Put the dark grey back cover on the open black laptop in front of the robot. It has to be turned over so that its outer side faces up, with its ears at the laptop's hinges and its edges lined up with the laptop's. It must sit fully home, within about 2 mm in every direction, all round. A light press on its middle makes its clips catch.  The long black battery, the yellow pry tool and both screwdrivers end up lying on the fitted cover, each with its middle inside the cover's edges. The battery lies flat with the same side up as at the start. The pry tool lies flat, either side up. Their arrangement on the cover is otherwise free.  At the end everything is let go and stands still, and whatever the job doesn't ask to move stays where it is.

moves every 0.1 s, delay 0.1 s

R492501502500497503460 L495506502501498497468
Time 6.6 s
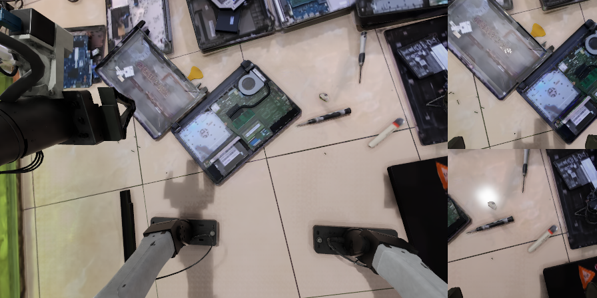C580 R578574276501589546600500497092 L443573280503588548600499496093

R484502504500495506460 L491513504502496493468
R472503507500491511460 L485521507504493488485
R461505509499488516460 L484523508507492484500
R455505510499487518460 L485523508509492482500
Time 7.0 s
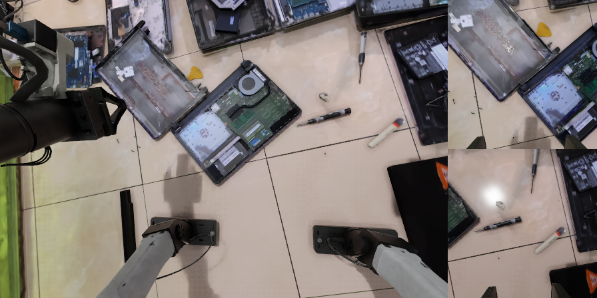C580 R573575278492589545600507504022 L436582283506588548599491505061

R453505510499487520478 L487521508510492481500
R453504510500487520500 L488520508510492480500
R453505510499487521500 L488520508510492479500
R452505509498487521500 L488520509510492479500
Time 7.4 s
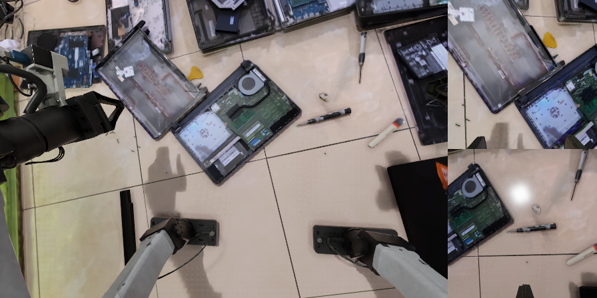C580 R560576282471585543595523519000 L429593285514582555595474515061

R452505509498487521500 L488523511509492478500
R451505508498487522500 L488526512508492478500
R452504507497487522500 L487528511508492477500
R456504505497488520500 L487527511508491477500
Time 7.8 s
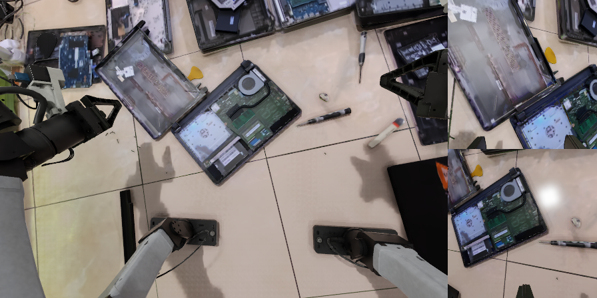C580 R546578286450578538586540532000 L422603289522575563587456523061

R460502504497489518500 L486526511508491477500
R473501500497493513500 L487526510508491477500
R484500498497496509500 L486527509508491477500
R491500498497498506500 L487527509507490476500
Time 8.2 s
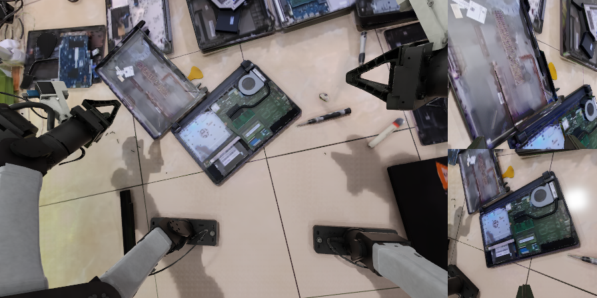C580 R538579288438571532577550539000 L416613293527565571574439528061

R493500499498499505500 L487527509507490476500
R495501499498499504500 L487528508507490476500
R495501499498500503500 L488527507507491476500
R496501500 L494518503505494480500
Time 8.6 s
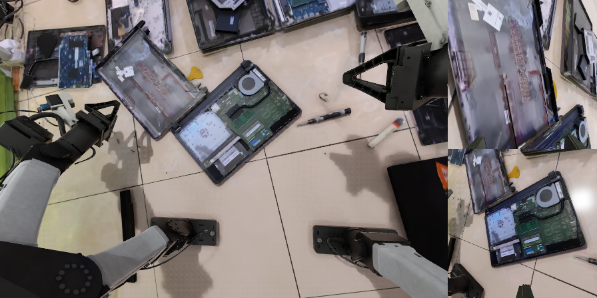C580 R537579288436570531576552539000 L409625297529555579558425531061

R498501500 L497514502504495482500
L496511503505495485500
L495513503505495485500
L496514500503496485500
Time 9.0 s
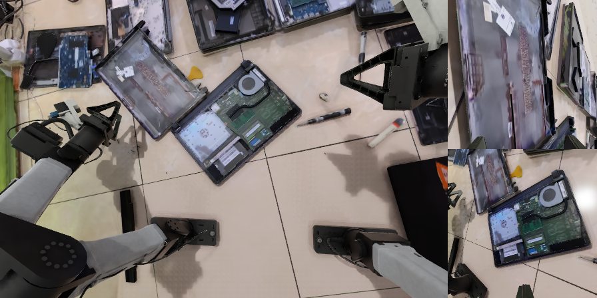C580 R536579287435569531575554538000 L407629298530549582548418531061

L499508499502497489500
L499505499503498491500
L499504500503498492500
L499507499503498492500
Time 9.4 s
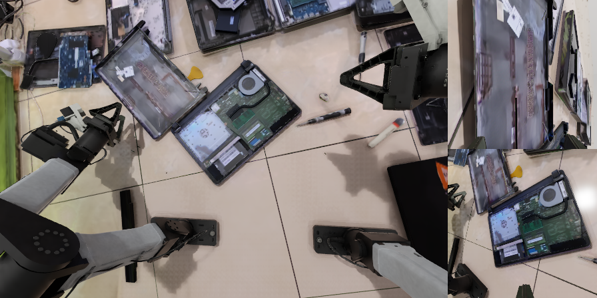C580 R536579288435569531575554538000 L406633299531545584539414532061

L499508498502498492500
L499507498502498492500
L499507499503498492500
L500504498502499493500
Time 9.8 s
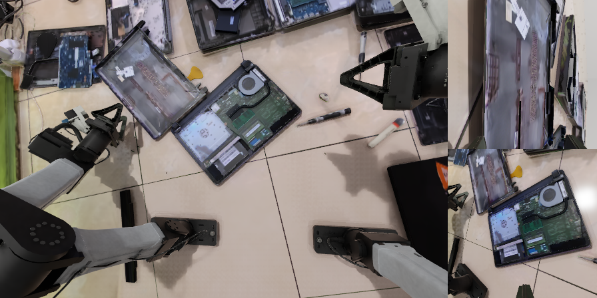C580 R536579288435569531575554538000 L405636299530542586535412531061

L501502497501500494500
L500499498502500496500
L500499498502500497500
L500499498502501497500
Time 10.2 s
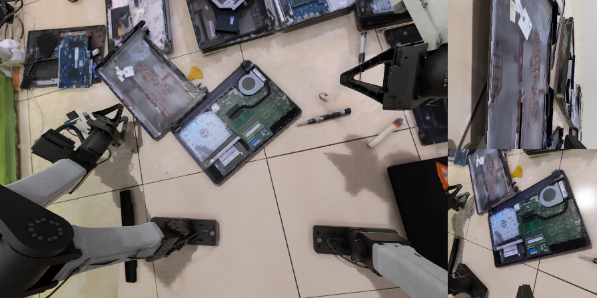C580 R536579288435569531575554538000 L406637299530542586532411532061

L500499498502501497500
hold
hold
hold
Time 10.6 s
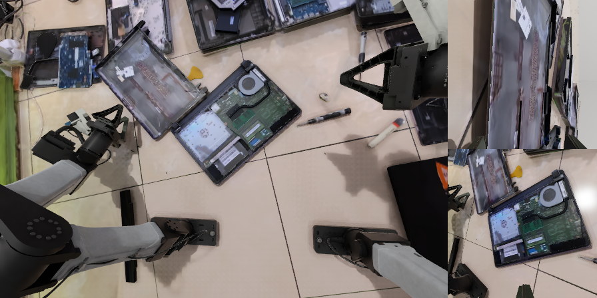C580 R536579288435569531575554538000 L406637299532540586530410531061

hold
hold
hold
L500508499
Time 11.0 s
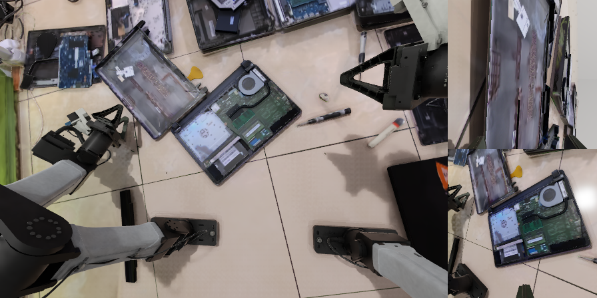C580 R536579288435569531575554538000 L406637299532539586530409530061

L500516498
L502522497
L504523496
L503517497
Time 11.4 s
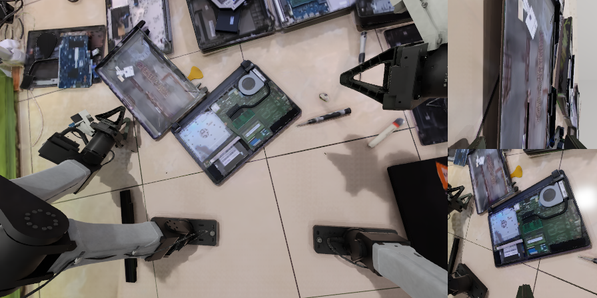C580 R536579288435569531575554538000 L405642299532539586530409530061

L503513498
L503510502
L505510504497499499500
L507510511496499499500
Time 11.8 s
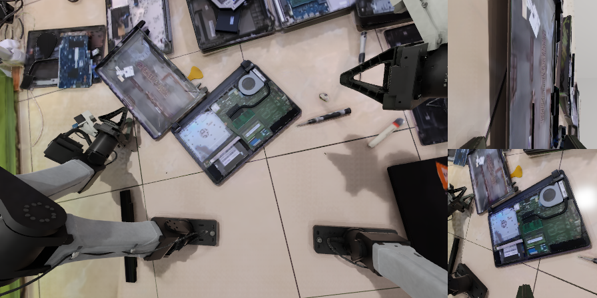C580 R536579288435569531575554538000 L405643299532536587531409527060

L508510516495498499500
L509510515495498499500
L507510514495498499500
L504510513495498499500
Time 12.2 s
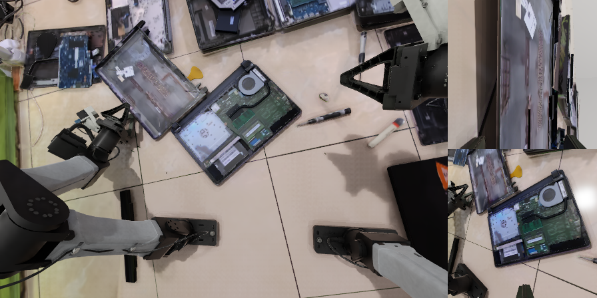C580 R536579288435569531575554538000 L407643303533536587530408526060

L504510513495498500500
L503510514495498501500
L502510513495497501500
L501509513495497501500
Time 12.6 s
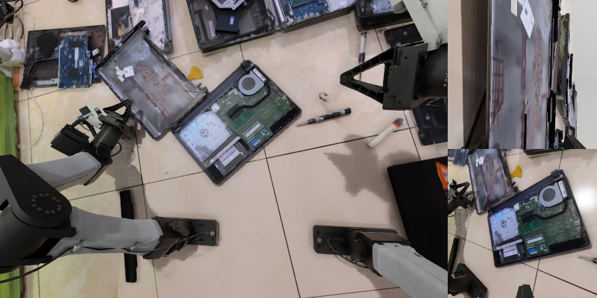C580 R536579288435569531575554538000 L409643306534536587529408526060

L501509513496497501500
L501509512496497502500
L500509510496497501500
L499509508495497501500
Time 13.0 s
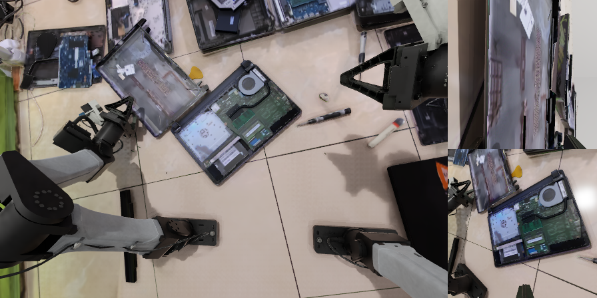C580 R536579288435569531575554538000 L410643307534536587529408526060

L499509507496498502500
L499509506496498502500
L499509506496498502500
L499509506496498502500
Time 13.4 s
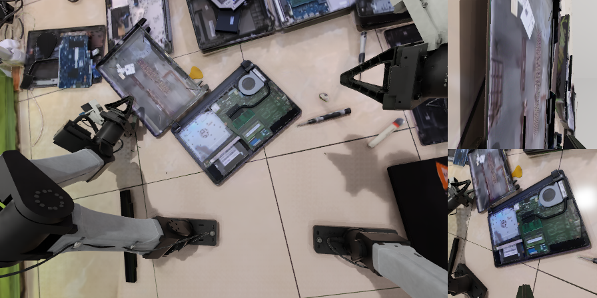C580 R536579288435569531575554538000 L410643308534536587529408527060

L498509504496498502500
L498509502496498501500
L498508500497498501500
L498508499497498501500
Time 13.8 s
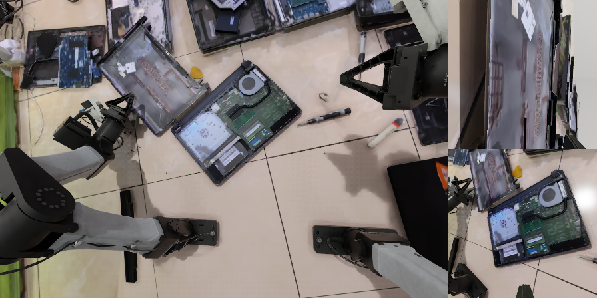C580 R536579288435569531575554538000 L410643310534537587530408527059

L498509498497498501500
L498508498497498501500
L499508498497498501460
L499508498497498501460
L500501499500500501462
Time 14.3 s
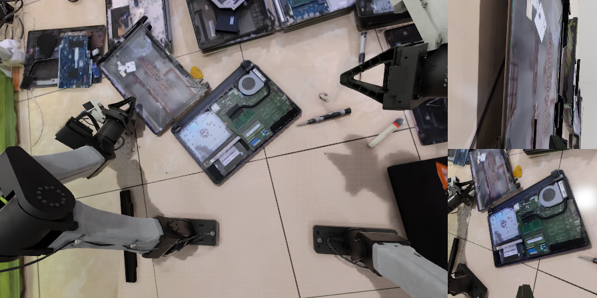C580 R536579288435569531575554538000 L409647309530541586529410533020

L502493500502501501480
L502493500
L501495499
L501494499
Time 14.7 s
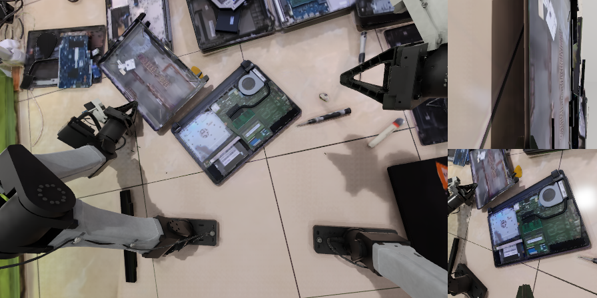C580 R536579288435569531575554538000 L409647309530541586531410531003

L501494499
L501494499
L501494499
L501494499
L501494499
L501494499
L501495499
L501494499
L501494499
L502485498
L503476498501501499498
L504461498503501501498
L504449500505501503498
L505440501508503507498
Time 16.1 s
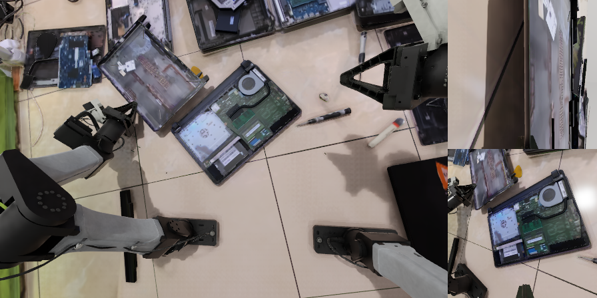C580 R536579288435569531575554538000 L410644308530545584530412537003

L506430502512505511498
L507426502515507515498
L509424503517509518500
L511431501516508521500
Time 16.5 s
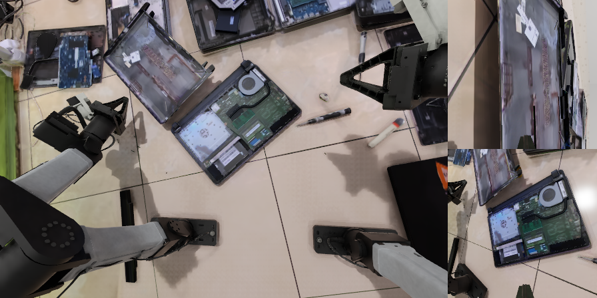C580 R536579288435569531575554538000 L411628308526543586540414531000

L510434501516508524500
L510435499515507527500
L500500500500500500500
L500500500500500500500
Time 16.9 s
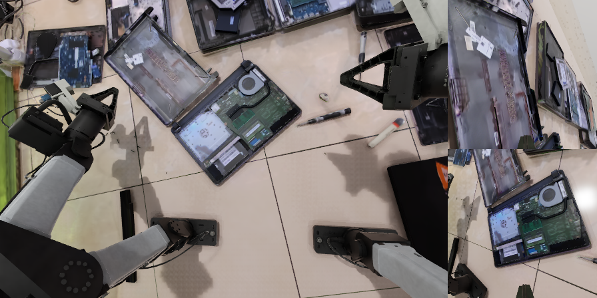C580 R536579288435569531575554538000 L413615308524539589556420520000

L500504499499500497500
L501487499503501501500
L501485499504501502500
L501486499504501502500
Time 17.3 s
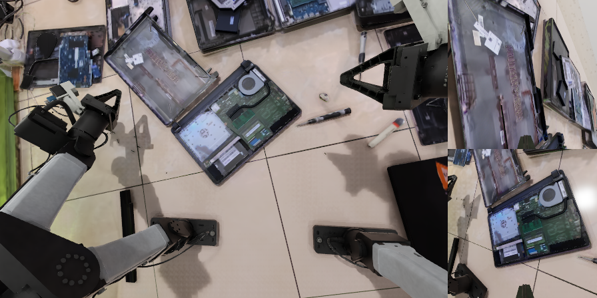C580 R536579288435569531575554538000 L413620308524542587552419525000

L499491502503501499540
L497497504502501496540
L494506508501501492540
L492513511500502489521
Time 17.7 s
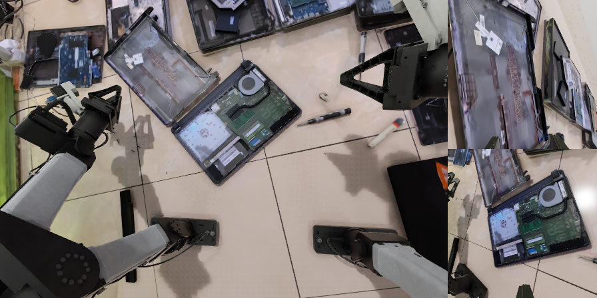C580 R536579288435569531575554538000 L412623308525543587550418526049

L494507510501502490511
L493503509502502491500
L492499509503502492500
L491501509503502492500
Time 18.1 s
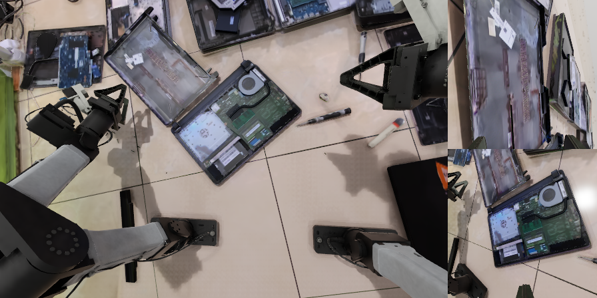C580 R536579288435569531575554538000 L412629311530544585542414530060

L491501507503501493500
L492498506503501494500
L492496505503501494500
L492496505503501495500
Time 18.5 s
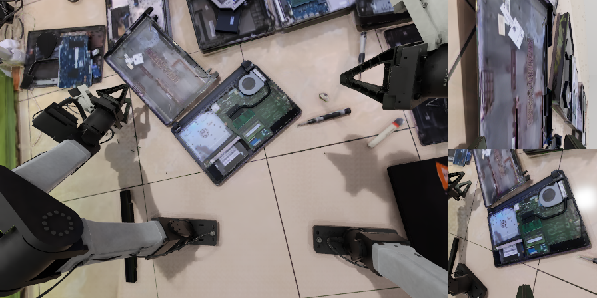C580 R536579288435569531575554538000 L411633312533544584537413531060

L492497504503501495500
L493498504503501495500
L493496503503501496500
L494493503504501497500
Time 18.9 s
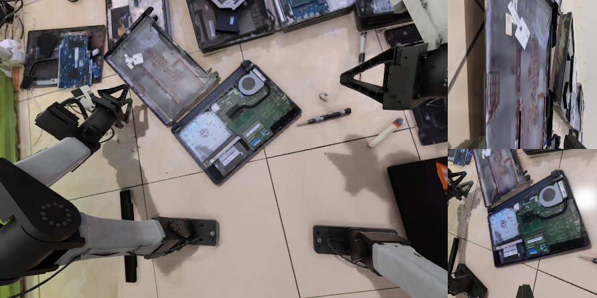C580 R536579288435569531575554538000 L410636313534544583534412533060

L494490502505501498500
L494489502505501498500
L494490502504500498500
L494491502504500498500
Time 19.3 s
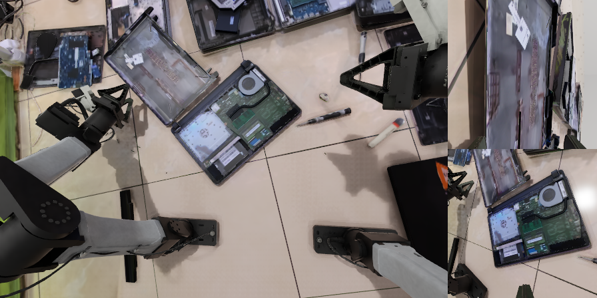C580 R536579288435569531575554538000 L410635313535542584533411531060

L495493502503501499500
L498495501
L500497500
hold
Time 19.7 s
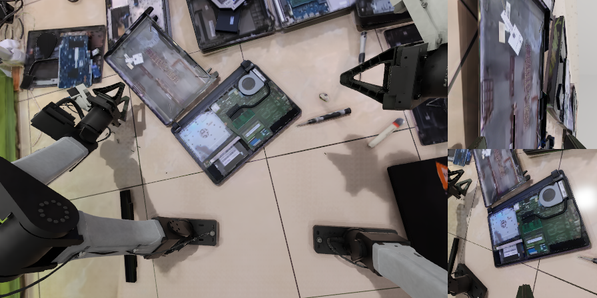C580 R536579288435569531575554538000 L409633314536539585532410528060

hold
hold
hold
L499509500499499500500
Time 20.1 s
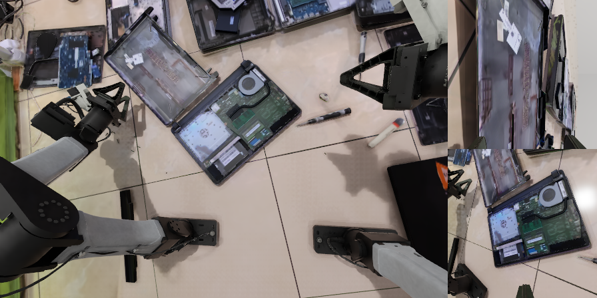C580 R536579288435569531575554538000 L409633314536539585532410528060

L499517500498499499500
L499524500497498498500
L499527499497498498500
L500525499497498499500
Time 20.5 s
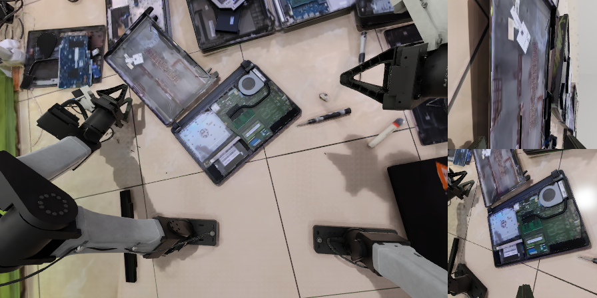C580 R536579288435569531575554538000 L408638314536540584531410529060

L501525498497498499500
L501521497498498499500
L502519497498498499500
L504515499497498499500
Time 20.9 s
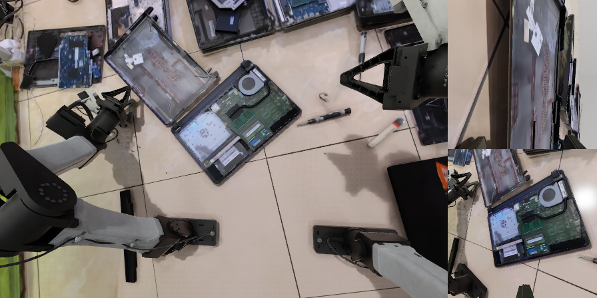C580 R536579288435569531575554538000 L408642315536539585532410529060

L506513502496498498500
L509511509497498498500
L511511516497498499500
L513511520496498499500
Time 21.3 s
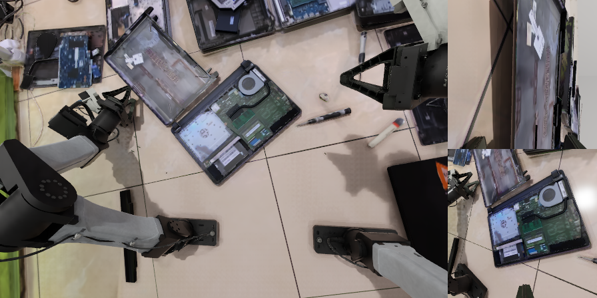C580 R536579288435569531575554538000 L408643317535538585531409528060

L512511520495498499500
L509512516496498499500
L506511513496497499500
L506512511496497499500
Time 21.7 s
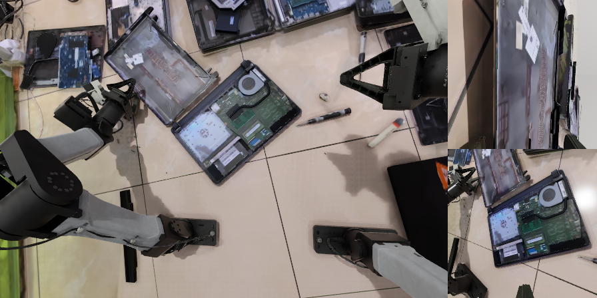C580 R536579288435569531575554538000 L411643322536538585531409528060

L506512511496497500500
L507512511496498500500
L506512508496498500500
L506512508496498500500
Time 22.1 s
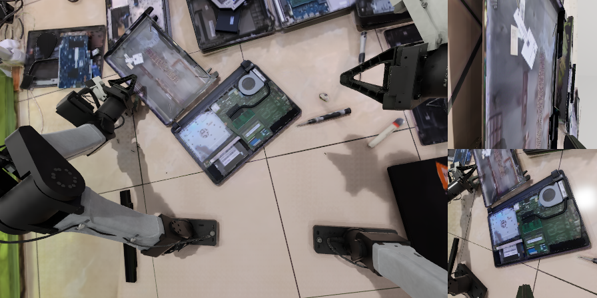C580 R536579288435569531575554538000 L412643325536539585530409528060

L506512508496498500500
L506512507496498500500
L506512505496498500500
L506512503496498500500
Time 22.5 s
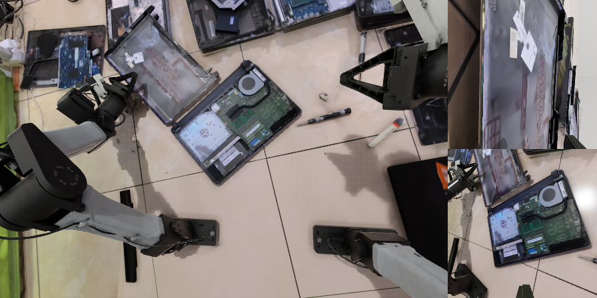C580 R536579288435569531575554538000 L412643327536539585530409529060

L506512502497498500500
L506512502497498500500
L506512502496498500500
L505512500496498500500
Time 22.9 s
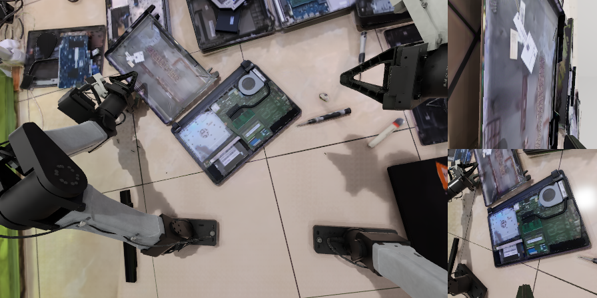C580 R536579288435569531575554538000 L412643327535539585531409529060

L504511499497499499500
L504511498497499499500
L504511498497499499500
L504511498497499499460
L504511498497499499460
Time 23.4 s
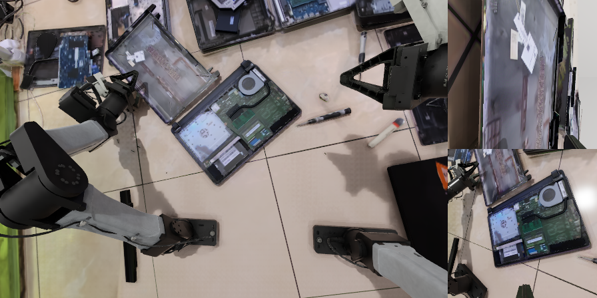C580 R536579288435569531575554538000 L412645328534541585531410531039

L504505498498500499462
L502496498500501500479
L502495498501501500494
L500497498500500501495
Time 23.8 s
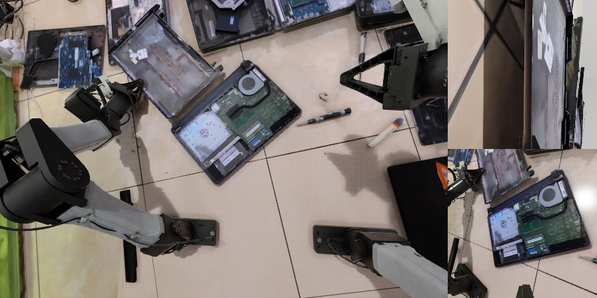C580 R536579288435569531575554538000 L414647328535541584529410532006

L500497498500500501495
L500497498
L500497498
L500498498
hold
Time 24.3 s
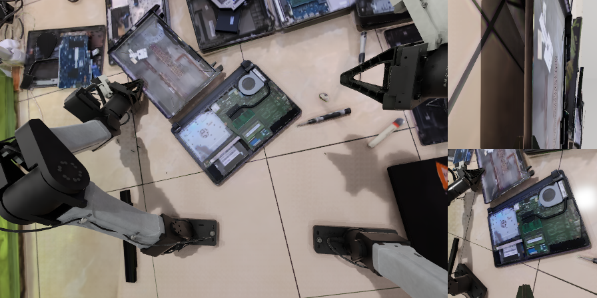C580 R536579288435569531575554538000 L414646327535541584530410532005

hold
hold
hold
L500492500
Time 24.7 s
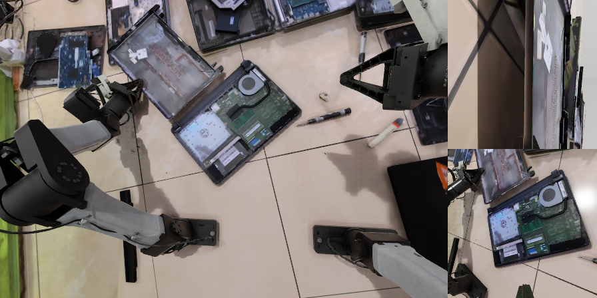C580 R536579288435569531575554538000 L414646327535541584530410532005

L500483500
L501469500501500502496
L501459501502501503496
L501451503504501505496
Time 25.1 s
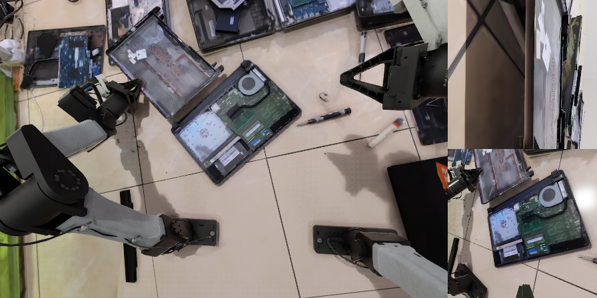C580 R536579288435569531575554538000 L414642325535546582529412537005

L501442507507503508496
L502435509510504510496
L502428512513506512496
L501423514514507514496
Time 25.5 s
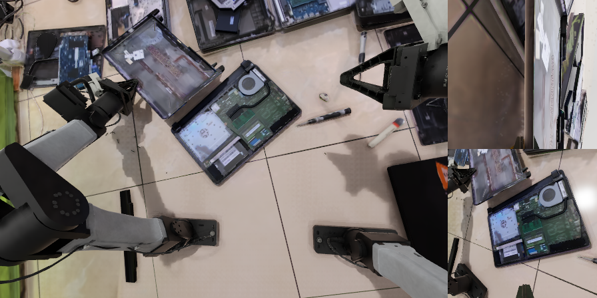C580 R536579288435569531575554538000 L416633322532551580533415541005

L501420516515507516496
L501418516516508519496
L502418515517508520496
L503418514517509522496
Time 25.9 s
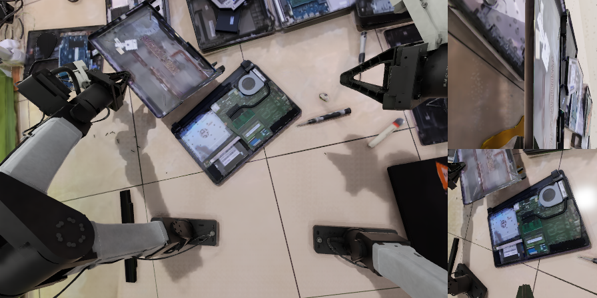C580 R536579288435569531575554538000 L417619322530553579546419537005

L503418513516509523496
L505418512517509526496
L505417511518509528496
L507417509517509529496
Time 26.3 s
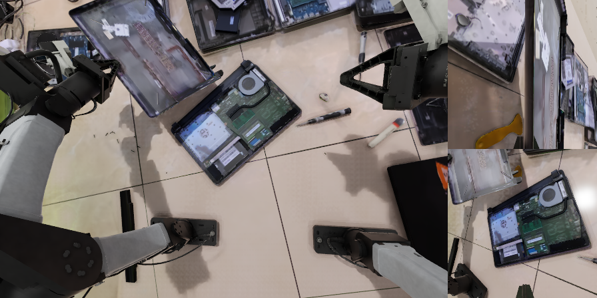C580 R536579288435569531575554538000 L419606321525555580564429529005

L507418508516509530496
L508419508516508530496
L509420507516508531496
L511421505516507531496
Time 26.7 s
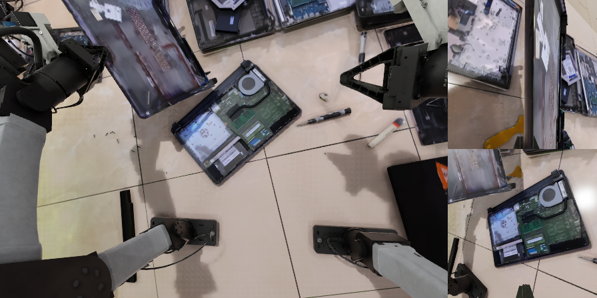C580 R536579288435569531575554538000 L422592321518557580583447519005

L512421503516507531496
L513422501515506530496
L514423499514505530496
L517425497514505530496
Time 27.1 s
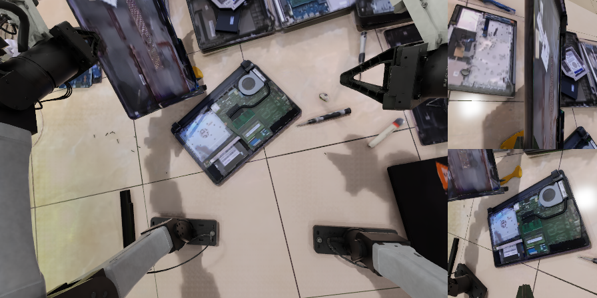C580 R536579288435569531575554538000 L428580319509558581595471510005

L519427496514505531496
L522431493513504530496
L524434491513503530496
L526441488512502530496
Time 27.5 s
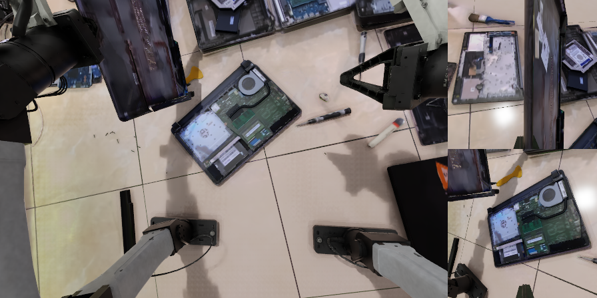C580 R536579288435569531575554538000 L437570316499557582600500501005

L526446487512502529496
L525454485511501529496
L525463484510500528496
L524476483508500527496
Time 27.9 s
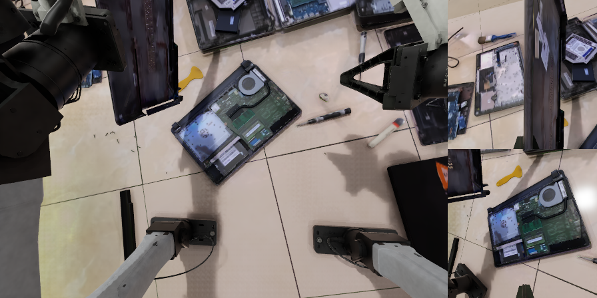C580 R536579288435569531575554538000 L449563311490551585595529493005

L523487484506499527496
L521492486505498526496
L521493486506498526496
L519494486507498525496
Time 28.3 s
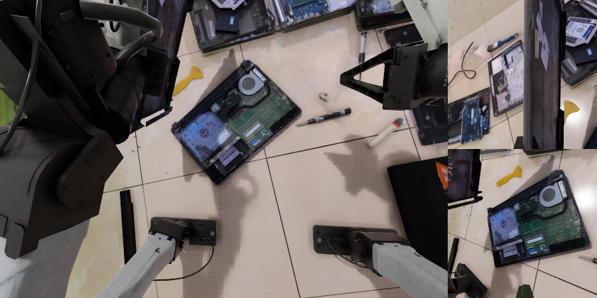C580 R536579288435569531575554538000 L461568304482550585582555485005

L519495486507498525496
L518497487506499524496
L518499487505499524496
L517501487505499523496
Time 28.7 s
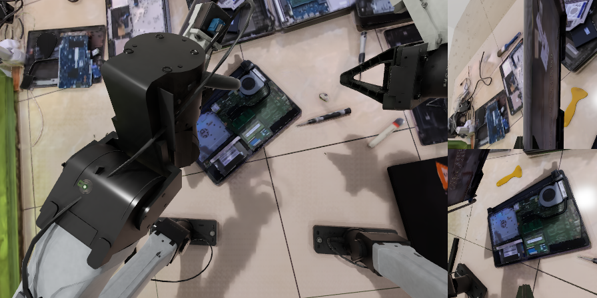C580 R536579288435569531575554538000 L471575299475545586561576479005

L518502488505499522496
L519505489505499520496
L520508490505499518496
L521512492504499516496
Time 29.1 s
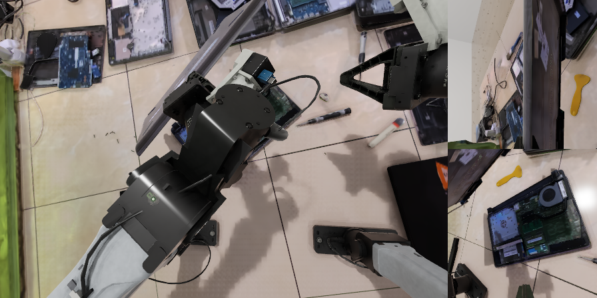C580 R536579288435569531575554538000 L479581293471538588540588475005

L522516493503499515496
L523516493504498512496
L524516493505498510496
L516506497506497505496
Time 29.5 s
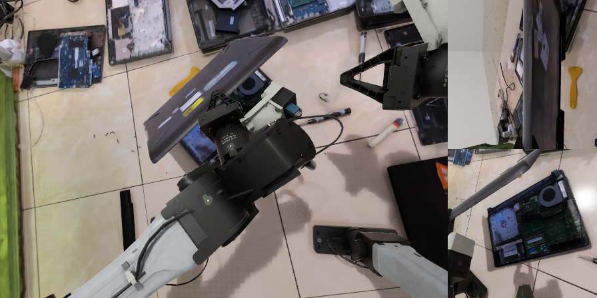C580 R536579288435569531575554538000 L488591288469535588521593470005

L513506498507496502496
L512505497507495500496
L515508496507496500496
L511504499507496498496
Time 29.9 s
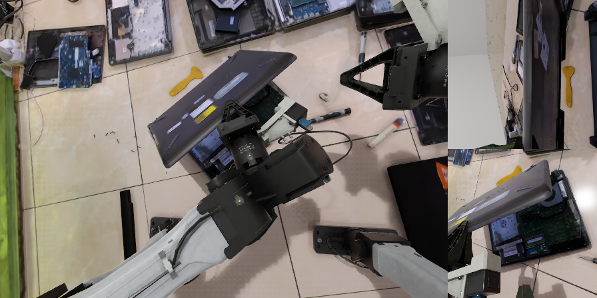C580 R536579288435569531575554538000 L492596286468534588514594469005

L509500501508495497496
L508499501507495497496
L510500501507496497496
L510496502508496496496
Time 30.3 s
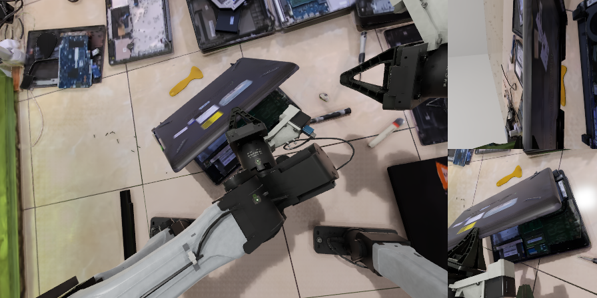C580 R536579288435569531575554538000 L494601284467534588513594468005

L510494502508496495496
L509494502508496496496
L511493503509496495496
L511494504508497496496
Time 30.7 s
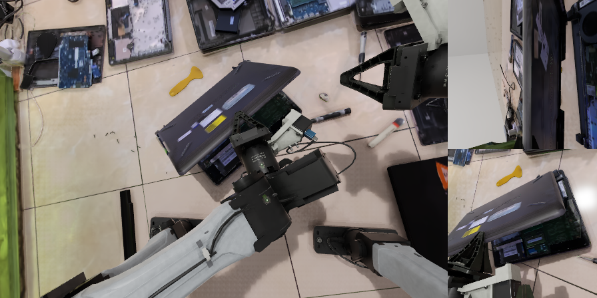C580 R536579288435569531575554538000 L495603283466533588513594470005

L511493505507497495496
L509491505506497495496
L509490505506498495496
L510489506506498495496
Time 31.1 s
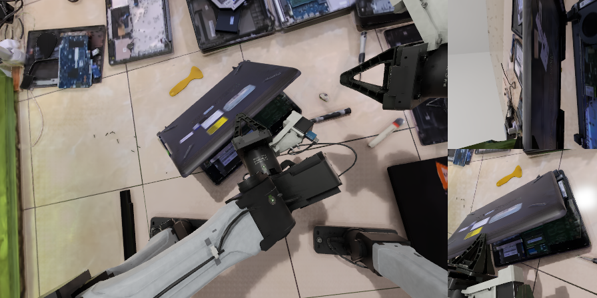C580 R536579288435569531575554538000 L495603282465532588513595471005

L509489506506498496496
L509489506506498496496
L508489505505499496496
L505489504505499496496
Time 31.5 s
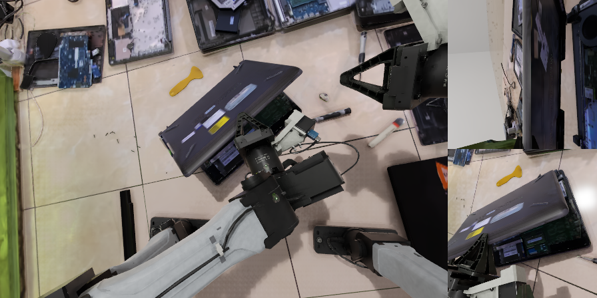C580 R536579288435569531575554538000 L497603283465531588514595472005

L503491503504499497496
L501494502503499499496
L501497501
hold
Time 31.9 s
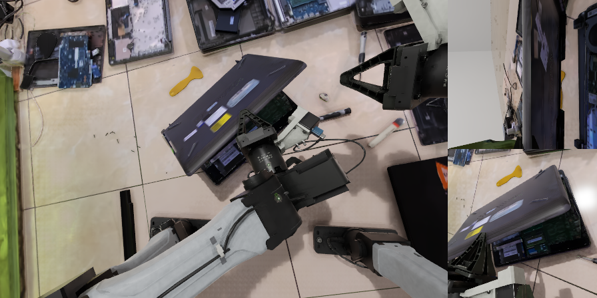C580 R536579288435569531575554538000 L498601284465529589517595475005

hold
hold
hold
L498503500501501499496
L497506501501502498496
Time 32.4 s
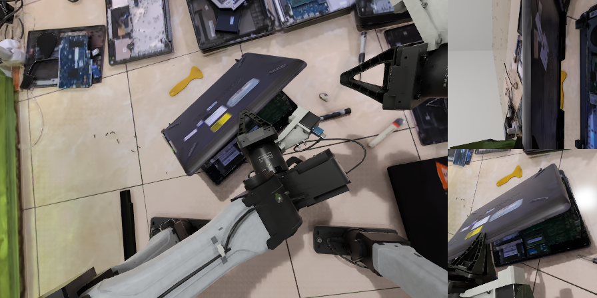C580 R536579288435569531575554538000 L499600284466528590520595477005

L493510499500503501496
L486514495497504505496
L486513495497504504496
L486511496498504503496
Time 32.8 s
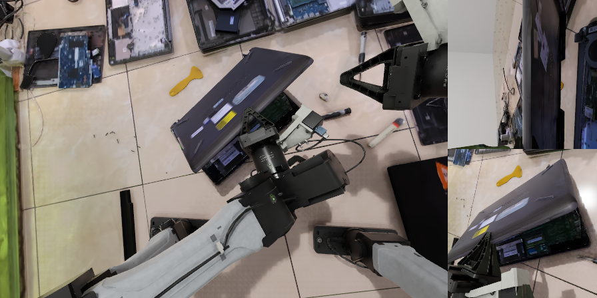C580 R536579288435569531575554538000 L500602285470526592523595480005

L488510496497503503496
L487509496495502505496
L489507497496502504496
L489506497496501502496
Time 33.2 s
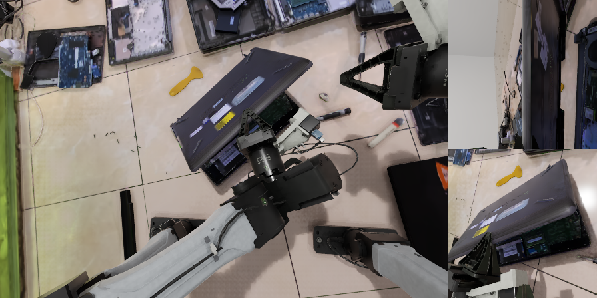C580 R536579288435569531575554538000 L499603285471525592522596481005

L489506497496501502496
L490506497496501502496
L492505498497501502496
L495505499
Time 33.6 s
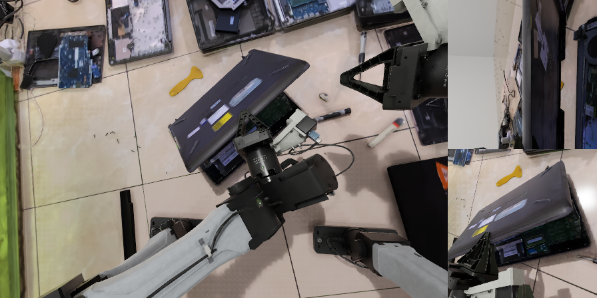C580 R536579288435569531575554538000 L497604284471527592521596479005

L497503500
hold
hold
hold
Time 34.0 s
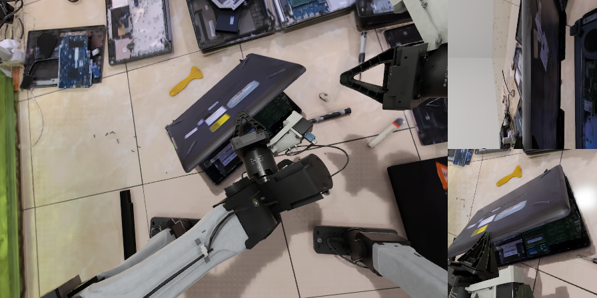C580 R536579288435569531575554538000 L496605284471528592519595477005

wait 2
L500502500
L500505500
L499507501
L499509501
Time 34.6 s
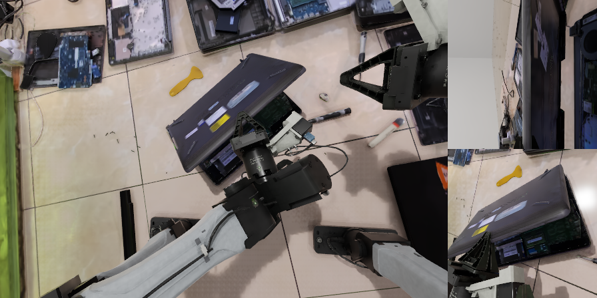C580 R536579288435569531575554538000 L496606284472527592520595478005

L499510501
L499511501
L499512501
L500513501
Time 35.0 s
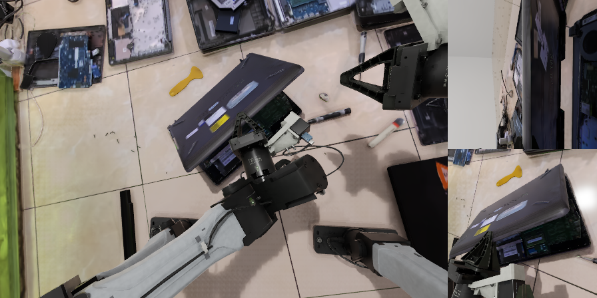C580 R536579288435569531575554538000 L495607284472527592522595479005

L501512501
L501510501
L501509501498500502496
L502509501498500502496
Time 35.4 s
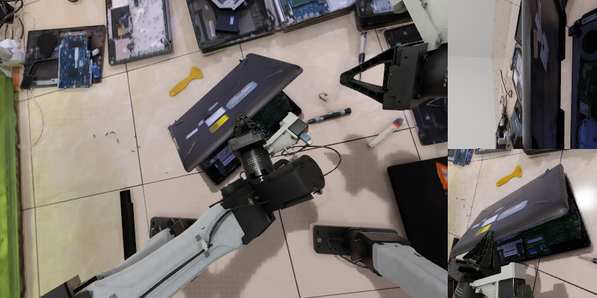C580 R536579288435569531575554538000 L495608284472527592522595479005

L502509501498500502496
L502508501498500502496
L502507501
L501504500
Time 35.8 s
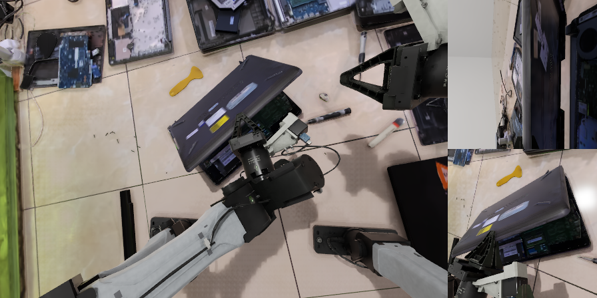C580 R536579288435569531575554538000 L495610284472527592520595478005

hold
hold
hold
hold
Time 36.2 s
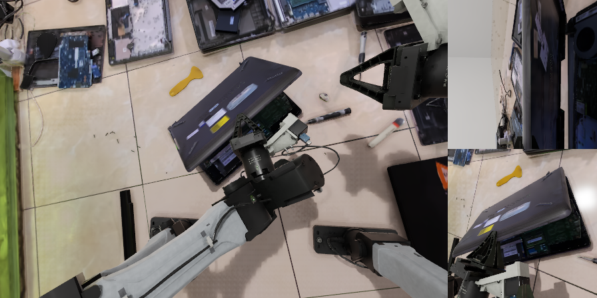C580 R536579288435569531575554538000 L495610284471528592520595477005

hold
hold
hold
L504507497499500501514
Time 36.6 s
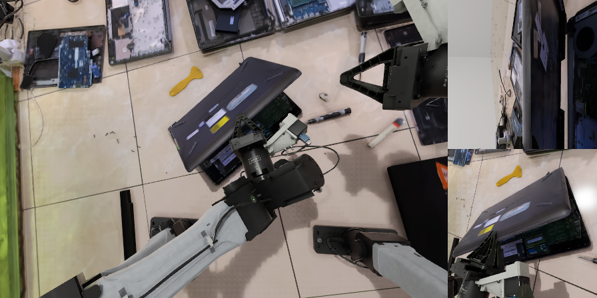C580 R536579288435569531575554538000 L495610284471528592520595477005

L508515493497500501506
L513521490497500498509
L518520490497500492500
L519519490498500489510
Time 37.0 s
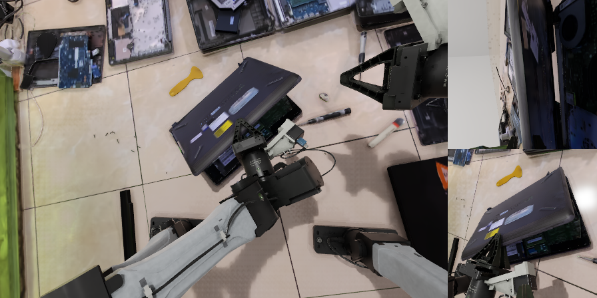C580 R536579288435569531575554538000 L495617282468531590514595472016

L519521491497500487507
L518525491496500487510
L517528491495500488508
L516529492494500489510
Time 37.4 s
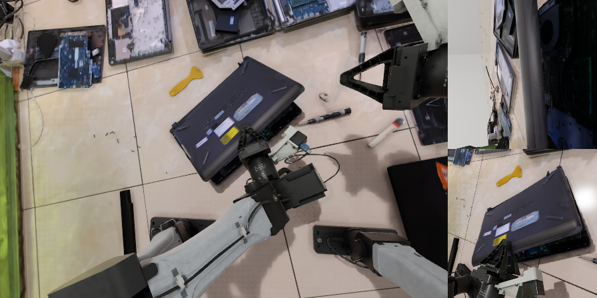C580 R536579288435569531575554538000 L498625279469536588522593470030

L515530492493500490507
L514530493494500491500
L513530492495501492500
L514524489497501493500
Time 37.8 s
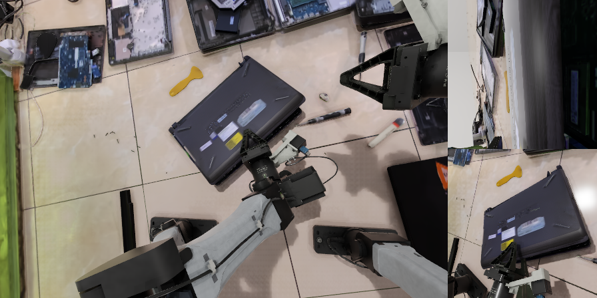C580 R536579288435569531575554538000 L500634277470542586527590466036

L513518486498501495500
L512515483498501496500
L513512484499501495500
L514508485499500495500
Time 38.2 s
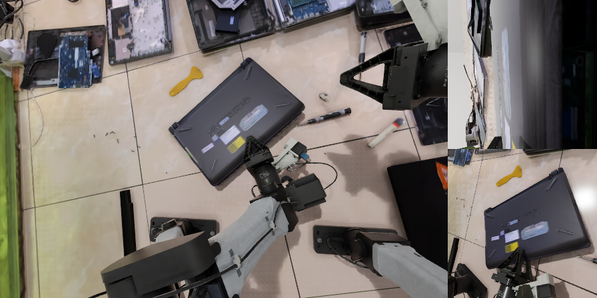C580 R536579288435569531575554538000 L502639273471543586527589465036

L513506485499500495500
L514501484500500494500
L513498483500500494500
L513492485500500494500
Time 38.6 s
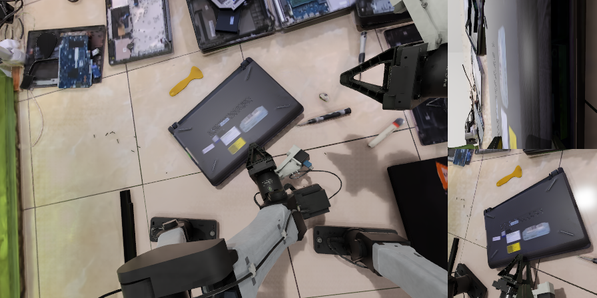C580 R536579288435569531575554538000 L503639268471543585526590464036

L512487488500500494500
L510479492500500494500
L509471495500500494500
L504469503494498489464
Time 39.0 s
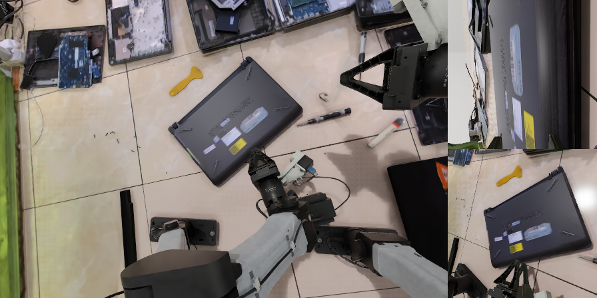C580 R536579288435569531575554538000 L504634266469542585524590464036

L501472510489496484464
L493482516482495484488
L488493520477496485500
L488501520475497485500
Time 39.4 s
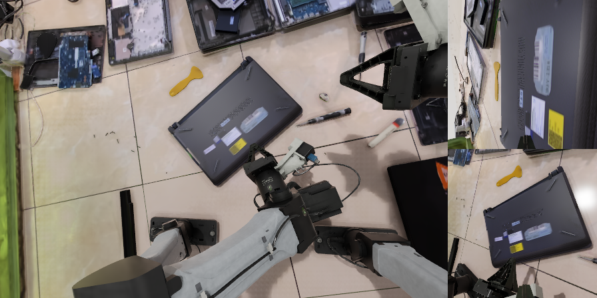C580 R536579288435569531575554538000 L500627272469555577541581458000

L490504520474499485500
L493505519474500484500
L496506519475501482500
L498506519476501481500
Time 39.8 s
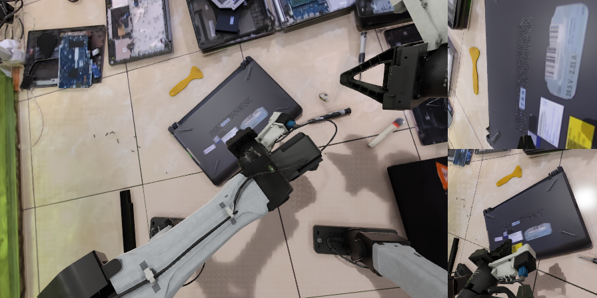C580 R536579288435569531575554538000 L492629281469575558554564446000

L499506519476502480500
L499509519476502480500
L499515517475502481500
L500521515474502481500
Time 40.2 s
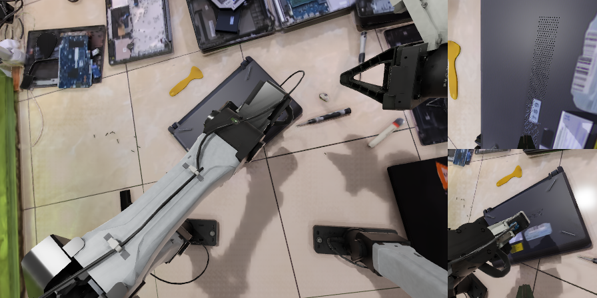C580 R536579288435569531575554538000 L486630289477588541567545441000

L502522515475501480500
L505524513477501479500
L509525510479501479500
L513519504484502482500
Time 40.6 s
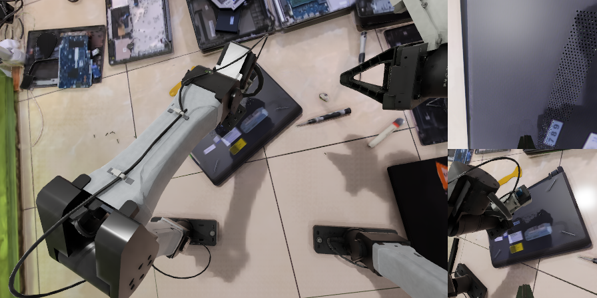C580 R536579288435569531575554538000 L480639296488598514576518438000

L516516500491503486500
L517513499495504489500
L514514498497504492500
L512512498497504493500
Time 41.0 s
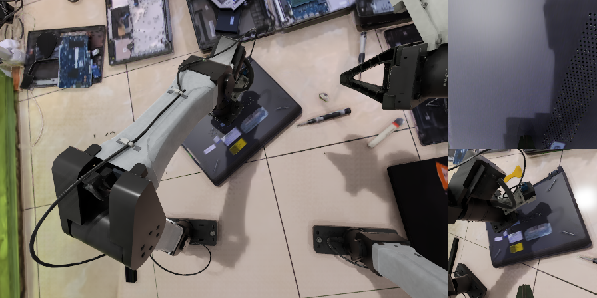C580 R536579288435569531575554538000 L482643296494600507577509437000

L510514496497503494500
L509517494496503494500
L508519493496503495500
L507521490495503495500
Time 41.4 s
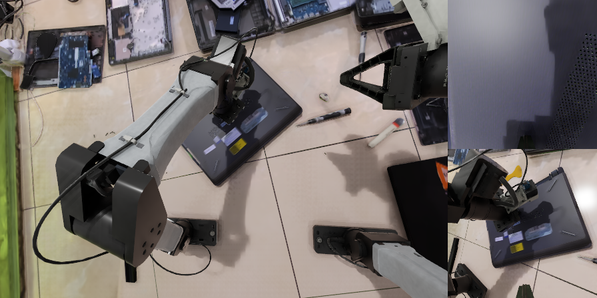C580 R536579288435569531575554538000 L482643298496599510577510437000

L507522489494503495500
L506524488494503496500
L506524487493503496500
L506524487493503496500
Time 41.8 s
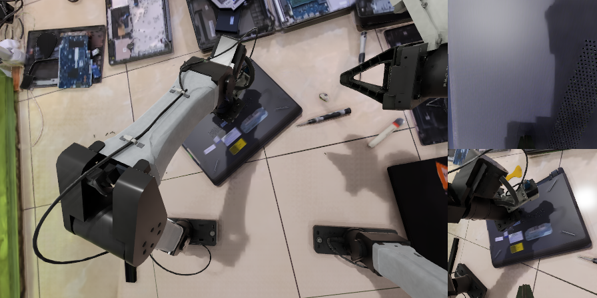C580 R536579288435569531575554538000 L483643298496599511577510437000

L506524486493503496500
L505524486493503496500
L505524485492503496500
L505524485492503496500
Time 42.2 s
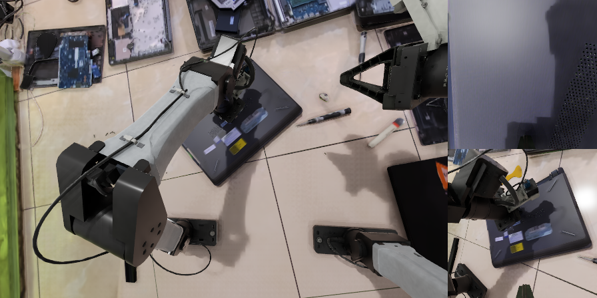C580 R536579288435569531575554538000 L483643299496599512577510437000

L505524485492503496500
L505524485492503496500
R503504501502496498538 L505516485495503495500
R506509501503492495538 L505507486497503495500
R509518501504486491522 L505494486496503495500
R513523503507482488500 L505480486494503496500
R517524506510480485500 L501469491494504496540
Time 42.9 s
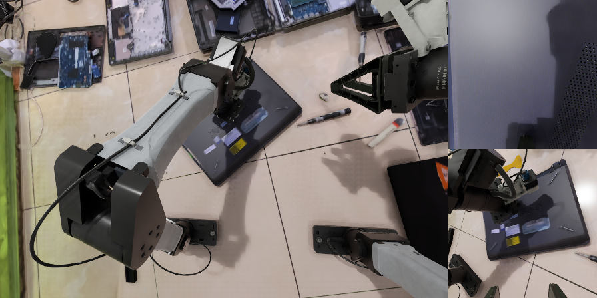C580 R537584287436573523573550546038 L482643295495600507577509436000

R518524506512478484500 L500459506498505495540
R518524506512478484500 L492461519503507493532
R519525506512477484500 L484469521504508493511
R519526504511477484500 L477479519503509494505
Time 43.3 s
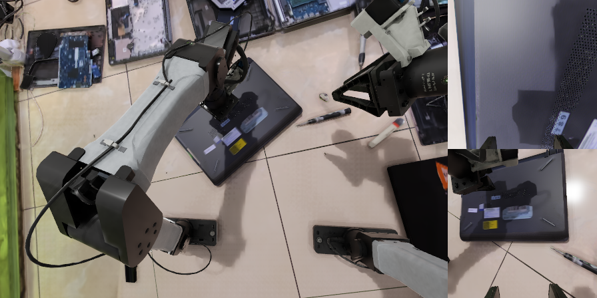C580 R541592288443580517568535565038 L476634299494600505576508435049

R519529503509477483500 L476483519502510495500
R519531501508478483500 L476488520502510495500
R520534500507478483500 L476493520502511495500
R519535501507477483500 L475501519500511495500
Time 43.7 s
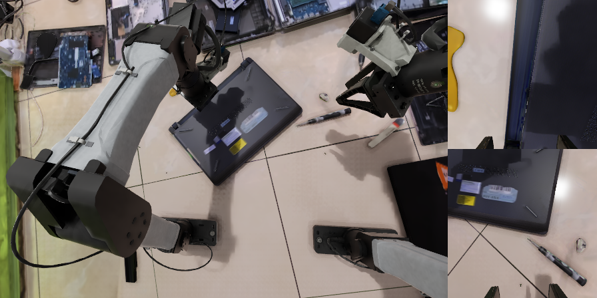C580 R546600289452587513556518581038 L464629305494599508573510433050

R519535501507477483500 L475505518499511495500
R518535501506477483500 L476507519500511495500
R518535500506477483500 L477507519500511495500
R517535500506477483500 L478509519500511495500
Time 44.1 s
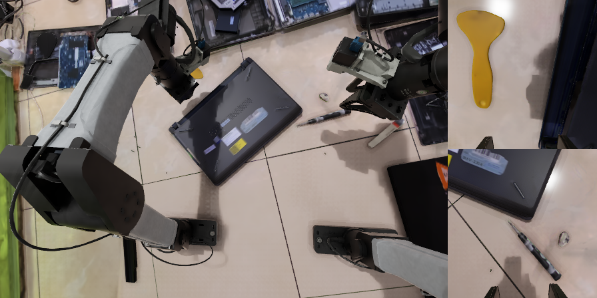C580 R551608290462592512541505591038 L453631310494600508570510430050

R517535498505477483500 L478512520501511495500
R516535498505477483500 L483515517501511495500
R516535498504477482500 L488517516502510495500
R516535497504477482500 L499511513502509494500
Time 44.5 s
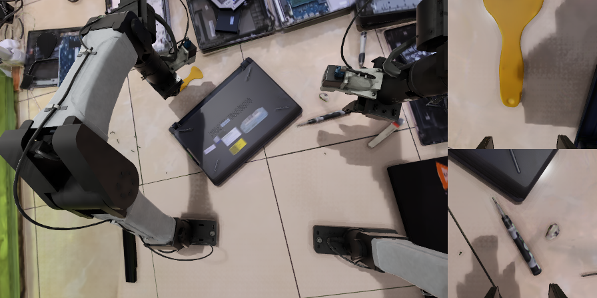C580 R556619291476596513518491598038 L442636315493600507566510425050

R515533497504477483500 L506505509502507494500
R512525495501483487500 L510501509502505494500
R511521495501485488500 L510500509503504494500
R509520497502487489500 L510500508503504494500
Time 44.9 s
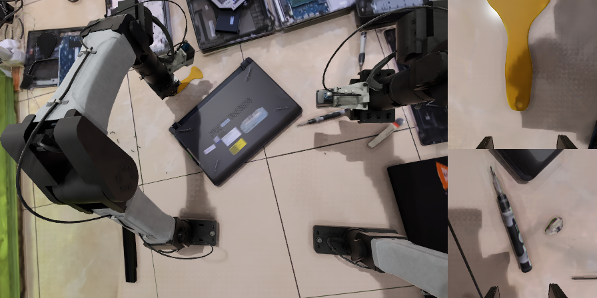C580 R559626291486598515499485599038 L441637316493600507564509424050

R509520496501487489500 L510501507502504494500
R508517495500489490500 L509501505501503495500
R507515496500490492500 L506501504501502496500
R505514496500491492500 L504500502
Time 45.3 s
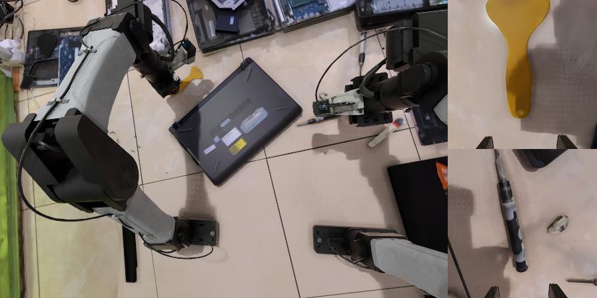C580 R561631291492598516487483598038 L443638317498600508562508422050

R505514496500492493500 L502500501
R504514496500492493500
R505513495500493493500
R504510495499495495500
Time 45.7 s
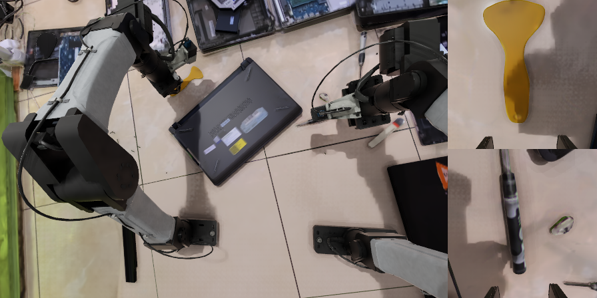C580 R562634292496598518479482596038 L444638318499600508562507421050

R503507495498497496500
R502505496499498497500
R502505497499498497500
R502505496499498498500
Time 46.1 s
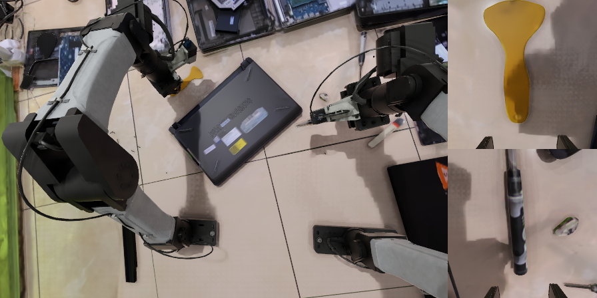C580 R562634291497598518477482596038 L444638318499600508562507421050

R502504496
R501503497
R501502499
hold
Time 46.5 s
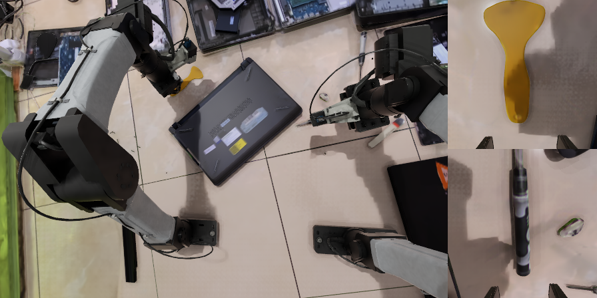C580 R562635291498599517476483596038 L444638318499600508562507421050

hold
hold
hold
R495507501496500499500 L501506505498500500500
R491514502493499499500 L503513511496500500500
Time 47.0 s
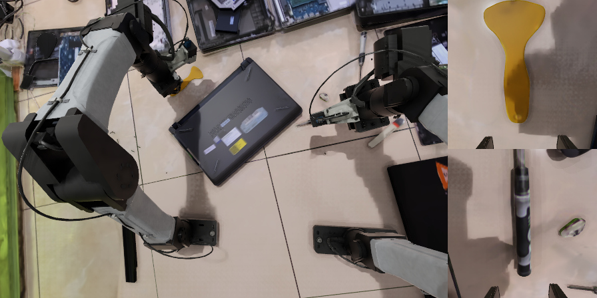C580 R562636290499599516475484595038 L444638318499600509562507422050

R489520504492498499500 L504520512496501500500
R491516508495499500500 L506523509495501500500
R493509509498500500500 L506517505496501500500
R496507509498501500500 L505513503497501500500
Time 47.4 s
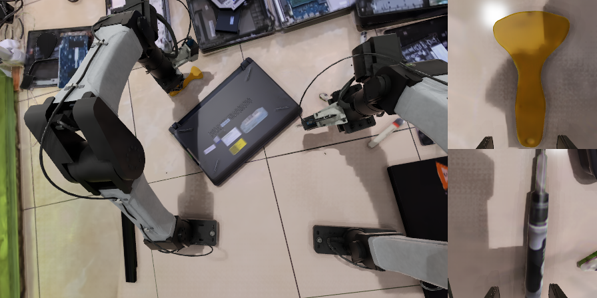C580 R559645289499600505471495596038 L443645323499600505562504421050

R497505510499501500500 L505511500497501500500
R499505510499502500500 L505511498497501500500
R499504510499502500500 L505511498497501500500
R499503511 L505510499497501500500
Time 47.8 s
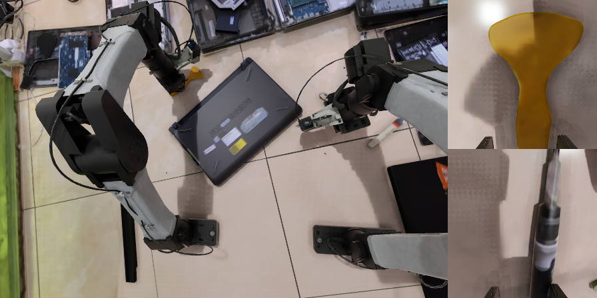C580 R559648289500600501471499596038 L443649323500600502562502421050

R499501510500502500500 L505509499497501500500
R499501510 L505508500
R499502510500502500500 L505509499497501500500
R499501510 L505509497497501500500
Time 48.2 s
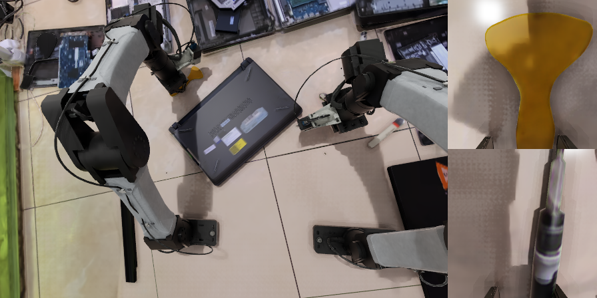C580 R559650289500600499471501596038 L443650324500600502562502421050

R499500509 L505509496497501500500
R499500507 L505509495497501500500
R499500506 L505509495497501500500
R499500506 L505509495497501500500
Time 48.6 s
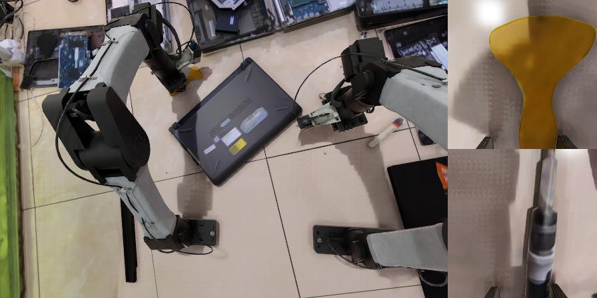C580 R559650290500600499471500596038 L443650324500600502562502421050

R499500504 L505509495497501500500
R500500503 L505509495497501500500
L505509495497501500500
L505509495497501500500
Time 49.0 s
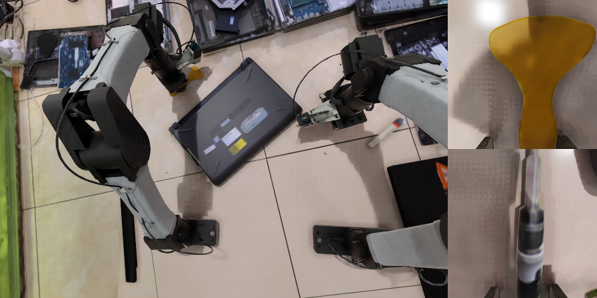C580 R559650291500600500472500596038 L443650324499600502561502421050

L505509495497501500500
L505509495497501500500
R500500500500500500462 L505509495497501499460
R500500500500500500462 L505509495497501499460
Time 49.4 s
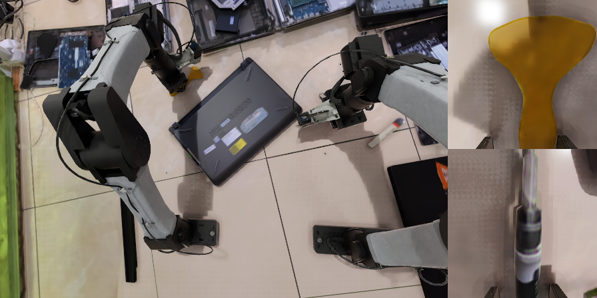C580 R559650292500600500473500596014 L444650324499600501561502421028

R500500499500500500487 L503508496497500500472
R500500499500500500487 L503508496497500500474
R500500499500500500487 L503508496497500500474
L502508496497500500474
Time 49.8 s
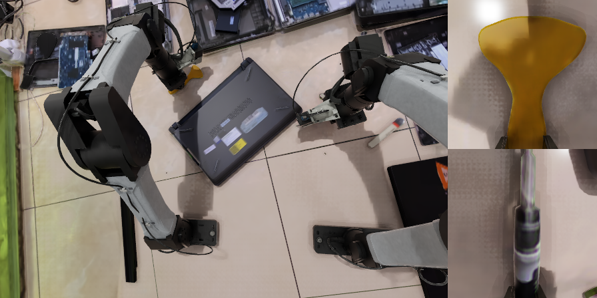C580 R559650292500600500473500596014 L444650324499600501561502421027

L502508496
L502508496
L502508496
L503508496
L503508496
L502508496
L502508496
L502508496
R501492498 L502500496
R501483497 L502491496
R501469499 L502477497498498500490
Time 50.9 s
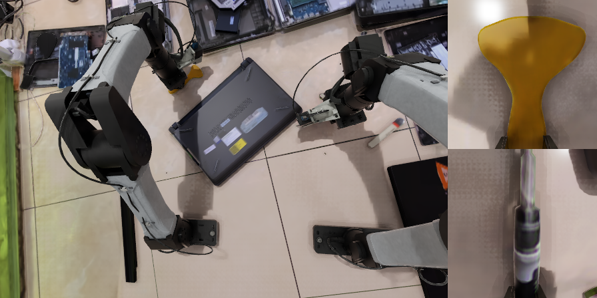C580 R559650290500600498473502596014 L444650324499600500561501421027

R501455503 L502464498500496500490
R493448513507504501490 L504458500503488500490
R487448517509509501490 L505455497503481500490
R475460514507517501490 L508454489504475500490
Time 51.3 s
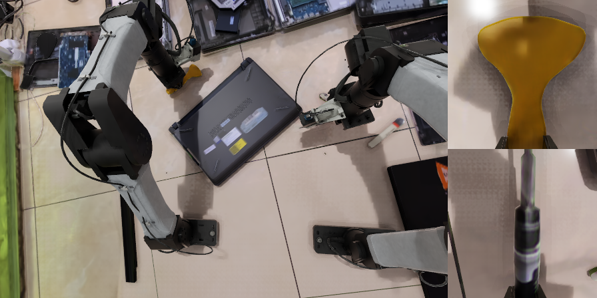C580 R558640289500600495475505597014 L445645320499600493567495426027

R467469512506522501490 L510450488507473501490
R461476511505527501490 L512450480507471501490
R460481510504529501490 L514456472505470501490
R460487509503531500490 L514466466503470500490
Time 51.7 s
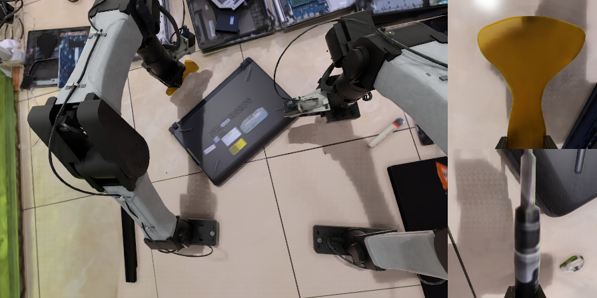C580 R545634291500600499495501600014 L448635316499600497584499445027

R461493507501531500490 L514472464502469500490
R461494507501532500490 L514475464502469500490
R461494507502532501490 L515477466503469501490
R460495508502532501490 L515479466504469501490
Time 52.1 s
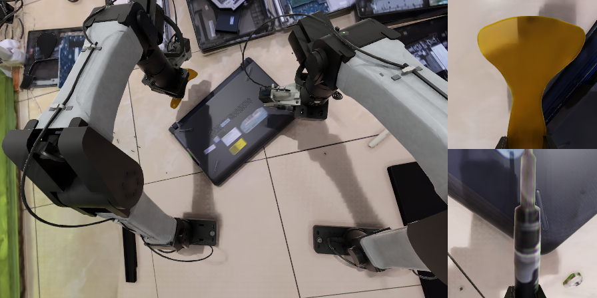C580 R532634293501600498522501598014 L452631305499600494596499471027

R460496507502531501490 L515481466504469501490
R460498507501531501490 L513484465504469501490
R461498507501531501490 L513486466504468501490
R460500507501531501490 L513489465504468500490
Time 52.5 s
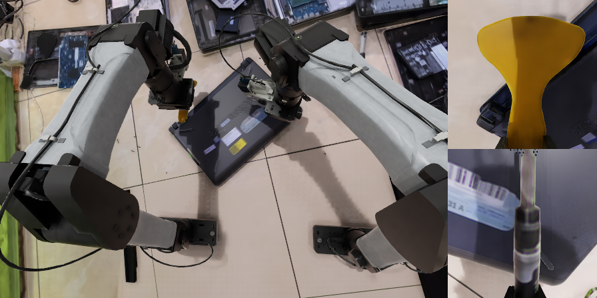C580 R519635294501600498548501588014 L457629294499600494600501498027

R460501507502531501490 L513491466504468500490
R461505506502528502490 L513494465504469500490
R462509506503525503490 L514496465504469500490
R473511506502517503490 L513499465503468500490
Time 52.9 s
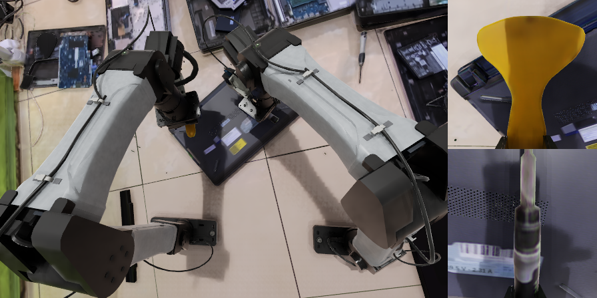C580 R506639294502600498568500573014 L461630284498600495596503526027

R481511507501511502490 L513501466503468500490
R489507507501506501490 L512505468503468500490
R492504508501504502490 L511508469503468500490
R493500507 L506504478503476499490
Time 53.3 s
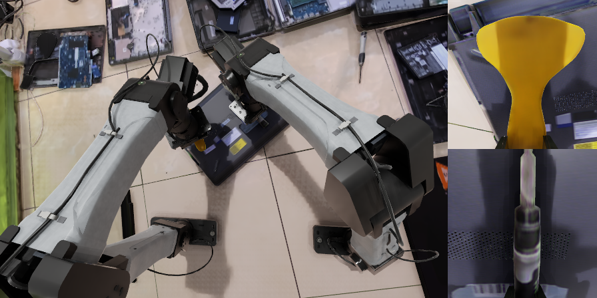C580 R503643294502600498575500567014 L465634274498600496585504552027

R493500506 L505506481505482498490
R494500505 L504507485508487497490
R495500505 L505508482508490498490
R495500505 L503505485506492498490
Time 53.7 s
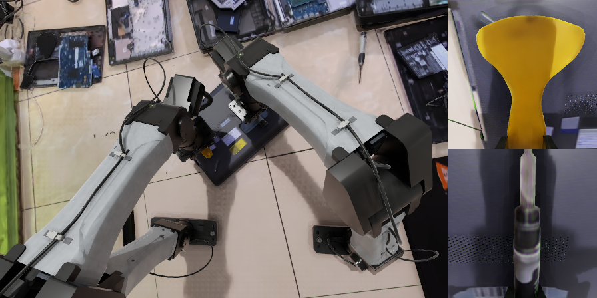C580 R503643295502600498575500566014 L467638270500600501577500564027

R495500505 L502504488503495499490
R496500504 L500504491500496499490
R497500502 L501505492499498500490
L501507493
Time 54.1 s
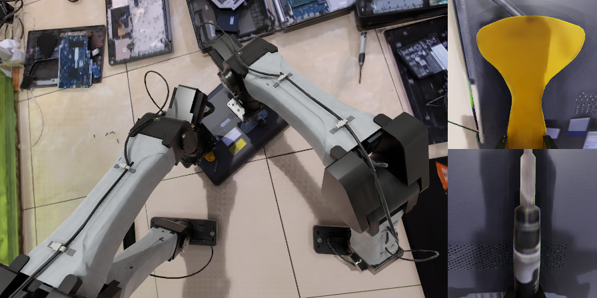C580 R502643296501600499575500566014 L467640269500600502574498567027

L500508492498499500490
L499509490496499501490
L499509491495499501490
L499507492496499501490
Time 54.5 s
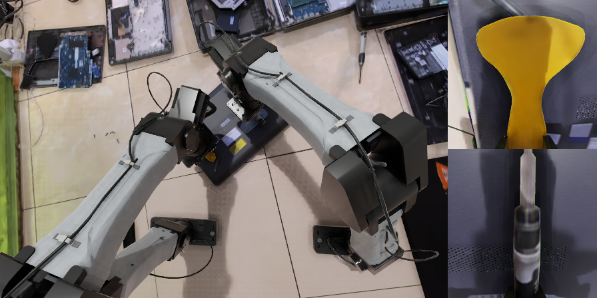C580 R502643296501600499575500566014 L468642268500600499574501567027

L500503493
L500500495
L500500495
L500500495
L500499495
L500500495
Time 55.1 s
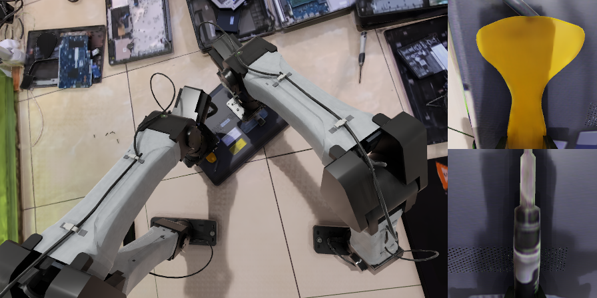C580 R502643296501600499575500566014 L468643268499600498574502567027

L499500495
L499500496
L499500496
L499500497
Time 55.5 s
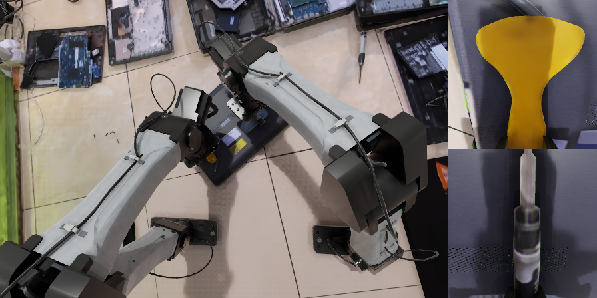C580 R502643296501600499575500566014 L468643267499600498574502567027

L499500498
hold
hold
hold
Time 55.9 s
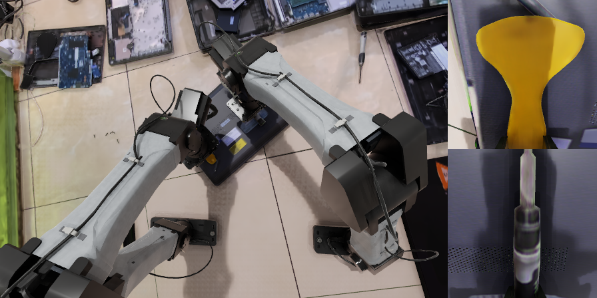C580 R502643296501600499575500566014 L467643267499600498574502567027

hold
R501499500500500499520 L500499500500500500520
R501499500500500499520 L500499500500500500520
R501499500500500500515 L500499501501500500517
L500499502
hold
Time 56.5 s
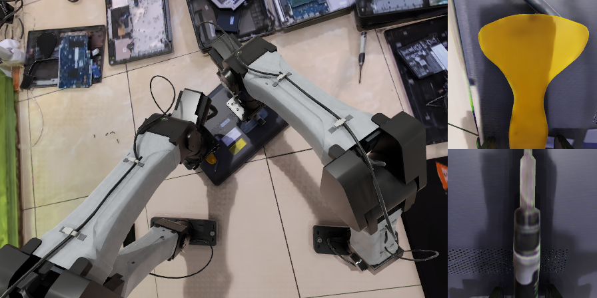C580 R501643296501600499575500566032 L467643266499600497574503568046

hold
R501491499502500501500 L500491501504500499500
R501482500503500502500 L501482502509500497500
R507471502503503501500 L498473503508494498500
R512461506504506501500 L494469502505487499500
R519457515506509503506 L488472501499482501520
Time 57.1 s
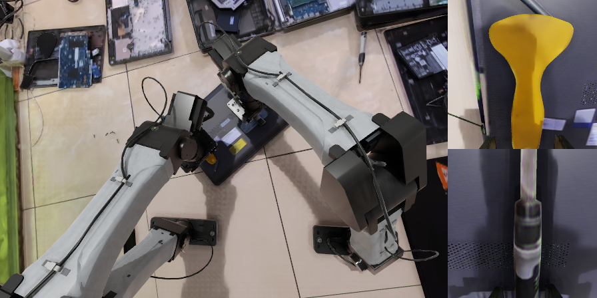C580 R503642294503600496576501565032 L467638264500600501571499570046

R526458523508511504506 L484471509499478502520
R535464526508513504500 L478473511502475502510
R538471525508513503500 L474476510504474502500
R538476522508512503500 L470478506506473502500
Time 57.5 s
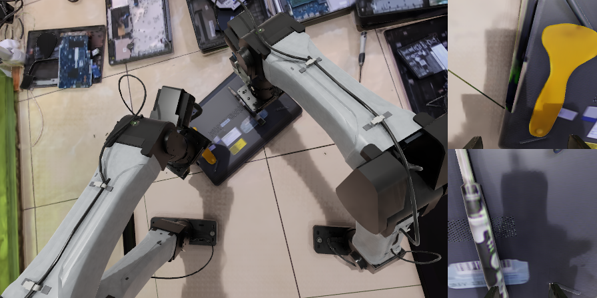C580 R512634301499600500583500556038 L461632263499600496553504585066

R540479519508512502500 L468477506507473503500
R541484518508512501500 L467478503507474503500
R542487518507512501500 L467480502506474504500
R543488518507512500500 L467481500506474504500
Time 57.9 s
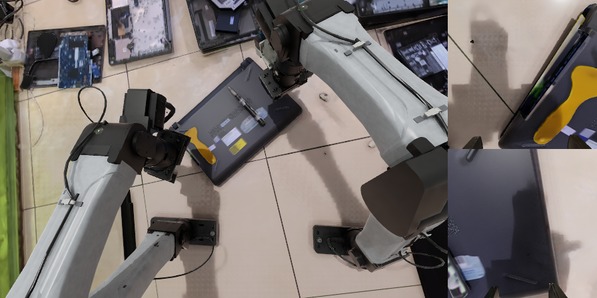C580 R523631308497600506589500545038 L452627261499600499527501596066

R543488517507512500500 L467482498506474504500
R543489517507512500500 L466482496506474505500
R543488517507512500500 L466483494505474505500
R543489517507513500500 L466485491504474505500
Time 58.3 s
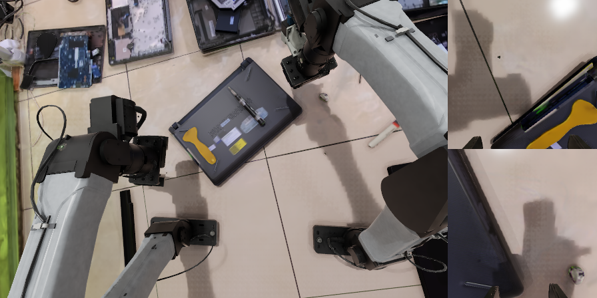C580 R536631314497599511594499534038 L442624258497600502500498600066

R543490516507513500500 L467485489504474504500
R543491516507512500500 L468486487504475504500
R543491515507512500500 L469487485504475504500
R543492516506512500500 L470488483503475505500
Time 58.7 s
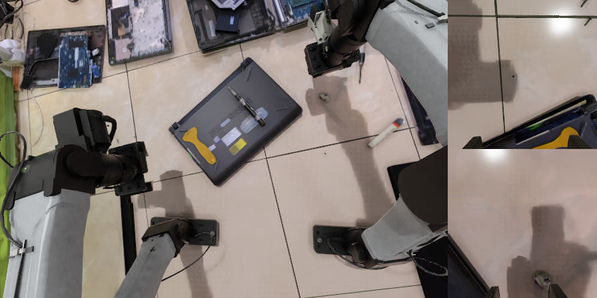C580 R548631320498599517598499521038 L433621253494600504472494596066

R542494515506512500500 L471489480502475504500
R541495517506513501500 L472491477502475504500
R540497518506513501500 L474491476502475504500
R540500519506513501500 L476493474501475504500
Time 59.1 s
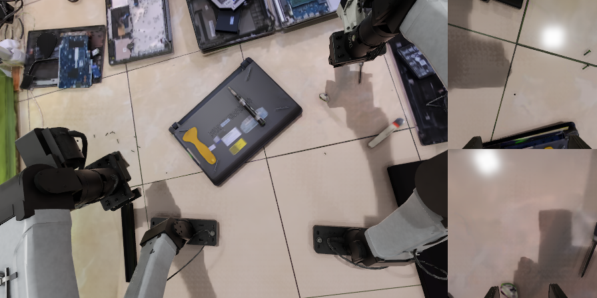C580 R562631325499598522600499509038 L425618247491599506447490584066

R540503522506512501500 L478495472500475503500
R540506521505512501500 L480496470500475502500
R540508521504512501500 L482497468500475502500
R534509518504512501500 L484497468500476502500
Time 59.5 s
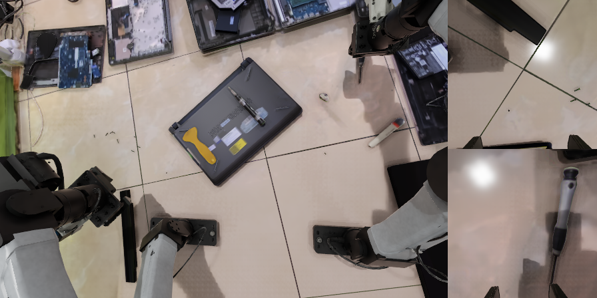C580 R574633331502596526600499496038 L418616238487599506426486566066

R528510517505511501500 L486498467500476502500
R517507510503507501500 L488499467500476501500
R510503506502504501500 L489499467500476501500
R506500504 L491500467501477500500
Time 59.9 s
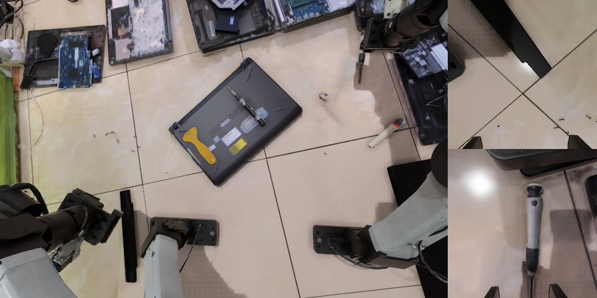C580 R580636334504596529599500489038 L413616228483599503411484542066

R505499504 L492500467501477500500
R505499504 L494501468502477500500
R505499504 L496501470502479500500
R505499502 L498501480501486500500
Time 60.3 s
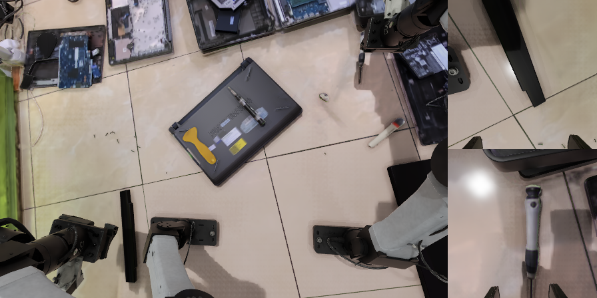C580 R581636334503595530599500488038 L411616217482598500403482515066

R503500502 L499501483501489500500
L498502484501489500500
L498502483501489500500
L497502486501491500500
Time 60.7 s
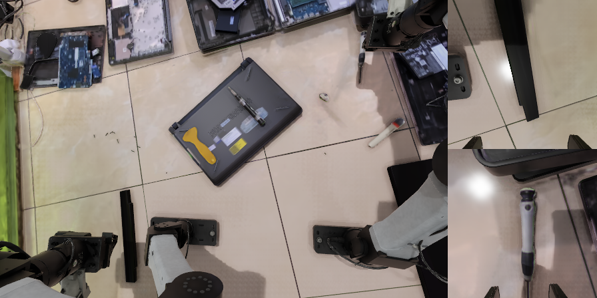C580 R581636334504595530599500487038 L411616211483598498402483500066

L497501491501495500500
L496502493501496501500
L496503493501496501500
L497503491501495501500
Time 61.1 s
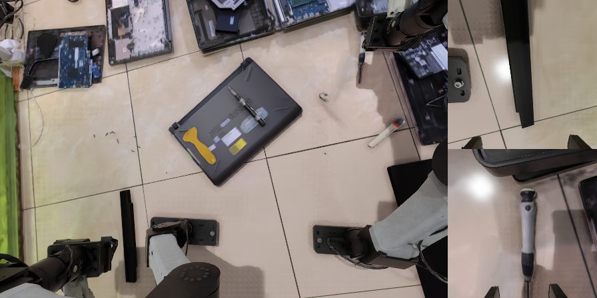C580 R581636335504595530599500487038 L410617208483598498402482493066

L497503491501494500500
L497503491500495501500
L497502494500497501500
L497502497
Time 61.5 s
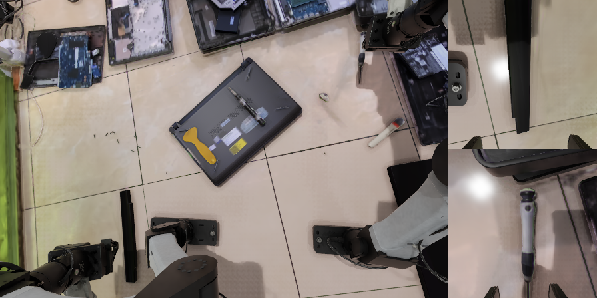C580 R581636335504595530599500487038 L410618206483598498402483487066

L497500498
L497500498
L497500498
L497500498
L498500498
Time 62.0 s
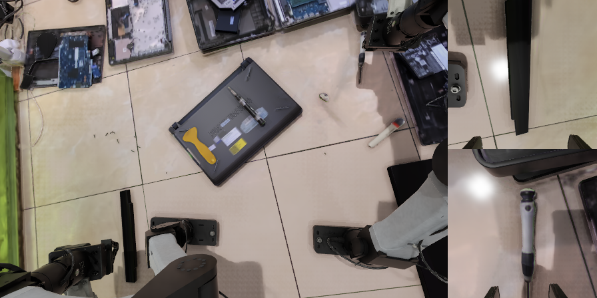C580 R581636335504595530599500487038 L410618206482598498403482486066

hold
hold
hold
hold
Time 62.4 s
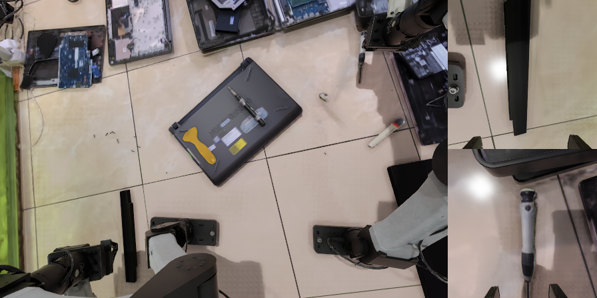C580 R581636335504595530599500487038 L410618206482598498403481486066

R501502503 L498510500500500497500
R502505507499501500500 L496521500501500495500
R503509509 L496532500500500498500
R504512508 L497536500500500503500
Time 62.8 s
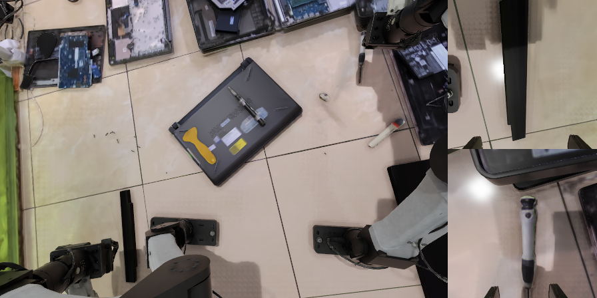C580 R582636338504595531599500487038 L407624205483598498403482486066

R504514506 L499533501499500510500
R505514506499501500500 L499528501498500516500
R505514505 L499527501499500509500
R505513505499502500500 L499528501500500500500
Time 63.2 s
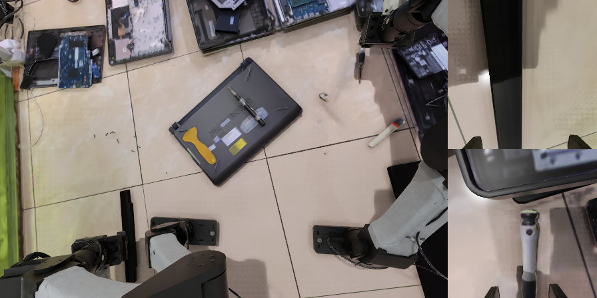C580 R582641340504595530599500487038 L406635205468595497406468486066

R505509504 L500523501501500495500
R504510502498502500500 L503521501501500489500
R504511500 L502518501502500485500
R504511498 L501513501502500487500
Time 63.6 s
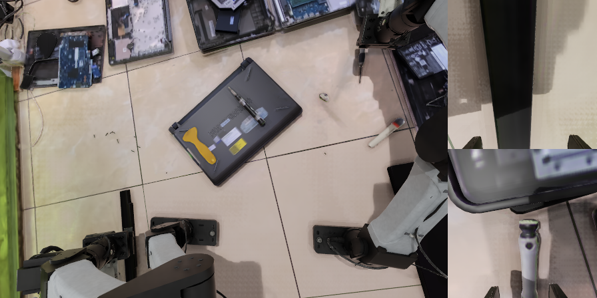C580 R583645342503596529599501486038 L407644206481598498403481486066

R504510497498501500500 L494505500501500492500
R504511496497501500500 L489500499500500495500
R504512495496501500500 L489500499500500495500
R503511496497501500500 L489501499500500496500
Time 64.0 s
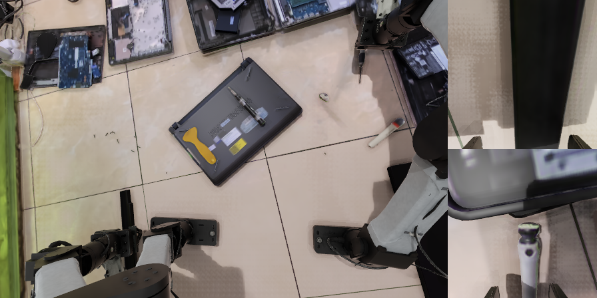C580 R583647342503596529599501486038 L409648206493600499401493486066

R503508497 L489500499500500497500
R503506497498501500500 L489500499500500497500
R503507497 L489500499500500497500
R503506497 L489498499
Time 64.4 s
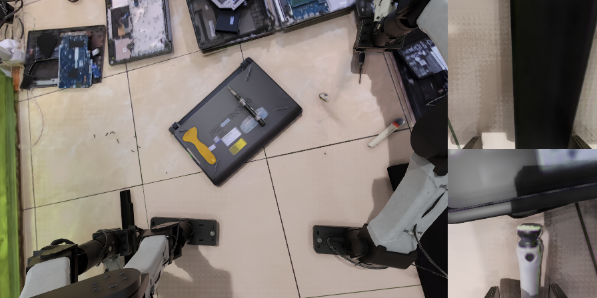C580 R583649342503596527599501486038 L408650206501600500401501486066

R503504497 L492498500
R503502497 L495498500
R503502497 L495498500
R503502497 L495498500
R503502497 L495498500
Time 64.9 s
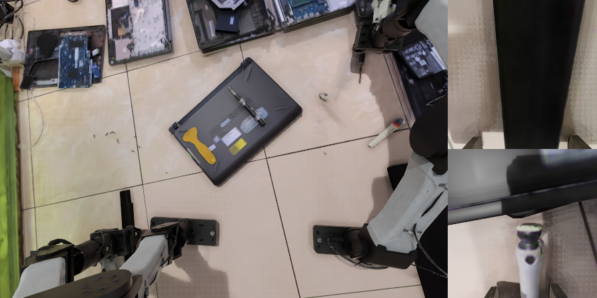C580 R583650342503596527599501486038 L407650206501600500401501486066

R503502497 L496499500
R502502498 L497499500
R501501498499500499462 L498499500500500500460
R500502498499500499462 L498499500500500500460
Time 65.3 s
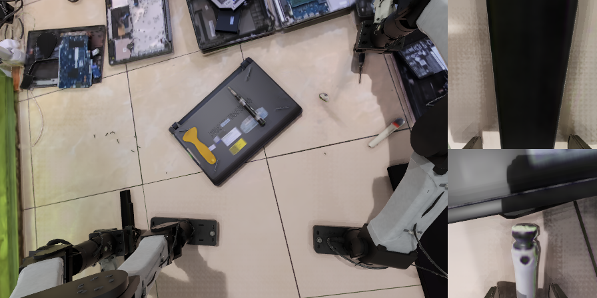C580 R584650342503596527599501485015 L407650206501600500401501486045

R500502498499500500486 L499499500500500500460
R499502498499500500486 L499499500500500500466
R499502498499500500486 L499499500500500500466
R499501498 L499499500500500500466
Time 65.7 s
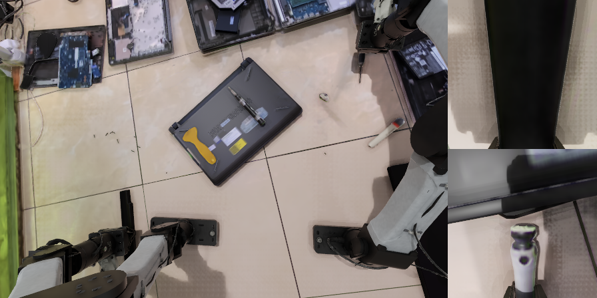C580 R584650342503596527599501485015 L406650206501600500401501486035

R499501498
R499501498
R499501498
R499501499
R500501499
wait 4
R500492500 L499490500
R500483500 L499482500
R500470502 L501475506500507502490
R500458507503498500490 L502472511500515503490
R493451509506494499490 L506475519500522504490
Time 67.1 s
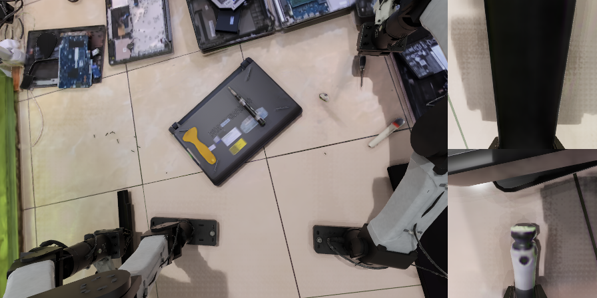C580 R583646337502598519599501485015 L408644207504600500401504490035

R485450508508489499490 L508480523500525504490
R475456500506486499490 L512485526500526503490
R466451499508483500490 L513488527500526502490
R459449497510482500490 L514490527500526502490
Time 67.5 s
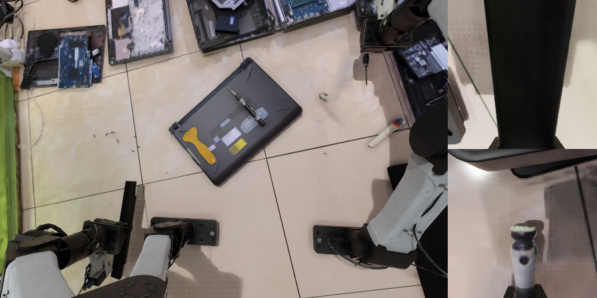C580 R579642336502598517600500493015 L411639216502600500402502518035

R457453492509482501490 L516491526500526502490
R458463489508483501490 L517492526500525502490
R458470489507483501490 L518493526500525501490
R458473488506483501490 L518495525500525501490
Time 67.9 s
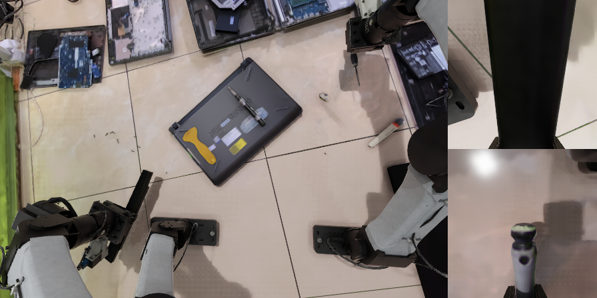C580 R566635332498598519600500509015 L417636225502600499412502547035

R457473489507483501490 L518495524500524501490
R458473489508483502490 L518494524501524502490
R458473488508483502490 L519494525501524502490
R458475488507483502490 L518494525501523502490
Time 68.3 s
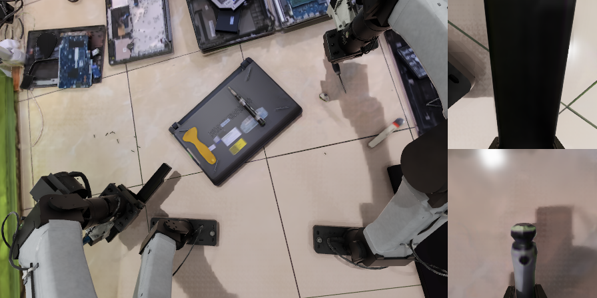C580 R553635327495598518597500524015 L424635234502600498429502571035

R457477488507483502490 L518494525501522501490
R457479488507483503490 L519495523500522501490
R457480487507483503490 L520496523500522500490
R458481487507483503490 L521498523499522500490
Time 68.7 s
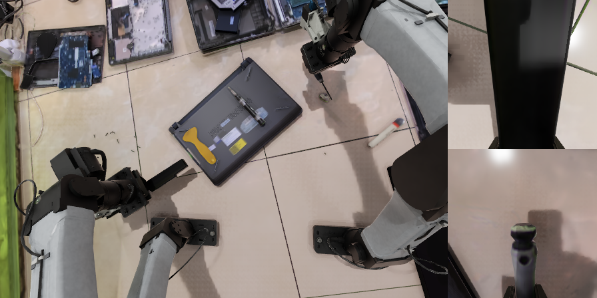C580 R540635322492598516592501539015 L431634242500600499452501588035

R457482487507483503490 L521498523499522500490
R457484487506483503490 L521499523500523500490
R458485487506483504490 L520499523500523500490
R458488487506483504490 L521499524501524500490
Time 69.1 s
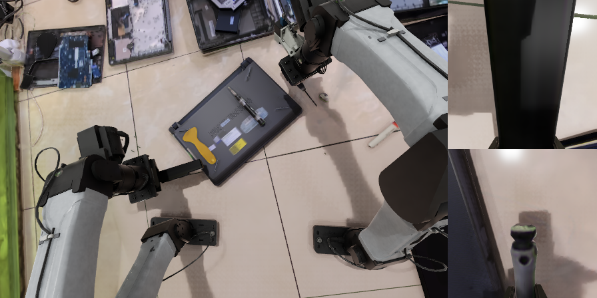C580 R529636317490598515586501551015 L438634248501600497474503596035

R459491487506484504490 L521499526501525500490
R461496488508487505490 L522499525501525500490
R463501488508490505490 L523500525501525500490
R474502489505494504490 L523500524502526500490
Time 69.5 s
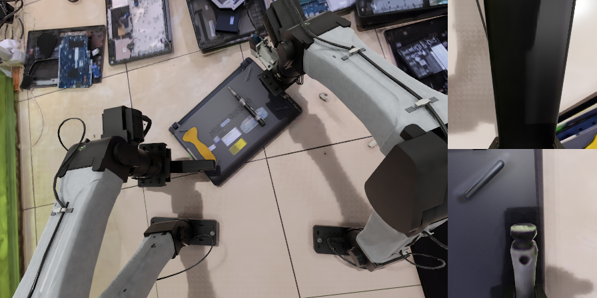C580 R516642312486598516577500563015 L446634257500600496503504600035

R481498494504496503490 L523500523502526500490
R489499496502498502490 L524500523501527500490
R493501496 L525501523501527500490
R494501496 L525502523501527500490
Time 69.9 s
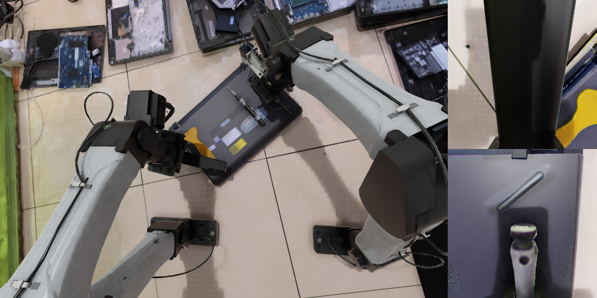C580 R512643312485597518576500565015 L455634265500600497531503595035

R495500496 L525502522501527500490
R495500495 L525503521501527500490
R495500495 L525503521501528499490
R496500495 L526504521501528499490
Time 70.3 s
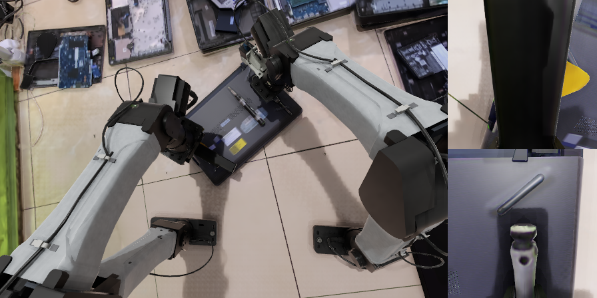C580 R512643312485597519576500565015 L463636271499600497555503583035

R495500495 L527505521501527499490
R496500495 L527506519502520499490
R496500495 L523507516502512499490
R496500495 L519506513502505499490
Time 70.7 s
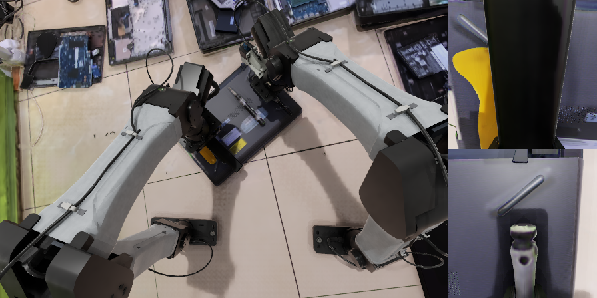C580 R512643312484597519576499565015 L472638277499600498572502569035

R497500495 L516505511502502499490
R497500495 L511503507
R497500495 L508504505
R497500496 L507505505
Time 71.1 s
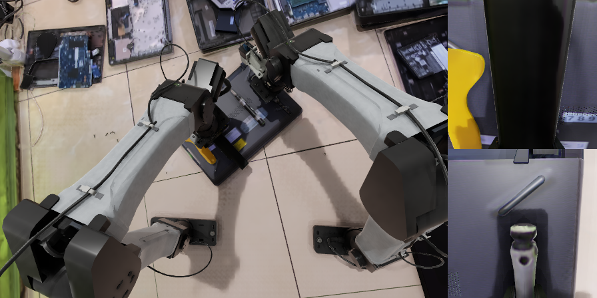C580 R512643312484597519576499565015 L475639280499600499574501567035

R497500495 L507507505
R497500496 L507507504
R497500496 L506505504
R497500496 L504505502499500500490
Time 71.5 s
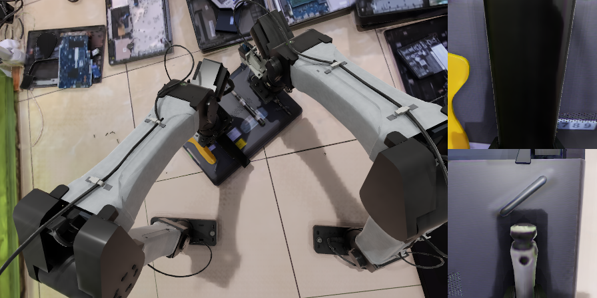C580 R512643312484597520576499565015 L477642281499600499574501567035

R498500497 L503507502498500500490
R499500497 L503505502
R500500498 L503503501
R500500498 L503501500
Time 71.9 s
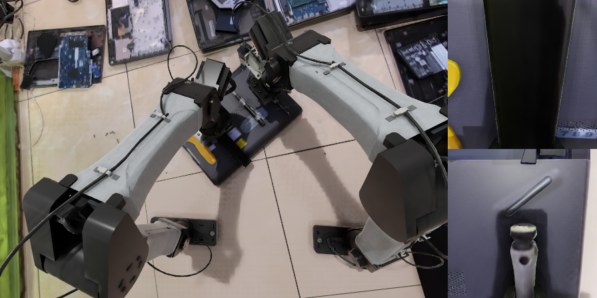C580 R511643312484597519575499566015 L477643281499600497574503567035

L503501500
L502501500
L502501500
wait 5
R500500500499500500520 L500500500500500500520
R500500500499500500520 L500500500500500500520
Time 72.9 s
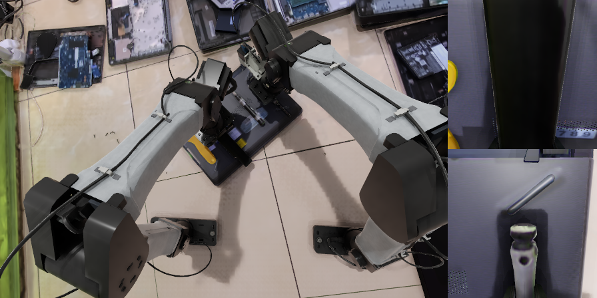C580 R511643311484597519575500566018 L477643281499600498574502567036

R499499502500500500515 L500500500500500500517
R499499503
R500499503
R499499504
R499491504 L500493500
R499483504 L500485500
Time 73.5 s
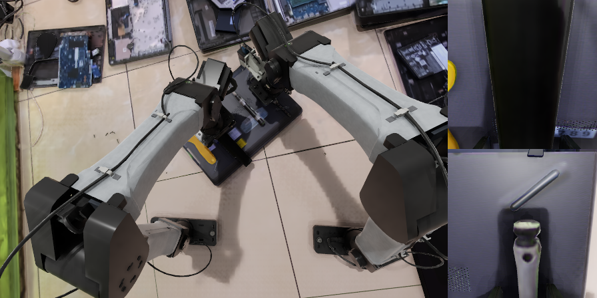C580 R512643310484597516575501566033 L477643282499600498574502567053

R500471506 L497474499
R501460509504500502500 L494466497
R507455509506500503500 L488461496
R512450508507500503500 L484457497504500499500
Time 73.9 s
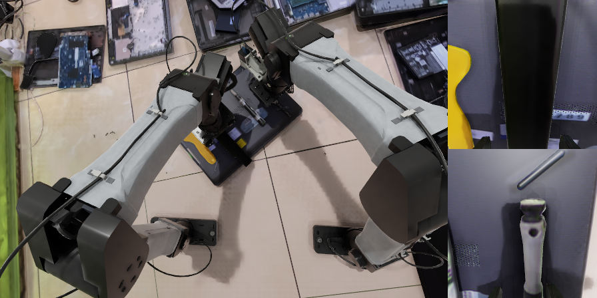C580 R513639307487599511575503566033 L477636280498600494574505567053

R519447506508500504500 L476459495504500499500
R525445509510501504500 L471464494504500499500
R529447507509501504500 L468467492503501500500
R530453502508500503500 L468467491503502500500
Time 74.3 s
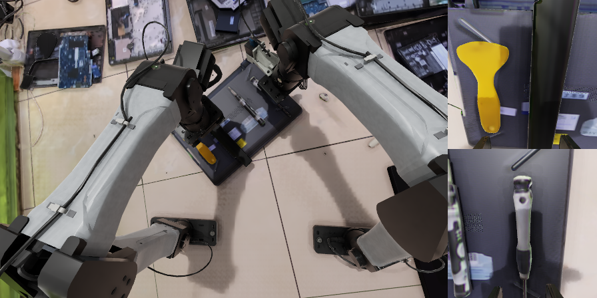C580 R519628305486598512575503566033 L470626279499600495572504569053

R530457500507500503500 L469467491504503500500
R531460498506500502500 L469467491504503500500
R523471498505500502500 L477475493504503500500
R513480501505499501500 L486484496503503500500
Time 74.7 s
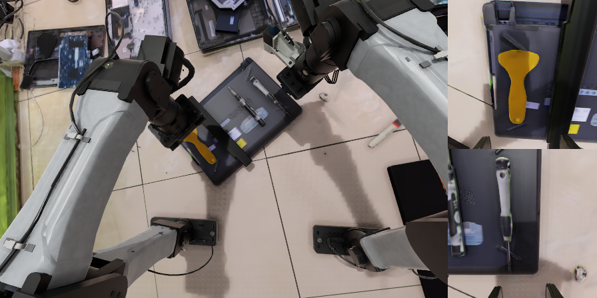C580 R527619304484598515575502566033 L461618277500600496572503569053

R506487501504499501500 L493490496502503500500
R505488501503500501500 L494492496
R505489502503501501500 L494492496
R505488503504501501500 L494492496
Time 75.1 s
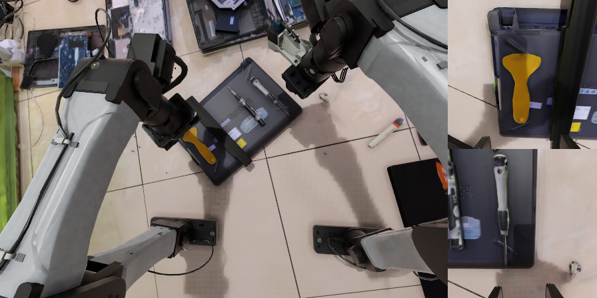C580 R528618304484598514574502567033 L460618277500600496574503567053

R505488503504501501500 L496492497
R504490502503501501500 L498494498
R502495502 L499497499
hold
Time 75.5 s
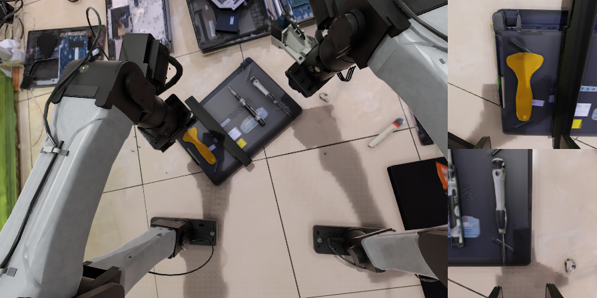C580 R529615304483597518575501566033 L460616276500600498574501567053

hold
hold
hold
hold
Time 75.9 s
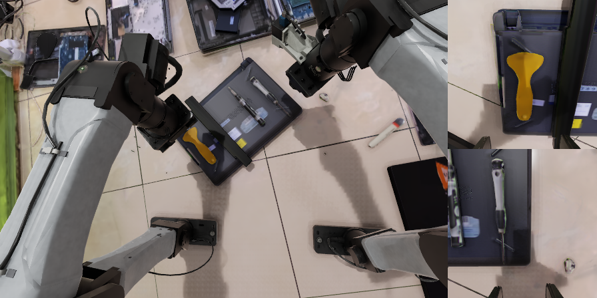C580 R529615304483597518575501566033 L460616276500600498574501567053

hold
hold
hold
hold
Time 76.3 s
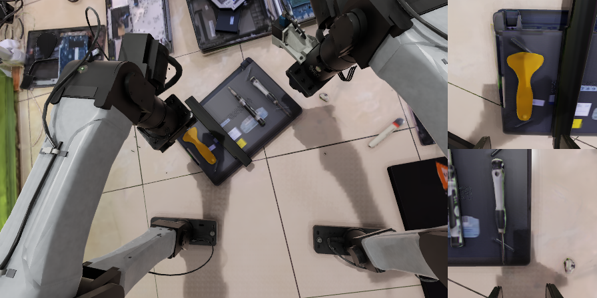C580 R529615304483597518575501566033 L460616276500600498574501567053

hold
hold
hold
hold
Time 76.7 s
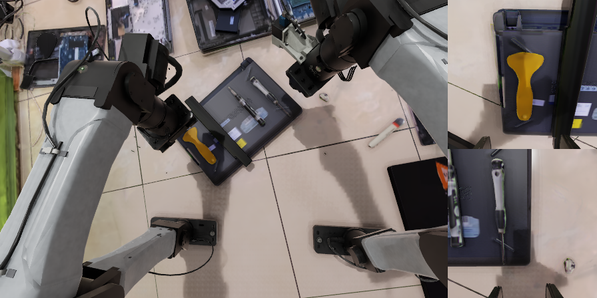C580 R529615304483597518575501566033 L460616276500600498574501567053

done
